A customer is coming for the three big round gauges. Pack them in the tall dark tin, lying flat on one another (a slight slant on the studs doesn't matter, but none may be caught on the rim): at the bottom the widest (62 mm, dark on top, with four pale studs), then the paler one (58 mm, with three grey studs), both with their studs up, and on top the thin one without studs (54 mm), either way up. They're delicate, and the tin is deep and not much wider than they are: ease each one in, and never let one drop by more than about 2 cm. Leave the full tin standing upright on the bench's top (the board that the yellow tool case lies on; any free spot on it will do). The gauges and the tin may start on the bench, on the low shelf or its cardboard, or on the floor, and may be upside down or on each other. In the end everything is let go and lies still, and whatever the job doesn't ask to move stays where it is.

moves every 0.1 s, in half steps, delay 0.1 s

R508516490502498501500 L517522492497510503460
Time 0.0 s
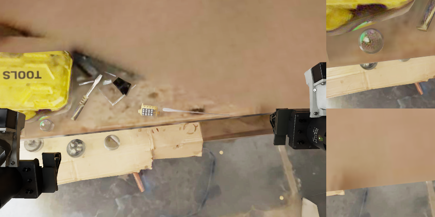C574 R567625284500588547600498503092 L437624263501587549600499499092

R514532480507496504500 L533544482495518505460
R522558466514494507500 L555576472494534510460
R522570457521490509500 L568594467498544515475
R518590456525486510500 L574610467500554516487
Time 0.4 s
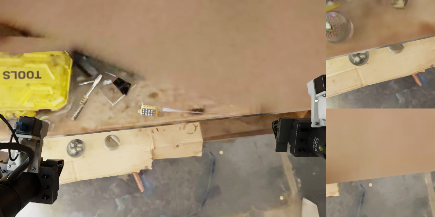C574 R571633281500587550600500501092 L445633259506589545599501486036

R514602464529484509500 L575616471500556516500
R508616473529482509500 L574618475501556514500
R504620483531482509500 L573618478503554512500
R498616492529482509500 L564612484502542510500
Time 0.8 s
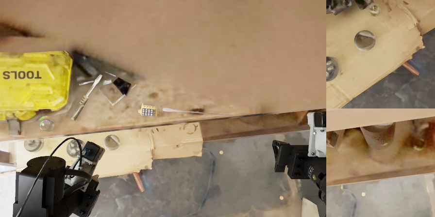C574 R578652275498578562600502502092 L460653254517589543587507451029

R493608498527482510500 L556604486500530508500
R490596509525484508500 L538588495500516506500
R489588513522484507500 L523578501497504505500
R484582520518486508500 L504566509498496507500
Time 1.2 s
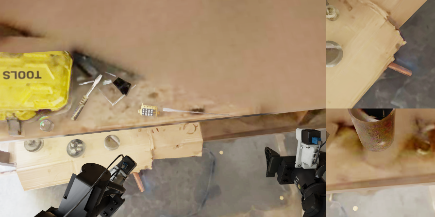C574 R580671275494568573600502506092 L470670252523590538574509434029

R485578522515488509500 L495562512498492507500
R480574528507490513500 L477560516498488509500
R478570534503490514500 L466556519498486509500
R472562546503490514500 L440552523500480508500
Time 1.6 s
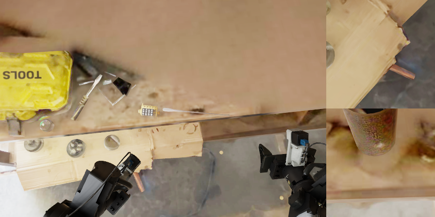C574 R581684280491562578599500511092 L470681254520591537576509436029

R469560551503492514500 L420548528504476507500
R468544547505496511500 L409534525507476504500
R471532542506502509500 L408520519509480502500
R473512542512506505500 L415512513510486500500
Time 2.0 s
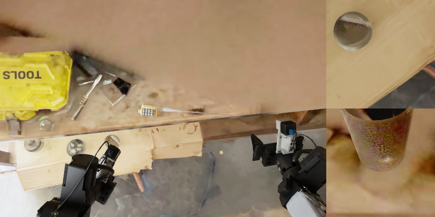C574 R578692290486557581599500517092 L455689259508591540588513454029

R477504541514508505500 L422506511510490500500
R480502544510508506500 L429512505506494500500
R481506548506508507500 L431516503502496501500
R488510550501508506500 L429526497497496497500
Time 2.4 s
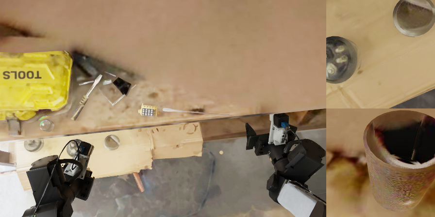C574 R575692298488549586599498516092 L439690260500589545594515470029

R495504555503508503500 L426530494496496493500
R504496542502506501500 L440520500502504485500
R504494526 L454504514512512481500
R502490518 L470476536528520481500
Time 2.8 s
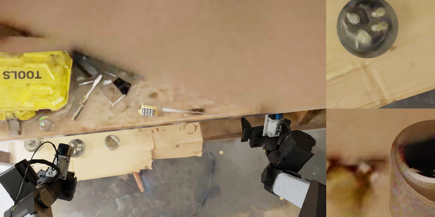C574 R573694304489550586599499513092 L427697256503592538598505479029

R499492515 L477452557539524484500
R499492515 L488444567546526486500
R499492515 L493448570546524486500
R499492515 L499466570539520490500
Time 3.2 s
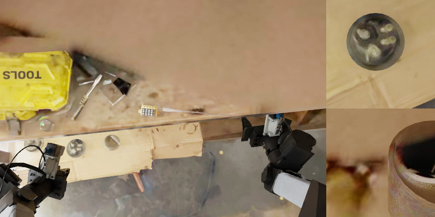C574 R574694304490550586599499512092 L425695261516586548596497473029

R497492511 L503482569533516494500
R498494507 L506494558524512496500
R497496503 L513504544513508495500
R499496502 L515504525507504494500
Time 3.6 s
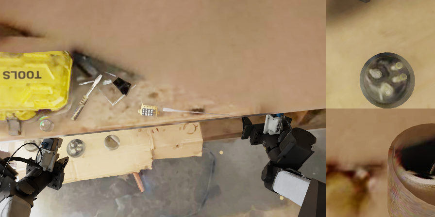C574 R574693305490549587599499512092 L423694270520579558594501467029

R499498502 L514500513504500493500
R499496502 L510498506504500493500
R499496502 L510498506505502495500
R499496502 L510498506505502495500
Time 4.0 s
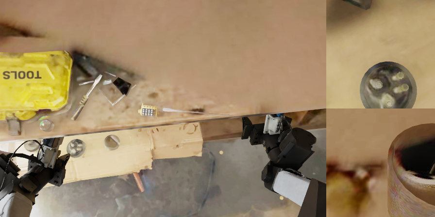C574 R574693305490549587599499512092 L424695271520578559594500467029

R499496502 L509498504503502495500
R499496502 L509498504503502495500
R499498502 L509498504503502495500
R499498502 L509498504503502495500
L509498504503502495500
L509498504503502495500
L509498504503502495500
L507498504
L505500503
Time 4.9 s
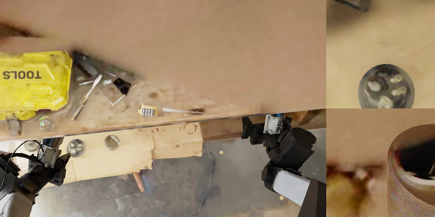C574 R574693306490549587599499512092 L424695272522577559594499467029

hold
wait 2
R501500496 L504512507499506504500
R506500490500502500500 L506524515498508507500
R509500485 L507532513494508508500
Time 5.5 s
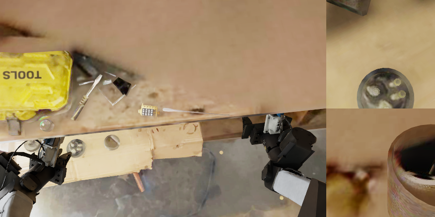C574 R574693306490549587599499512092 L425695273523577560593500465029

R514500480 L504534507490506509500
R517500487500512500500 L497528505490504509500
R521502495500520500500 L495526503490502511500
R528506503498534500500 L490516502494500510500
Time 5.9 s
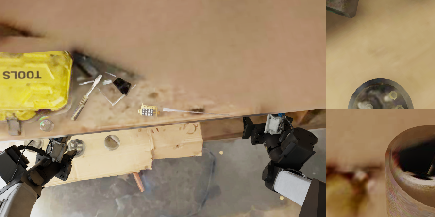C574 R575692306491548587599499511092 L427700275525579557591500459029

R532514506496546501500 L489508499496498507500
R535520508494548501500 L489506497495498505500
R539520507494546501500 L491504496497498505500
R539516517496536501500 L491504496497498505500
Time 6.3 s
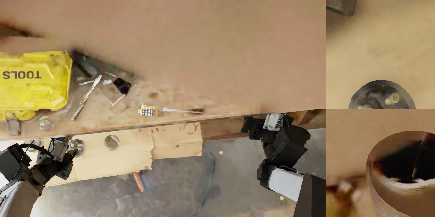C574 R577693309504548588600499495092 L427701276524579556591501459029

R536508530500526500500 L489504499497498505500
R531508535500516498500 L489504499497498505500
R525510535500512498500 L491504498497498505500
R518510533500508498500 L489502499498498507500
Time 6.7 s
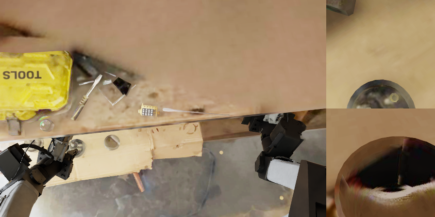C574 R581694315513548587599499485092 L427701276524580555591501459029

R513512528498506499500 L489502499498498507500
R510510524 L489502499498498507500
R509510520 L489502499497498505500
R509512510 L491502498497498505500
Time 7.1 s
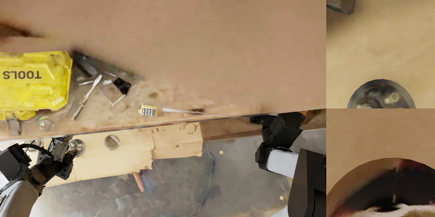C574 R582695321515547587599499484092 L427701276524580555591501459029

R506512500 L492500500
R505510495 L492500500
R504508493 L492500500
R504508493 L494500500
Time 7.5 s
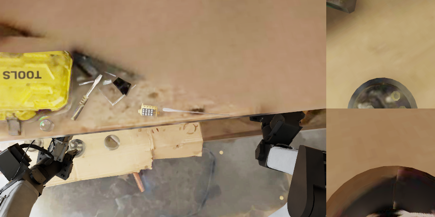C574 R582696322515547587599499484092 L427701276523580555591502459028

R504508493 L494500500
R504508493 L494500500
R504508493 L494500500
R504508493 L494500500
R505508495 L494500500
R505506495 L494498501
R505504495 L496498501
R503504495 L497498503
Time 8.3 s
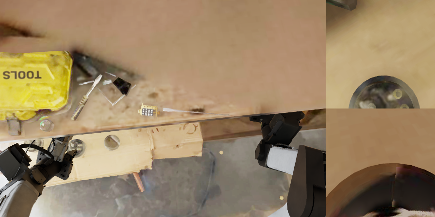C574 R583696322515548586599499483092 L426702275522581554591502459028

R503504495 L497498503
R503504495 L497498503
R503504495 L497496503
R503504495 L497496503
R503504495 L497496503
R503504495 L497496503
R503504495 L497498503
R503504497 L497496503
R501504498 L497496503
R501504498 L497496503
R501504496 L497496503
R501504496 L497498503
R501504498 L497498503
R501504496 L497500503
R501504496 L498504500
R501504496 L500508498498500499500
R501504496 L501512498
R501504496 L501514496495500497500
R501504498 L503514495495500497500
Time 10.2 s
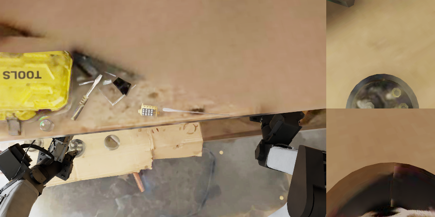C574 R583696322516548586598498483092 L427703275523581553591501459028

R501504496 L503516495495500497500
R501504496 L503516495495500497500
R501504498 L503516495495500495500
R501504496 L500500500500500500500
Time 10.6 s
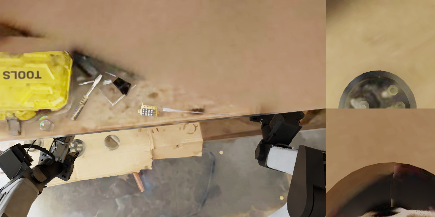C574 R583696322516548586598498483092 L427704274524582551591498460028

R501504498
R501504498
R501504496
R501504498500500500460 L500500500500500500472
R501504498500500500460 L500500500500500500472
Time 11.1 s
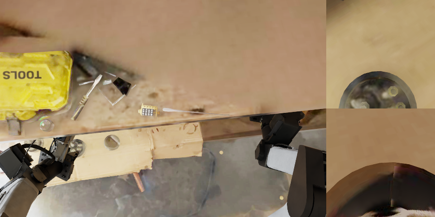C574 R583696322516548586598498482087 L427704274524582551591498459019

R501504496499500502460 L500500500500500500492
R499504496499500502460 L502500500500500500494
R499504496500500502460 L502500500500500500494
R499504496 L502500500500500500495
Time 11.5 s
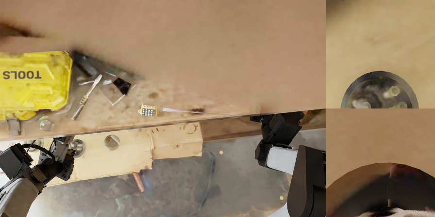C574 R583696322517548586598498482083 L427704274524582551591498460006

R501492473
R506480449
R506468424499498502490
R512456417
R505454414502490510490
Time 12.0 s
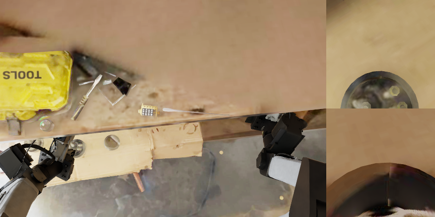C574 R583696312517552584598499481083 L427704274524582551591499460006

R496452417504480516490
R476448428509474520490
R458446438512468524490
R440446449512466522490
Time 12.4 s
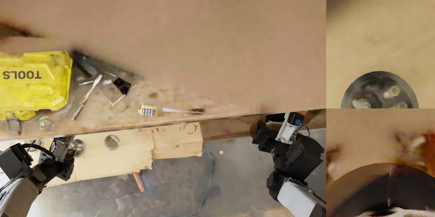C574 R584694295509559580598510482083 L427704274524582551591499460006

R434446457511468520490
R427442464512470514490
R426444469511474512490
R423448472510476508490
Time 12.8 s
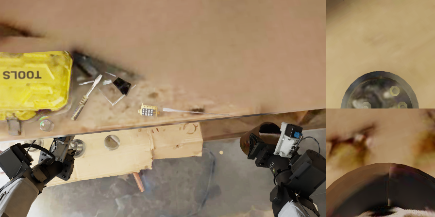C574 R575690285492561579597522492083 L427704274524582551591499460006

R420454475508476506490
R409460475503476505490
R407462476501478504490
R412468479500484500490
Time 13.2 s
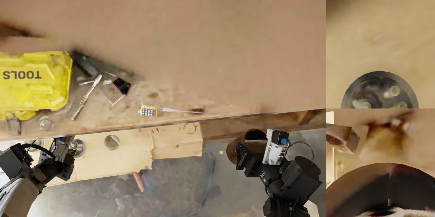C574 R561685279480563575597525504083 L427704274524582551591499460006

R424472484500488498490
R433478486498494499490
R439482486495498497490
R444482489497502495490
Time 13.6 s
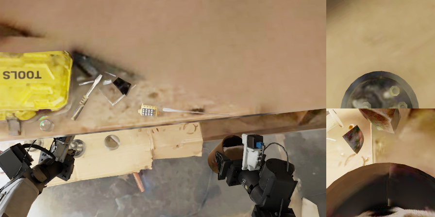C574 R546685273472567568596525515083 L427704274524582551591499460006

R449480492499504494490
R450478496500508492490
R448476497502508491490
R443480494505510488490
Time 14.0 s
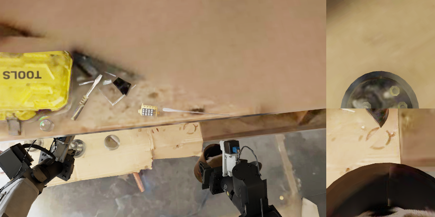C574 R534688267472574561596520520083 L427704274524582551591499460006

R440488490507510488490
R436496485509512487490
R435500485512514489490
R429506480517514494490
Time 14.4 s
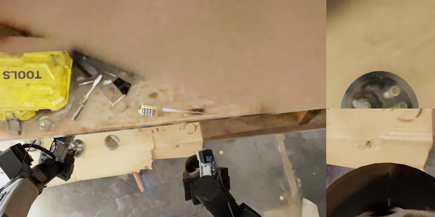C574 R523694258478581555596509526083 L427704274524582551591499460006

R426514475520514497490
R433524469525514500490
R437528468530514503490
R442528475539514509490
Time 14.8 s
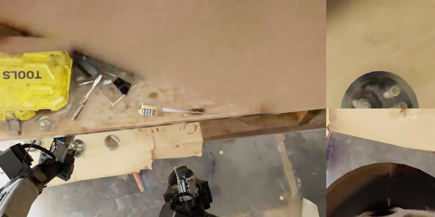C574 R513703249485581557595497530083 L427704274524582551591499460006

R446526482547514513490
R451520494554514519490
R453516503558514525490
R460514512554514528490
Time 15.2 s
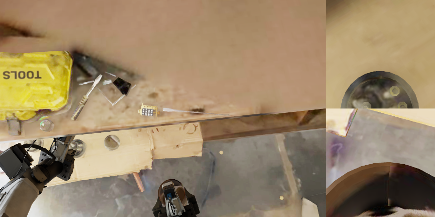C574 R506714243484569570595491530083 L427704274524582551591499460006

R469514516550512527490
R482516517538510521490
R487520516528508514490
R491514515521506509490
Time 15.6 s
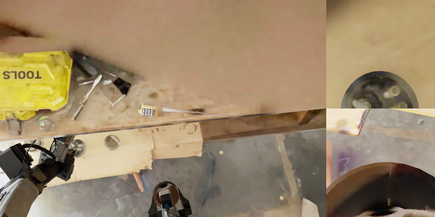C574 R502722243482554582597494525083 L427704274524582551591499460006

R490510511516502508490
R492502508515502509490
R494498508512502505490
R493496506512502505490
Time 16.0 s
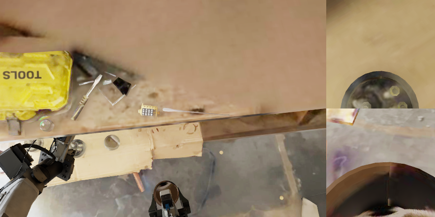C574 R502727244482552584597495524083 L427704274524582551591499460006

R489496507512500507490
R491492506512500505490
R494486508511500503490
R495484505511500503490
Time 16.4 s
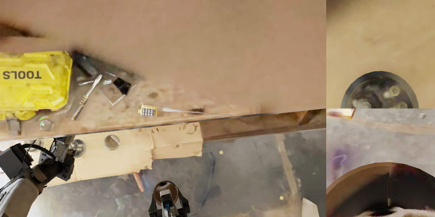C574 R501728244481551584597497524083 L427704274524582551591499460006

R495484505511500503490
R495484505511500503490
R496484507511500501490
R496484507511500501490
R495486505509500502490
R495488505509500502490
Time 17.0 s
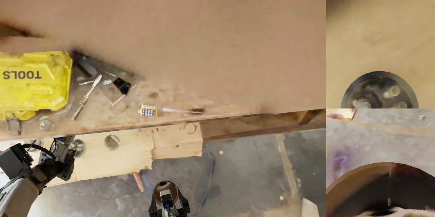C574 R501728244481550584597496524083 L427704274524582551591499460006

R495488505509500502490
R495488505509500502490
R495488505509500502490
R495488503507500502490
R495490503507500502490
R497492503
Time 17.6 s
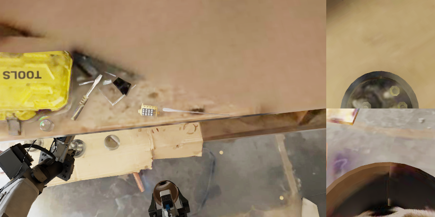C574 R501727244481549585597497523083 L427704274524582551591499459006

R497492503
R497492503
R497494503
R497494503
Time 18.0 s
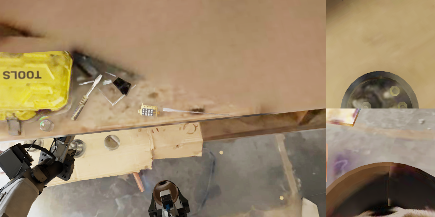C574 R501727244481549585597497523083 L427704274524582551591499459006

R499494502
R499492502
R497492503
R497492503
R497492503
R499492502
R499492502504500499514
R498494500504500499511
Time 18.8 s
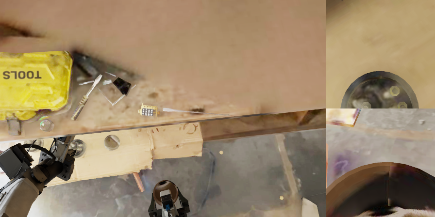C574 R501727244481548586597497523083 L427704274524582551591499459006

R496494501502500500509
R496498499
hold
hold
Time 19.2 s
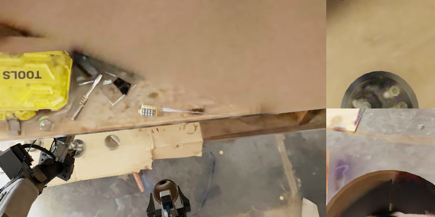C574 R501726245481546587597497523092 L427704274524582551591499459006

L501486481
L503470464
R499494486500494492500 L503458456
R501486477500488484500 L497452462508504506494
R495476462501480481500 L507460469507506504495
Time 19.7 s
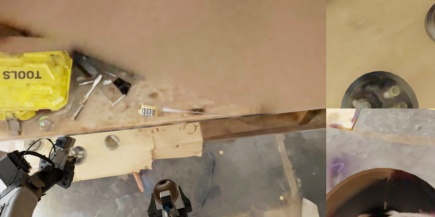C574 R502726244482546587597491525092 L429700267526583549592495461006

R491470457501478481500 L520468474505508503495
R495470456503476481500 L539476482500510500495
R493470456502476483500 L556484484495510495494
R493470465499482488500 L577492485490512492494
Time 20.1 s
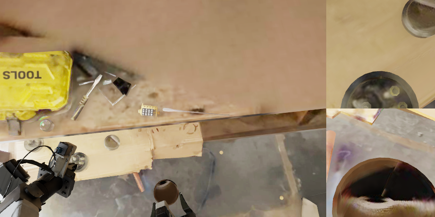C574 R503721238478546586590475536092 L434696262527583548591494458006

R494472475494488491500 L593500483483510490494
R495472489485500498500 L594502479481508490495
R498472500479506499500 L589504476479504491495
R506466525468514498500 L579506476480500495494
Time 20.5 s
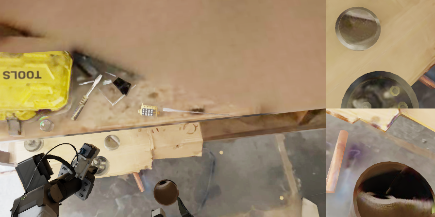C574 R501716234475548584586472542092 L451695260538584538584486447006

R514460548462518495500 L571506478481498497494
R535458567457518492500 L561506479482496500494
R553464573454512489500 L554504485483494504494
R573476569456504488500 L549502492485492508494
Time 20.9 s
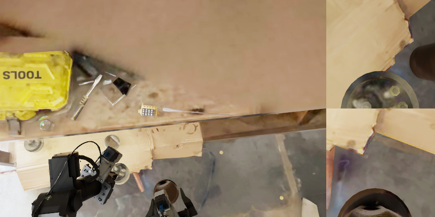C574 R504706244484562577593482533092 L465696255544586527579478442006

R577486559456498490500 L545500499488490511494
R577494545461494491500 L549496506489486513494
R573498537464490495500 L552492512489484515494
R571498530467488500500 L565482521492480518495
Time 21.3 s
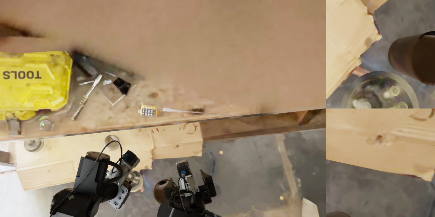C574 R519700258494575566596486525092 L476698250541590515577475441006

R572498525468488504500 L578472530499478519494
R564496517472486505500 L588472521503472520494
R556496511475484508500 L591476508507466521494
R539492509480482511500 L580480499513462517494
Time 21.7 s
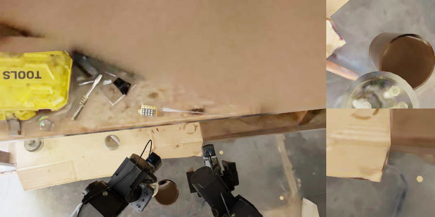C574 R535698264498583555597489520092 L489697246531595507579479442006

R527484510487482514500 L569484497518460514494
R509480512494482516500 L555494505523460509494
R500474516498484515500 L550502510524464504494
R489478513499486515500 L536514520523470502494
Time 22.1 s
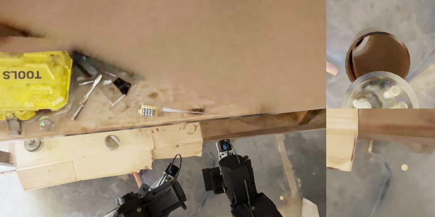C574 R544698265496588548597493521092 L499699239520597511585488449006

R482482511501488512500 L529522524520478499494
R482486509502490510500 L517526529518484500494
R484484510502494510500 L501534522513488503494
R486486510502496510500 L490526517512492507494
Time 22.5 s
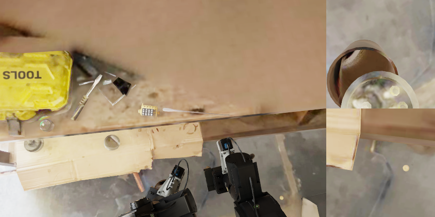C574 R544698265493588547597494525092 L504704240521596518589488456006

R486484510502498510500 L489512515510494506494
R486484510502498510500 L496500517511496503494
R486484510502498510500 L499498519511496503494
R486484512504498509500 L499498519511496503495
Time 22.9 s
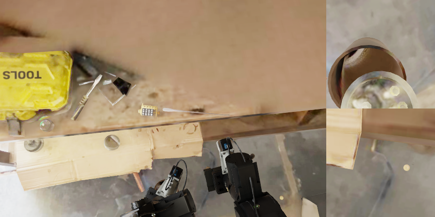C574 R544698265493588546596495526092 L503706239519597518590490457006

R486484512504498509500 L499498519511496503495
R486484512502498510500 L499498519511496503494
R486486512502498510500 L499498519511496503495
R486486512502498510500 L500496516511498501494
R486486512502498510500 L503496514508498500494
R488486511502498510500 L504496507
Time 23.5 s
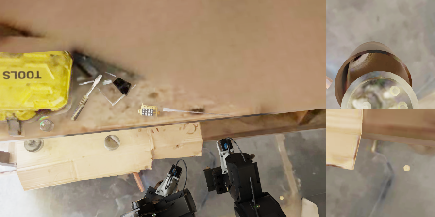C574 R544697265492588546596495526092 L502706241517596521591493458006

R488486511502498510500 L503498503
R488488509502498508500 L505498503
R489490507501498506500 L505498503
R489490507503498505500 L505498503
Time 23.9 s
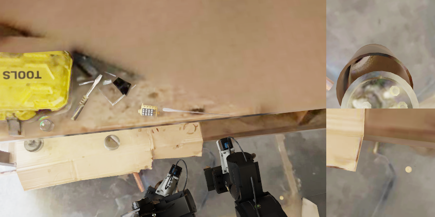C574 R544697265491588547597496526092 L502706241517596522591493459006

R489490507503498505500 L505496503
R491490506 L505496503
R491490506 L505496503
R491490506 L505496503
R491490506 L505496503
R491490506 L504496501
R491492506 L504496501
R491492506 L504498501
R491492506 L505496503
R491492506 L504498501
R491492506 L504498501
R491492506 L502498501
R493492506 L502498501
R495492505 L502498501
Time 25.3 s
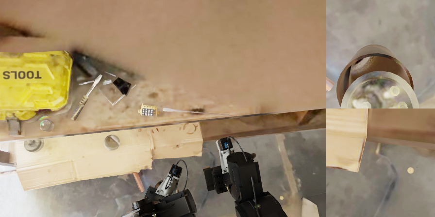C574 R543697265490588547596497526092 L502706242517596523591494459006

R497494505 L502498501
R497494505 L502498501
R497494505 L502498501
R497494505
R497494505 L499500502502500501495
R497494505 L495504503503498503495
R497496505 L495510503501498506495
R499496504 L495516503501500506494
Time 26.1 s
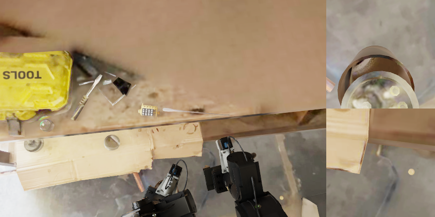C574 R543696266489587547596498527092 L502706242516596524591494459006

L497514503
L498512500501500504495
L496516499
L496516499500500506495
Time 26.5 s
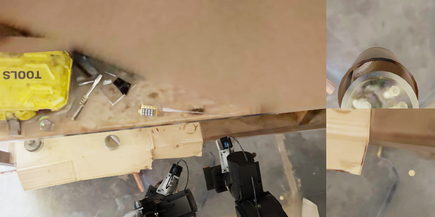C574 R543696266489587547596498527092 L502708242515596524591496459006

L494518500498500507495
L495520497498500507494
L500516498
L500514500
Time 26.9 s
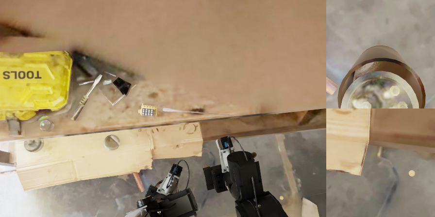C574 R543696266489587548596498527092 L502711242512597523591498459006

L500516500
L498516499499500504494
L493518498498500507495
L493520498498500507495
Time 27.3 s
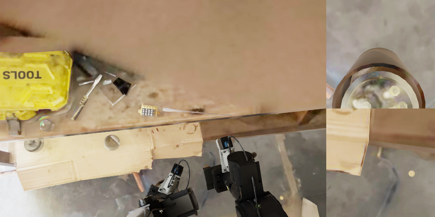C574 R543696266489587548596498527092 L502713243512597523591499459006

L498516499
L500516500
L498516500
L496516499499500504495
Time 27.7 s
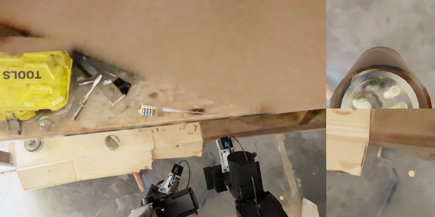C574 R543696266489587548596498527092 L502716243511597523591499459006

L493518498497500505495
L493520498
L496518499
L493518498497500505495
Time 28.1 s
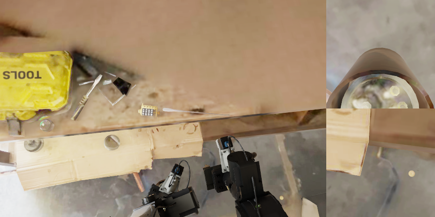C574 R543696266489587548596498527092 L503718243510597522591500459006

L491520496498500507495
L493520496
L498518499
L498518500
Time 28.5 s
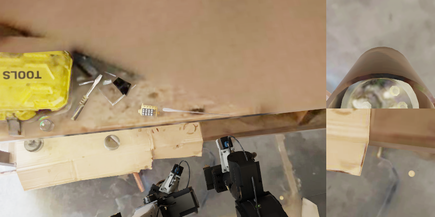C574 R543696266489587548596498527092 L502721242508597522591501459006

L496516499
L496518499
L496518499
L493518498
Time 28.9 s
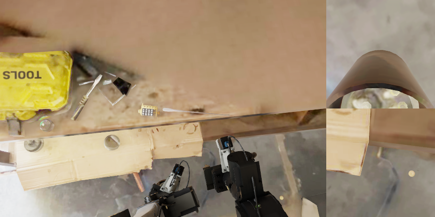C574 R543696266489587548596498527092 L503723243509597522591501459006

L494518500
L496518499
L494516500
L494516500
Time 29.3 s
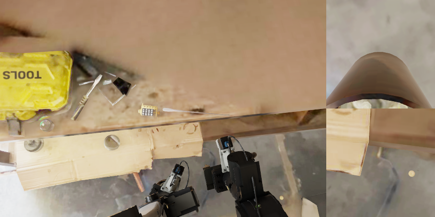C574 R543696266489587548596498527092 L503726243509597522591501459006

L496516501
L494516500
L494512500
L494508500
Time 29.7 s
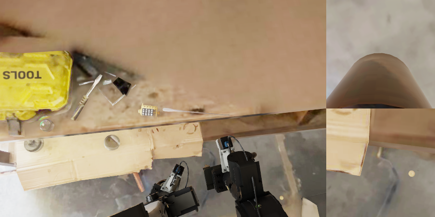C574 R543696266489587548596498527092 L503728243508597522591501459006

L494506500
L494506500
L494504500
L494504500
L494504500
L494504500
L494504500
L494504500
L496504499
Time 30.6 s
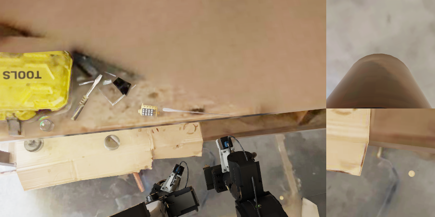C574 R543696266489587548596498527092 L503728243508597522591501459006

L496502499
hold
hold
L498500499500500502514
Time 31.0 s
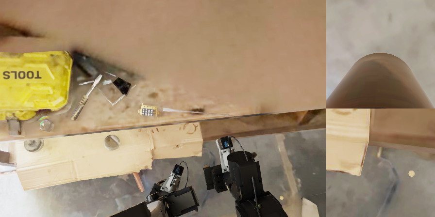C574 R543696266489587548596498527092 L503728243508597522591502459006

L498500499500500502506
hold
hold
hold
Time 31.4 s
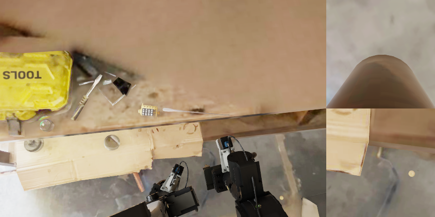C574 R543696266489587548596498527092 L503728243507597523591503459012

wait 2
L502476500500500498500
L506450500501500496500
L516420506505500486500
L528404512507500478500
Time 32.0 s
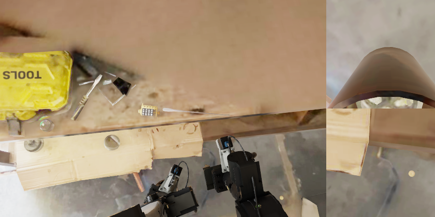C574 R543696266489587548596498527092 L501725242505597522591504459012

L518406514509498477500
L502414516510494481500
L470430528509486487500
L438444540510478491500
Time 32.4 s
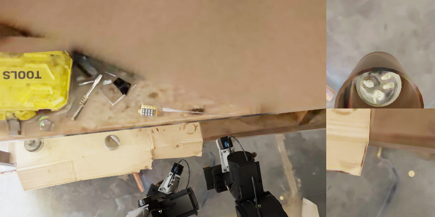C574 R543696266489587548596498527092 L503710244514596526592497460012

L398460552512470497516
L371470555513468503516
L359478556516468506508
L356480552518470508500
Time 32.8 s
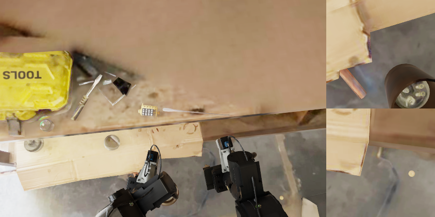C574 R543696266489587548596498527092 L487702253511594533598495480027

L353484547519472510500
L350488541518472514500
L355492530516474515500
L365494519514476515500
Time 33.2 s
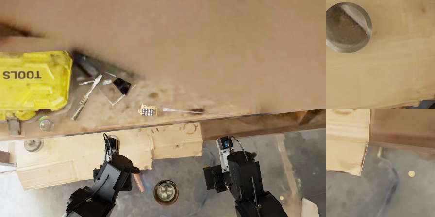C574 R543696266489587548596498527092 L462698263499589545600498506027

L381494511514480513500
L396492511515484511500
L405492507513486509500
L408494504512488507500
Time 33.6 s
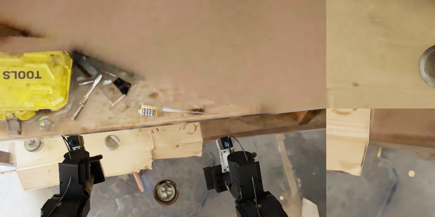C574 R543696266489587548596498527092 L440695267483584552596503528027

L410494502512488507500
L411494499514488507500
L413496497514486505500
L413498497514486505500
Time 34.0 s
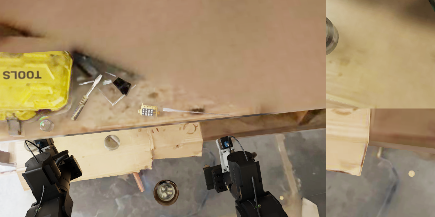C574 R543696266489587548596498527092 L421691269469577556590504544027

L418502500514488505500
L422502503515488502500
L438510507513492501500
L448512515511496501500
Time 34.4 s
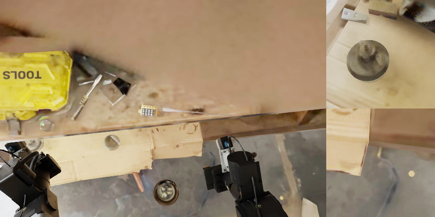C574 R543696266489587548596498527092 L404690269458571557582503557027

L465518523508502500500
L472522530506504500500
L479518530504506501500
L482510529504504501500
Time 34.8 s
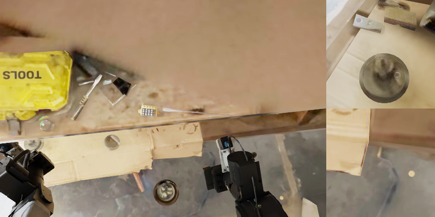C574 R543696266489587548596498527092 L398696271456570557580501560027

L485496524505504503500
L488486519507504502500
L492484516507504504500
L494482516507504504500
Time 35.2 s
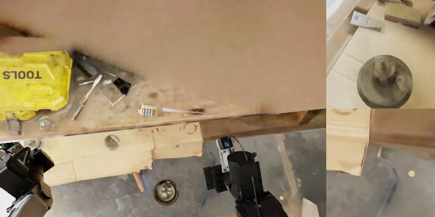C574 R543696266489587548596498527092 L396698273457570557580501560027

L495484514507504502500
L495486514507504502500
L495484514507504502500
L495486514507504502500
L495484514507504502500
L495486514505504503500
L495486514505504503500
L495484514507504502500
L495484514507504502500
L495486514507504502500
L495486514507504502500
L495486514505504503500
L495484514505504503500
L495484514507504502500
L495484514507504502500
L495486514505504503500
L497486513505504503500
L495486514507504502500
L495484514507504502500
L495486514505504503500
L495484514505504503500
L492492525507508502509
L486498534507510504509
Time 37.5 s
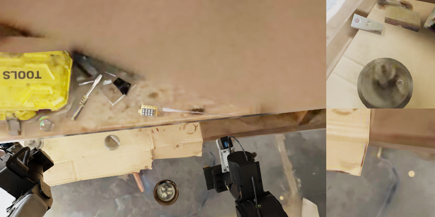C574 R543696266489587548596498527092 L396698273457570557580501560030

L482504544507512504500
L483506548507514504500
L484502545507514504500
L489502540507514504500
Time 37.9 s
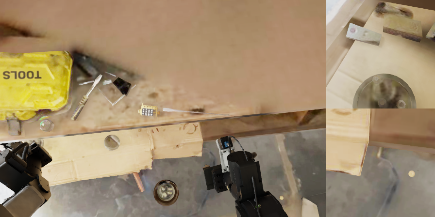C574 R543696266489587548596498527092 L393701277457569559581501558036

L492498535505514505500
L494498532505512503500
L495492528505510505500
L498488523507510504500
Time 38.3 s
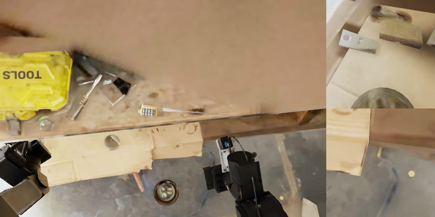C574 R543696266489587548596498527092 L391703280459569560583501556036

L500486518507510504500
L500486516505508503500
L500488516505508503500
L499488515505508503500
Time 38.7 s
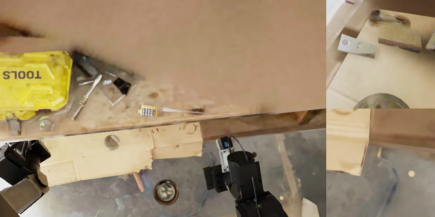C574 R543696266489587548596498527092 L391703281459568561583501555036

L499488515505508503500
L501490514505508503500
L501490514505508503500
L501490514505508503500
L501490514505508503500
L501488514505506503500
L501488514505506503500
L499490513504506501500
L499490513504506501500
L499490513502506501500
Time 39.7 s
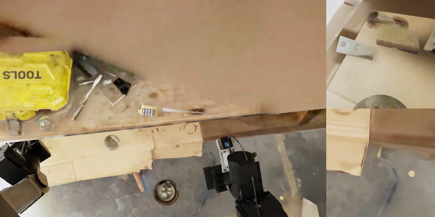C574 R543696266489587548596498527092 L391703282459567562584501555036

L500492510502506501500
L500492508
L502494508
L502494508
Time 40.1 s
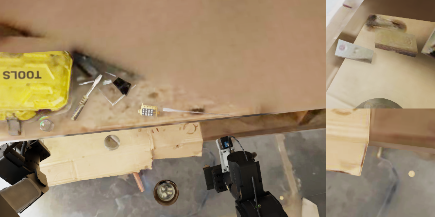C574 R543696266489587548596498527092 L391702282460567562584501554036

L502494508
L502494508
L502494508
L502494508
L502494508
L500494506
L500494506
L500494506
L501494506504502501500
L503498505
L505504503501502498500
L508512498
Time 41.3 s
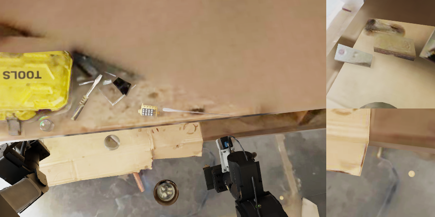C574 R543696266489587548596498527092 L391702283459566563584501553036

L507516496497502495500
L509516496497502495500
L507516496497502495500
L509516496497502495500
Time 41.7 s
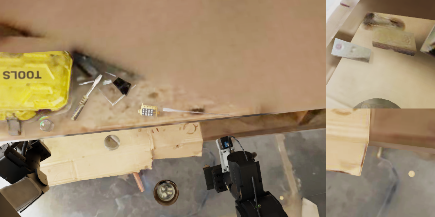C574 R543696266489587548596498527092 L391703283460567563585500553036

L509516496497502495500
L511520495497502495500
L500500500500500500500
L500500500
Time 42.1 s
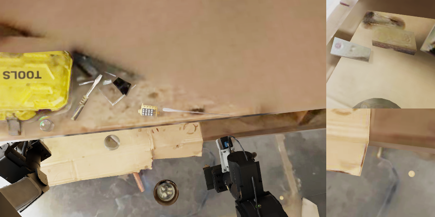C574 R543696266489587548596498527092 L391704283460567563585500553036

hold
hold
L500500500500500500464
L500500500500500500464
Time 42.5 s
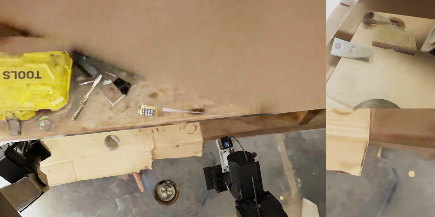C574 R543696266489587548596498527092 L391704283460567563585500553030

L501502498500500500478
L501502498500500500478
L501502498500500500478
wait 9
L503502497
L503502497
hold
hold
hold
hold
hold
L503488481
L507472461
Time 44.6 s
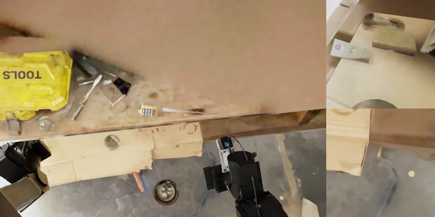C574 R543696266489587548596498527092 L391704283460567563585500553023

L510458450
L504444451
L511442468505506505490
L519448479503508505490
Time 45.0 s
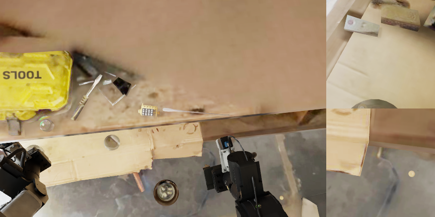C574 R543696266489587548596498527092 L394700273462570560584499554023

L543460489499514502490
L560468493497516503490
L583474502496520501490
L597478509494522501490
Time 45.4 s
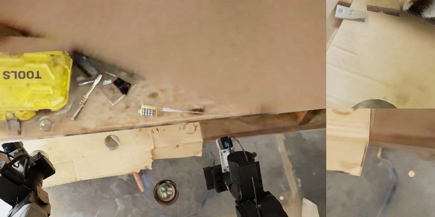C574 R543696266489587548596498527092 L403696270467573561588500548023

L598482506492518502490
L592484504494514501490
L582486500494508501490
L578490499496506499490
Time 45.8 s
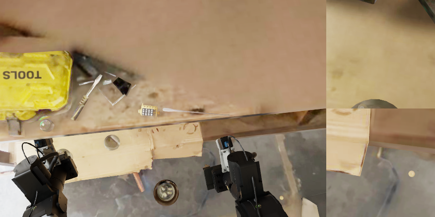C574 R543696266489587548596498527092 L423695271480577561595501530023

L576490498496504499490
L573490494496502499490
L572488492496502499490
L571484497500502498490
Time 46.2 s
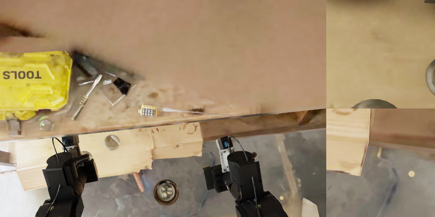C574 R543696266489587548596498527092 L440696269490581557599501517023

L578478497501504498490
L588472497503504497490
L598464496505506497490
L605456499509504496490
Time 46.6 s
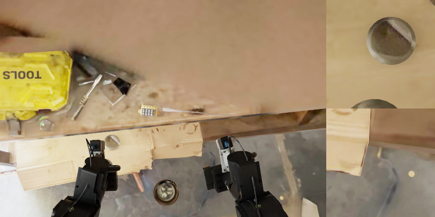C574 R543696266489587548596498527092 L457698263498586552600501501023

L614456492511504493490
L620462485510504491490
L624468475512504491490
L629472470514504488490
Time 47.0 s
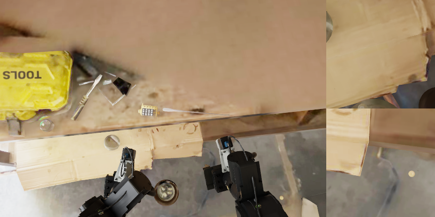C574 R543696266489587548596498527092 L477697257506587548599502484023

L622478468515504486490
L618482471517504484490
L600492481517500484490
L583504488515498484490
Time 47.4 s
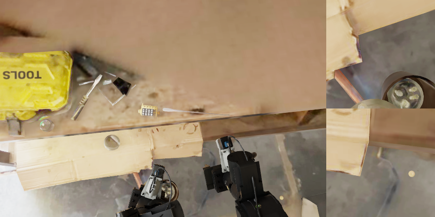C574 R543696266489587548596498527092 L495700247514587548596501472023

L556514501513494486490
L539522507512494491490
L522522513511492493490
L505524511510494498490
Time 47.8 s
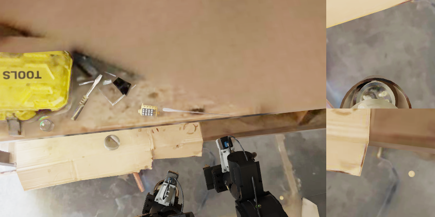C574 R543696266489587548596498527092 L504705245520584550595496470023

L497512511508494500490
L492502510509494502490
L499494511508494500490
L500492510508494500490
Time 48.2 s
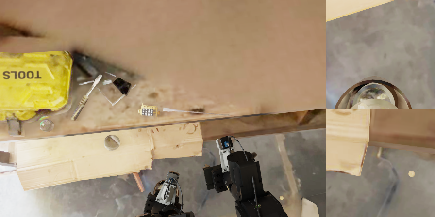C574 R543696266489587548596498527092 L504709245519584550595496470023

L500492510508494500490
L501492512508494500490
L501490512510494498490
L501490512510494498490
L501490512508494498490
L500490510508494498490
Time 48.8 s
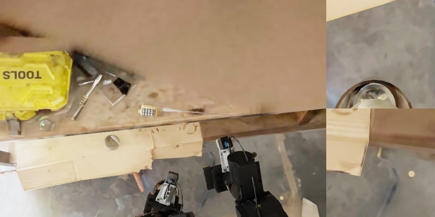C574 R543696266489587548596498527092 L504709245519584550595496470023

L500490510508494498490
L500490510508494498490
L500490510508496500490
L500490510508496500490
L502492510508496498490
L502492510506496499490
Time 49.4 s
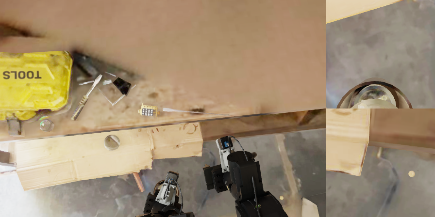C574 R543696266489587548596498527092 L504708245519584551596496471023

L502492508506496499490
L502492508506496499490
L502492508506496499490
L502492508506496499490
L502492508506496499490
L501494506
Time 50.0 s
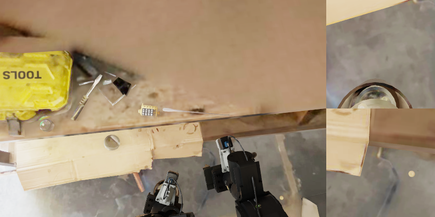C574 R543696266489587548596498527092 L504708245519583552596496471023

L503494505
L503494505
L503494505
L502500501502500500490
L502506500500500500490
L503512497498502500490
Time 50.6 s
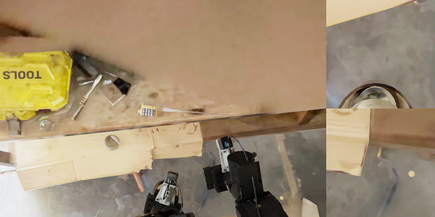C574 R543696266489587548596498527092 L504708246519583553596496472023

L501510496
L499514496497500503490
L501516496
L501516498
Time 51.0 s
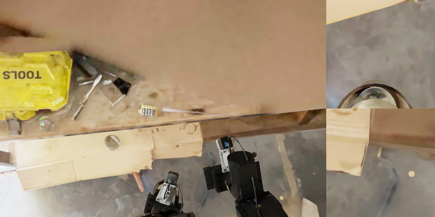C574 R543696266489587548596498527092 L504710246518583553596497472023

L503516497499500502490
L501516498
L501514498
L504512499
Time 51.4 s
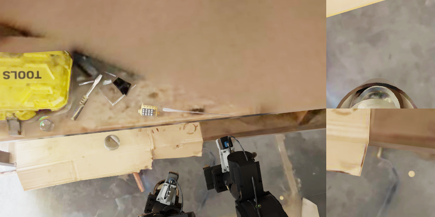C574 R543696266489587548596498527092 L504712245517584552596499472023

L504516499
L502514500
L498516499499500504490
L500516500
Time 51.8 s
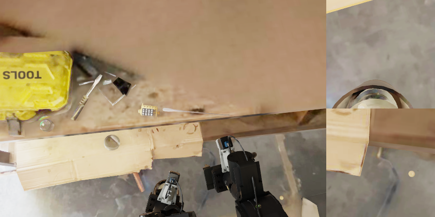C574 R543696266489587548596498527092 L505714245517584552596498472023

L500514500
L502514501
L502516501
L498516500
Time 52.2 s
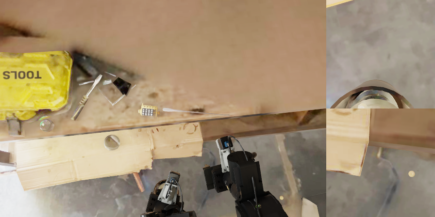C574 R543696266489587548596498527092 L505717246517584552596499472023

L496516501
L498516500501500504490
L498514500
L499514502
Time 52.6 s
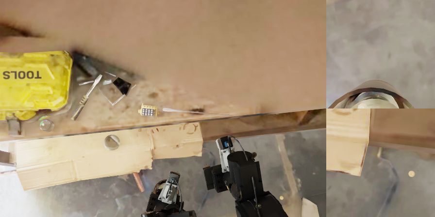C574 R543696266489587548596498527092 L504719245515584552596500472023

L505512503
L503510503
L500510502
L503510503
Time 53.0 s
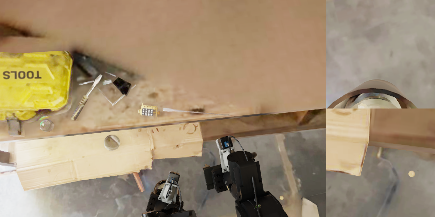C574 R543696266489587548596498527092 L505721245515584552596500472023

L501512504
L500510502
L499506502
hold
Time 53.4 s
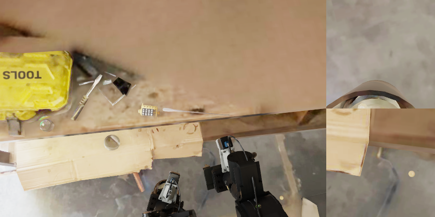C574 R543696266489587548596498527092 L505723245515584552596500472023

hold
hold
hold
L500500502500500502514
L500500502500500502507
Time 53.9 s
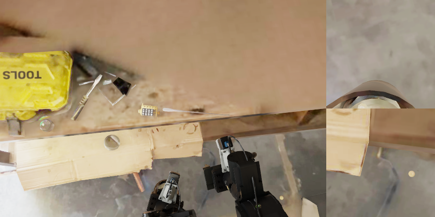C574 R543696266489587548596498527092 L505723245515584552596500472024

L500500502502500501505
hold
hold
hold
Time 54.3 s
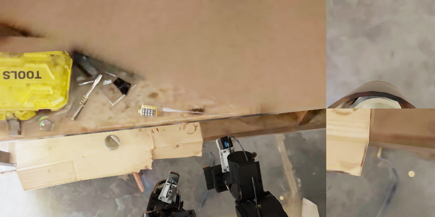C574 R543696266489587548596498527092 L504723246515584552596501472030

hold
L504476501500500498500
L507454502501498496500
L514426507503498487500
L525408508503498479500
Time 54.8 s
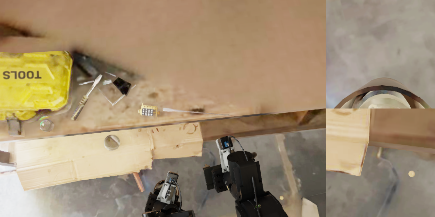C574 R543696266489587548596498527092 L503720245513584552596503472030

L502408518503492481500
L482414525501486487500
L444422541500476494540
L420426551501468496540
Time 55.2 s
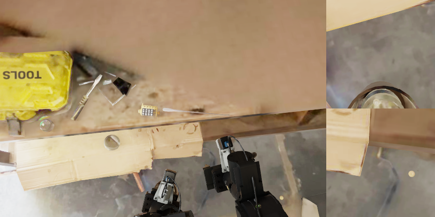C574 R543696266489587548596498527092 L501707247515583554597498476040

L403430557501464496529
L388440557501462498511
L386456549500466502505
L390466540499470504500
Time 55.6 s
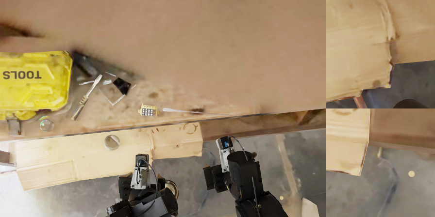C574 R543696266489587548596498527092 L483695258502582557600498500080

L405480534497474505500
L417490529497478503500
L430502526497484503500
L440510523497486503500
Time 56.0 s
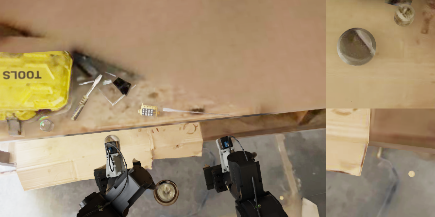C574 R543696266489587548596498527092 L467690265488581558598500520080

L457522525496492501500
L467532527496494501500
L477542522492500502500
L483546516492504500500
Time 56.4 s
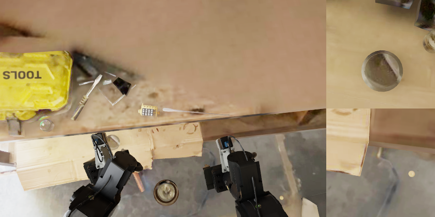C574 R543696266489587548596498527092 L459693272482579558596500529080

L490542511492506500500
L495538505491506498500
L498526499493506498500
L501516496493504498500
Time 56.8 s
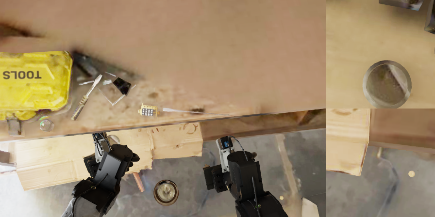C574 R543696266489587548596498527092 L457698275481580557596502529080

L502508493495504497500
L503506495497504497500
L503504497497504495500
L503504497497502495500
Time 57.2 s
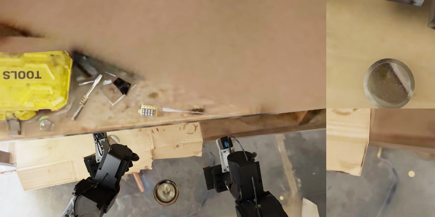C574 R543696266489587548596498527092 L457699275481581556596503529080

L503504497499502494500
L501502498
L501504498
L501504498
L503504497
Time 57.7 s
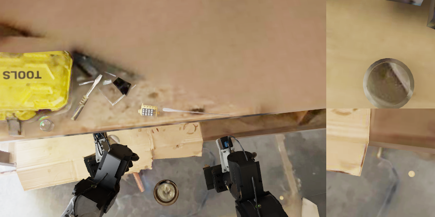C574 R543696266489587548596498527092 L457699275481581556596503528080

L501504496
L501504496
L503504495
L501504496
L501504496
L503504495
L501504496
L501504496
L503504495
L503504495
L501504496
L501504496
L501504496
L501504496
L505518505
L511530518
L504538517
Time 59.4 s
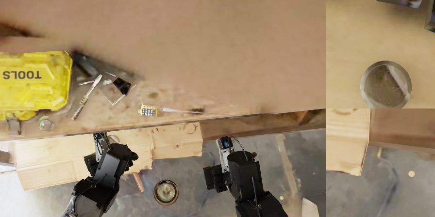C574 R543696266489587548596498527092 L457700276483580557596500528080

L497540513492502502500
L493534514
L493534514
L494530516
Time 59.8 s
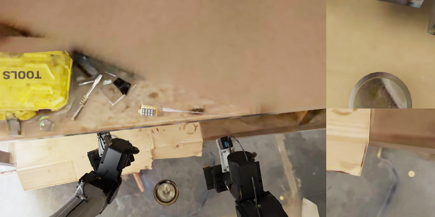C574 R543696266489587548596498527092 L457706280482581556596501529080

L495530514
L498520507
L501510504
L503502503
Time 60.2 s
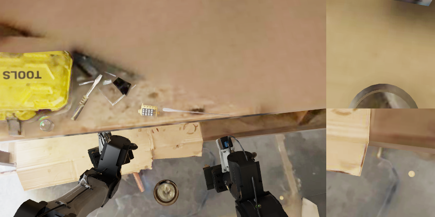C574 R543696266489587548596498527092 L456710281482581555596502528080

L503502503
L501502504
L501502504
hold
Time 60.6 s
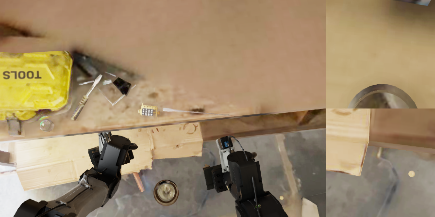C574 R543696266489587548596498527092 L456710281482581555596502528080

hold
hold
hold
L503498503
L503498503
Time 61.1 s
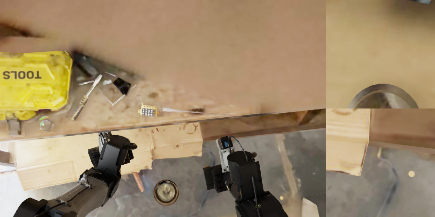C574 R543696266489587548596498527092 L456710281483582555596502527080

L503498503
L503498503
L501498504
L501498504
L501496504
L501496504
L501496504
L501498504
L501496504
L501498504
L501498504
L501496504
L501496504
L501496504502500500460
L501496504502500500460
L501498504502500500460
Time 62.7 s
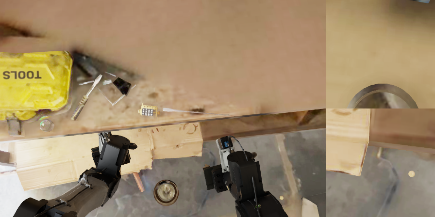C574 R543696266489587548596498527092 L456710281483582555596502527056

L501498504502500500460
L500498502502498500460
L500498502502498500460
L500480494
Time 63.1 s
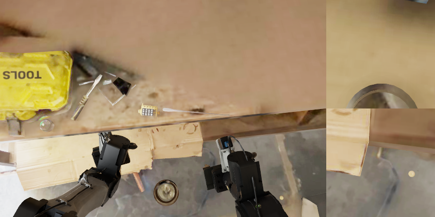C574 R543696266489587548596498527092 L456710281484582555596501527053

L502464483
L504444476
L509432479508498498490
L519434477508504498490
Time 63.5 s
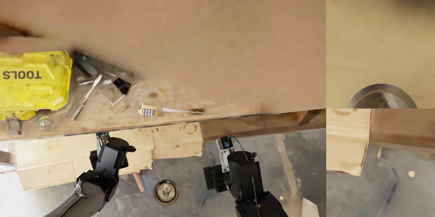C574 R543696266489587548596498527092 L456706277483584552596503526053

L527438477508506498490
L546444476508514498490
L559448473507518496490
L574454473509524494490
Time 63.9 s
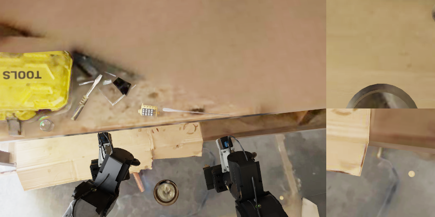C574 R543696266489587548596498527092 L460701268488586550598505517053

L582458472509526494490
L596468462506530492490
L606474453504534493490
L614484445502536491490
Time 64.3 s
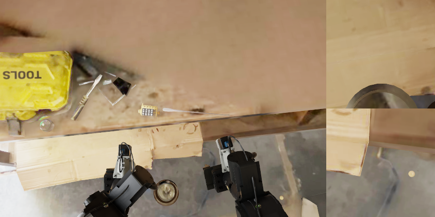C574 R543696266489587548596498527092 L474699259500587549600504494053

L617492440500536492490
L609506442500532492490
L606514447501530489490
L583526463504522491490
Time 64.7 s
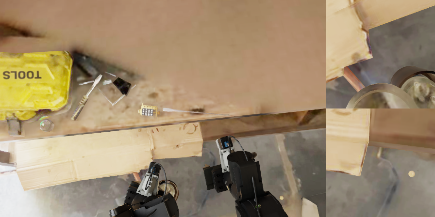C574 R543696266489587548596498527092 L491702247513589544595502468053

L565534471502516493490
L538540486503508495490
L518544491
L500542494
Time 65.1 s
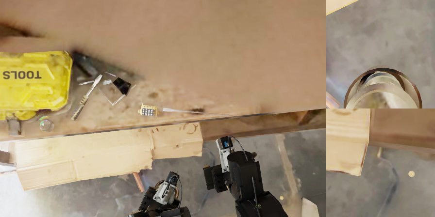C574 R543696266489587548596498527092 L503708243522588543591498458053

L488542493
L488526495
L491512496
L493504496
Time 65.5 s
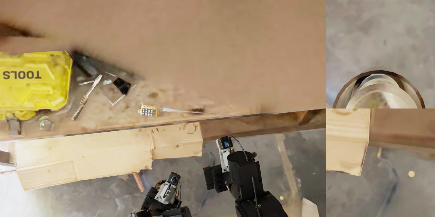C574 R543696266489587548596498527092 L503714243521588542591499458053

L495502497
L495502497
L495502497
L495502497
L495500497
L495500497
L495500497
L493500498
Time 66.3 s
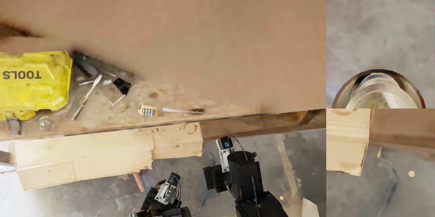C574 R543696266489587548596498527092 L503714243521588542591498458053

L494500500
L494500500
L496500499
L496500499
L496500499
L496500499
L496500501
L494500501
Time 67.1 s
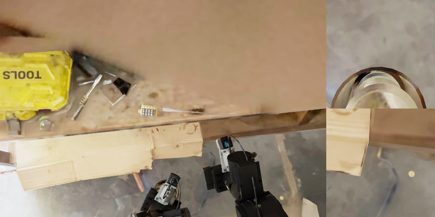C574 R543696266489587548596498527092 L502714242521588542591498458053

L497498503
L497498503
L499498504
L499498504
L499498504
L499498502
L497502503
L497508503503500503490
L495514503
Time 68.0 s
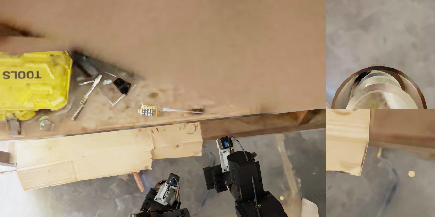C574 R543696266489587548596498527092 L502715242521588542591498458053

L494516501
L497514503501500504490
L494516501
L499514502
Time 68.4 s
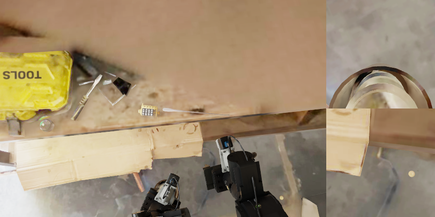C574 R543696266489587548596498527092 L502717242520588542591500458053

L501512506
L501510506502498501490
L501510506
L502508508504498501490
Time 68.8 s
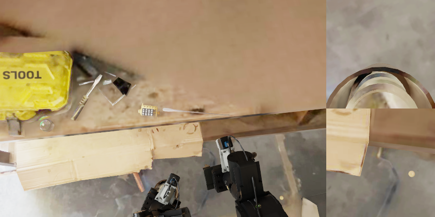C574 R543696266489587548596498527092 L502720242519589542591500458053

L504504507
L502502508
L503498505
L503498505
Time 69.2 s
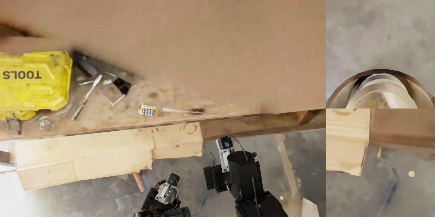C574 R543696266489587548596498527092 L502721243518588543591501459053

L503498505
L503498505
L503496505
L503496505
L503496505
L503496505
L503496503
L505496503
L503496503
L505496503
L505498503
L505498503
L505496503
L505496503
L505496503
L505496503
L505496503
L505496505
L505496503
L505496503
L505498503
L505498503
L507496502
L509496504501500498490
L509496504
L509496504
L509496504501500498514
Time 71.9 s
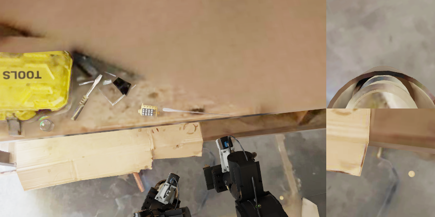C574 R543696266489587548596498527092 L502721243518588544591502459053

L509496504
L509496502
L503500497498502500492
L503500497498502500492
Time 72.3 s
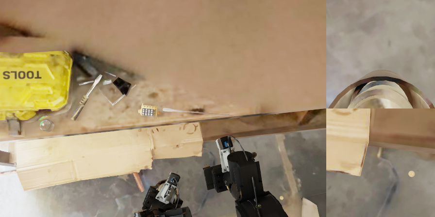C574 R543696266489587548596498527092 L503720244519587545591501460062

L503500497498502499495
hold
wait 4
L503482497499502496500
L504460499500502494500
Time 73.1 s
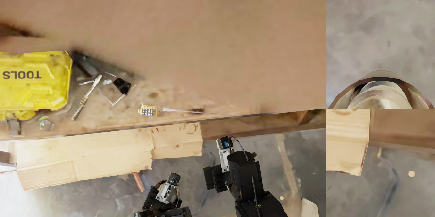C574 R543696266489587548596498527092 L503720244519587545591501460056

L504440501501500489500
L503432503501500487500
L490440509500500492500
L479450515
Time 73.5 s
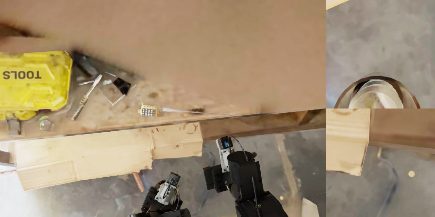C574 R543696266489587548596498527092 L503711244524585546591497460056

R482506492498500499500 L454458530498496500500
R464510486 L432464540495496505500
R438514476497504497500 L415472546496496507500
R426520469499510496500 L408480544496498509500
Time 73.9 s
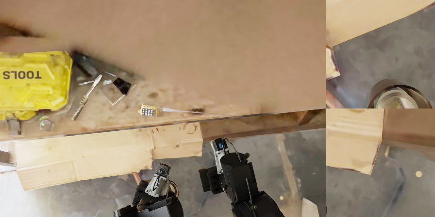C574 R538696264486588546595498531092 L496702251522585548594495466056

R420522460501518496500 L401488541494502510500
R420518458505524497500 L399492540494504510500
R417514455512528499500 L405494534494506510500
R407508457517530504500 L413496524494510510500
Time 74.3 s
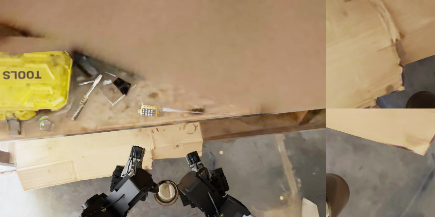C574 R523703253490591541593493536092 L479697261515585550597497476056

R411510448523532509500 L429498513494512508500
R417514438526532512500 L443496510495514505500
R439520429527530516500 L462496505497514503500
R455524427528528520500 L474494504498514500500
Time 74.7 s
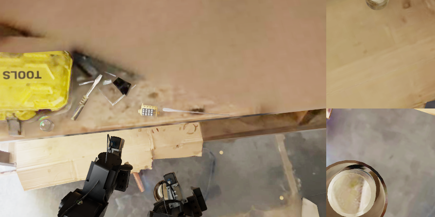C574 R509708241495588547594488533092 L464696266510587549598501479056

R477526434526524522500 L492494500498512499500
R490526443524520523500 L501494498498510499500
R494524460520516524500 L508494500499508496500
R493524471518510524500 L507492502501506496500
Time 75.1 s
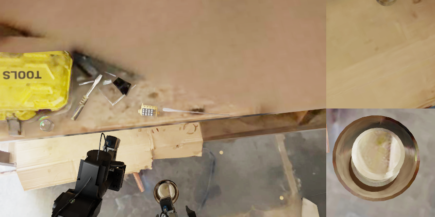C574 R507714228494583556595488528092 L462696266510587548597502475056

R490520492515508521500 L505492503
R494518508512504516500 L505492503
R495516530511504510500 L505492503
R501516545511500501500 L505492503
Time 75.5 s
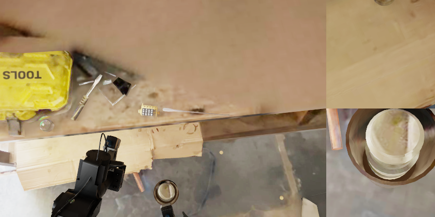C574 R504719224486580559597499525092 L462696266511587547597502474056

R507514552511500495500 L505492503
R510512549512496491500 L505492503
R513506534512494491500 L504494501
R516502523510494491500 L502494501
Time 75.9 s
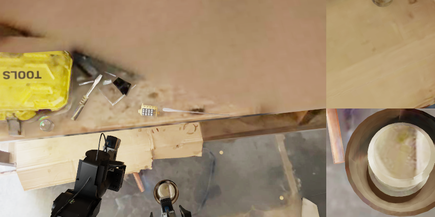C574 R502722230484579559597502523092 L462696266512587548596501474056

R515498517510496491500 L502496501
R514498515509498494500 L500496502
R512496514509500496500 L500496502
R512498514509500496500 L500496502
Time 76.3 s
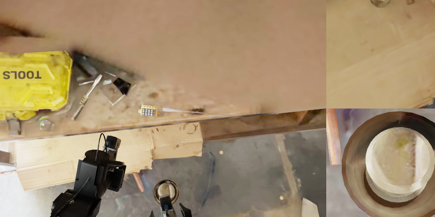C574 R502722230485579560597500525092 L462696266513587548596500473056

R512498514507500496500 L500496502
R512498514507500496500 L500496502
R511496512507500496500 L500496502
R511496512507500496500 L501496504
R511498512507500496500 L501496504
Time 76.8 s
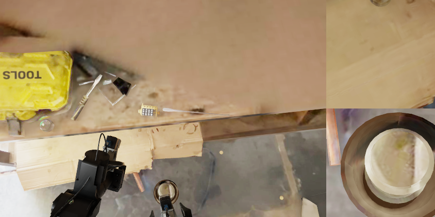C574 R502722231485579560597499525092 L462696266513587547596500473056

R511496512507500496500 L501496504
R511496512507500496500 L501496504
R511496512507500496500 L501496504
R511498512507502496500 L501496504
R511496512508502498500
R509498510506500499500
R509498510506500499500
R510498508505500497500
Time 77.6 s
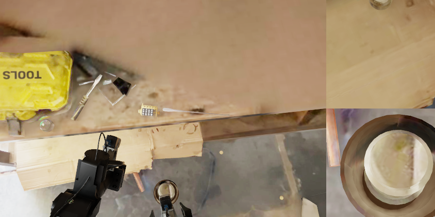C574 R503722231485578560597499525092 L462695266513587548596500473056

R508498508506502499500
R506498509506502499500
R506498509506500499500
R506498507
R508498506
R506498507
R508504523
R507510537
R510516547505500495500
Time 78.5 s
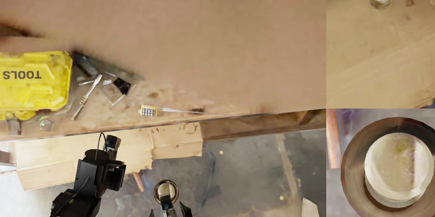C574 R502722232484578561597501524092 L462696266513587548596500473056

R511518545506498490500
R508516539505496488500
R507516537503494489500
R503516536502494491500
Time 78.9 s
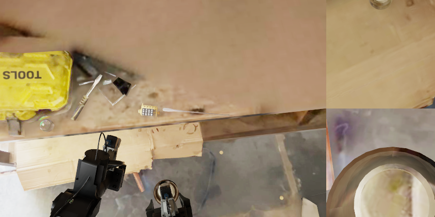C574 R501725240485577562597501523092 L462696266513587548596500473056

R504518534502494491500
R507514519500494492500
R510510508500494492500
R506506500500496494500
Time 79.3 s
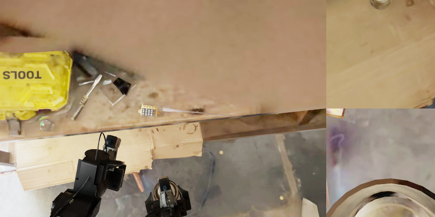C574 R501726245485577563597499523092 L462696266513587548596500473056

R508506500
R508504500
R506504500
R506504500
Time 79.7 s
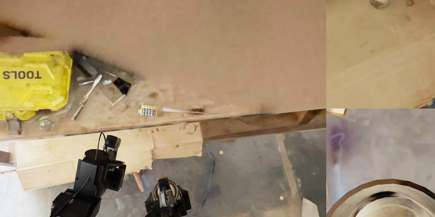C574 R501727245485577562597498525092 L462696266513587548596500473056

R506504500
R506504500
R506504500
R506504500
R506502500
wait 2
R502500500500500498460
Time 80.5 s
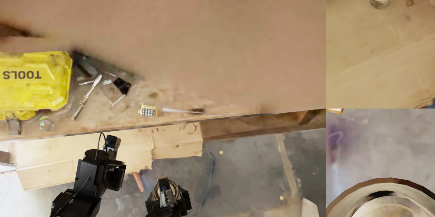C574 R501727245486577562597498525092 L462696266513587548596500473056

R502500500500500500460
R502500500500500500460
R502500500500500500460
R502500500500500500460
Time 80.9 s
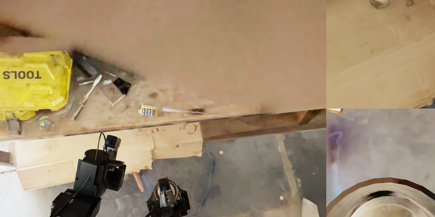C574 R501727245486577562597497525083 L462696266513587548596500473056

R502478500
R502456500
R498434499
R483418504504500509490
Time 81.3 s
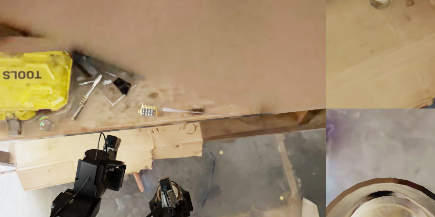C574 R505726243491579560596492525083 L462696266513587548596500473056

R471418499505502513490
R472424488503504512490
R469422477503506512490
R459414469502508516490
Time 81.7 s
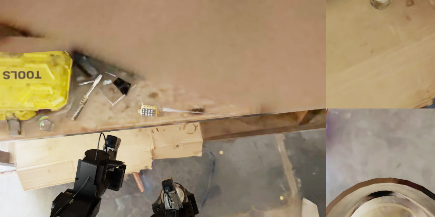C574 R508717241496581558596486526083 L462696266513587548596500473056

R450394481504510524490
R448380497507512529490
R455356519512512530490
R461338534514510530490
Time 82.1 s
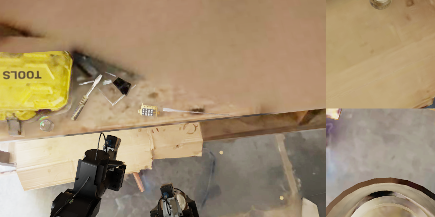C574 R508704238499583556596486523083 L462696266513587548596500473056

R471324548515508529490
R480320559517506527490
R493318562517502520490
R501318564515500517490
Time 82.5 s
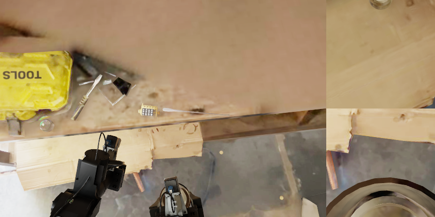C574 R508681243497582557598492518083 L462696266513587548596500473056

R509316562512498516490
R516316556510496514490
R523320552507494513490
R530322552507494513490
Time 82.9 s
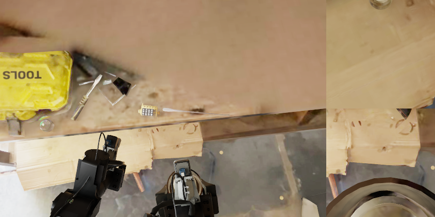C574 R513657251498582557599492515083 L462696266513587548596500473056

R536324555508494515490
R541326556510494514490
R544336561511494512490
R545346565512492507490
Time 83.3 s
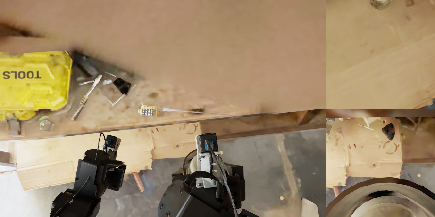C574 R521632260496583556599496512083 L462696266513587548596500473056

R547360581511492503490
R546372594513492503490
R546396610513490503490
R546416618513488501490
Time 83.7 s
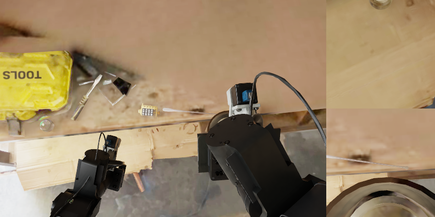C574 R530613276498582557600497507083 L462696266513587548596500473056

R545438615513486501490
R539450608513484503490
R530462587516484504490
R522464573518484506490
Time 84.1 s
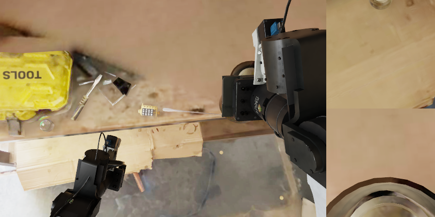C574 R540608297500583556600496506083 L462696266513587548596500473056

R513466554518486508490
R510466547520488507490
R502476534520490507490
R500486527518490508490
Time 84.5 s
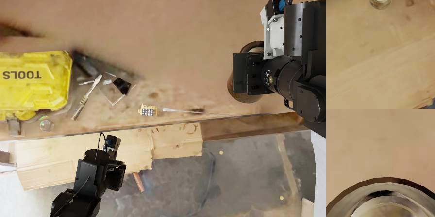C574 R545610308498582557599496509083 L462696266513587548596500473056

R496500507514492507490
R496496491514494507490
R493476481518494506490
R495474479516496506490
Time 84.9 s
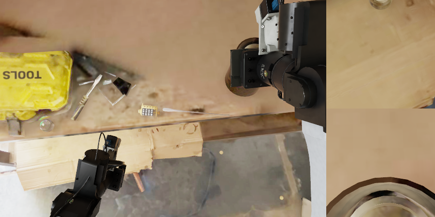C574 R545617312496582558599496511083 L462696266513587548596500473056

R494476483514496507490
R494478485512496505490
R494482485510496506490
R495484487508496506490
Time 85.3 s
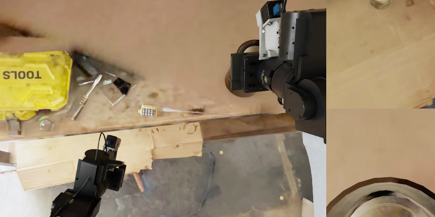C574 R545618311496580560599496511083 L462696266513587548596500473056

R495488487507496504490
R493492487505496505490
R493492489505496505490
R493490489503496505490
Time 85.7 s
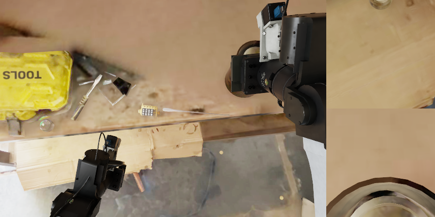C574 R545618311496578562599497511083 L462696266513587548596500473056

R493490489503496503490
R493490489503496503490
R493490489503496503490
R493490489503496503490
R493490489503496503490
R493490489
R494490491
R494490491
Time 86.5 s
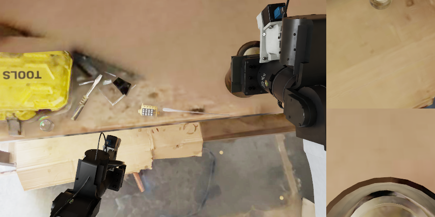C574 R545618311495578562599497512083 L462696266513587548596500473056

R494490493
R494490493
R494490493
R494490493
R494490493
R495490495
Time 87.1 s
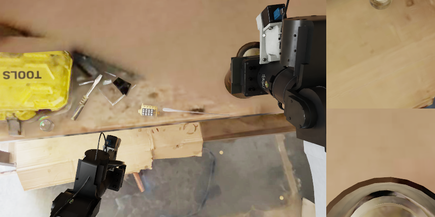C574 R545618310494578562599497513083 L462695266513587548596500473056

R498490499
R498492500
R500492500
R500492502
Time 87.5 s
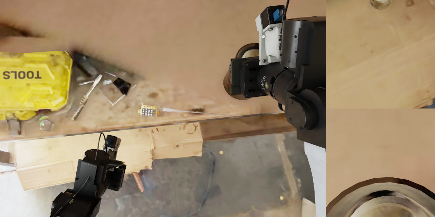C574 R544618310493579562599498513083 L462695266513587548596500473056

R500492502
R500492502
R500492502
R501492504
R501492504
R500496502
R500500502500502500490
R502504501
R502506501
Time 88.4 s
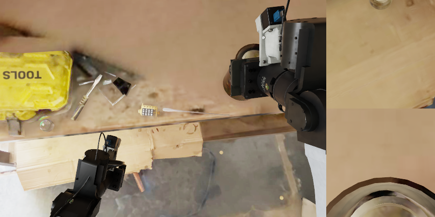C574 R544618309493578562599498514083 L462695266513587548596500473056

R502512501498502499490
R502516501
R502518501494502500490
R502522501491502498490
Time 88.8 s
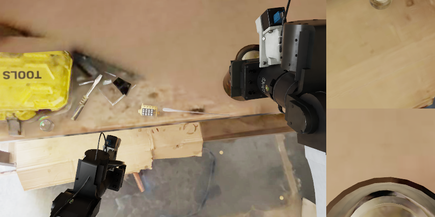C574 R544618309493578562599498514083 L462695266513587548596500473056

R502526501491502498490
R502530501489502499490
R502534501489502499490
R502536500487502499490
R502536500487502497490
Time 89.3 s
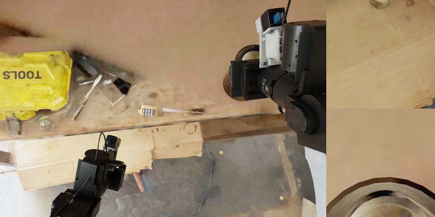C574 R544618309493578562599498514083 L462695266513587548596500473056

R500500500500500500490
hold
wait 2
R500502500500500500514
R500502500500500500510
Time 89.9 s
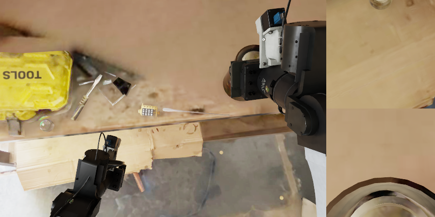C574 R544618309493578562599498514083 L462695266513587548596500473056

R500502500498500500510
R503506503
R504510507
R506510509
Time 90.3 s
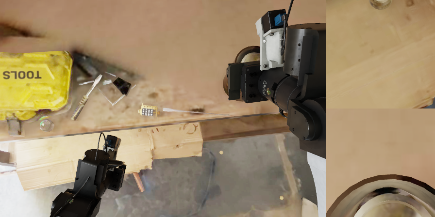C574 R543617307490577563599500515092 L462695266513587548596500473056

R509498494
R511486479
R514468464
R516448457505504497500
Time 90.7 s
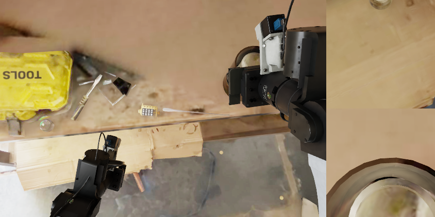C574 R544617304491580560599500515092 L462695266513587548596500473056

R516442457508504498500
R515446459508504498500
R514460472505504497500
R512472483503504497500
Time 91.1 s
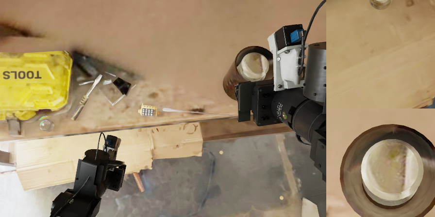C574 R545609294490578561599500515092 L462695266513587548596500473056

R510484498
R510492506
R509496510
R509498510
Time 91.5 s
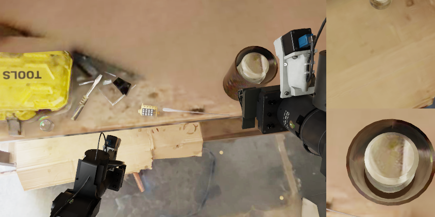C574 R545607292490578562599500516092 L462695266513587548596500473056

R509498510
R509498510
R509498510
R509498510
R509498510
R509498510
R509498510
R509500510
R507504511
R504506509
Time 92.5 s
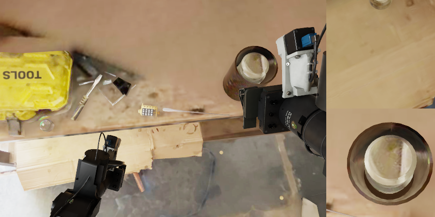C574 R546605292490577563599500515092 L462695266513587548596500473056

R504508507
R503504505
R503504505
R503504505
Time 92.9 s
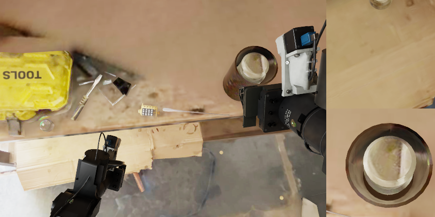C574 R546606292490577563599500515092 L462695266513587548596500473056

R503506505
R503506505
R503506505
R503506505
R503506505
R503506505
R503504505
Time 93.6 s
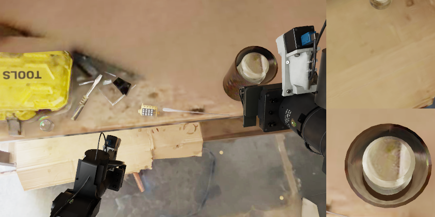C574 R546606293491577563599500515092 L462695266513587548596500473056

R503504503
R501504504
R501504504
R501504504
R501504504
R501504504
R501504504
R501504504
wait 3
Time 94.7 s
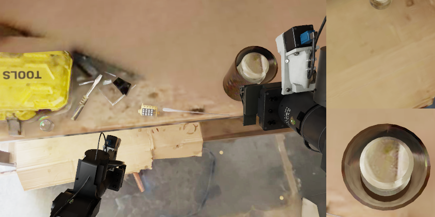C574 R546606293492578562599499514092 L462695266513587548596500473056

done
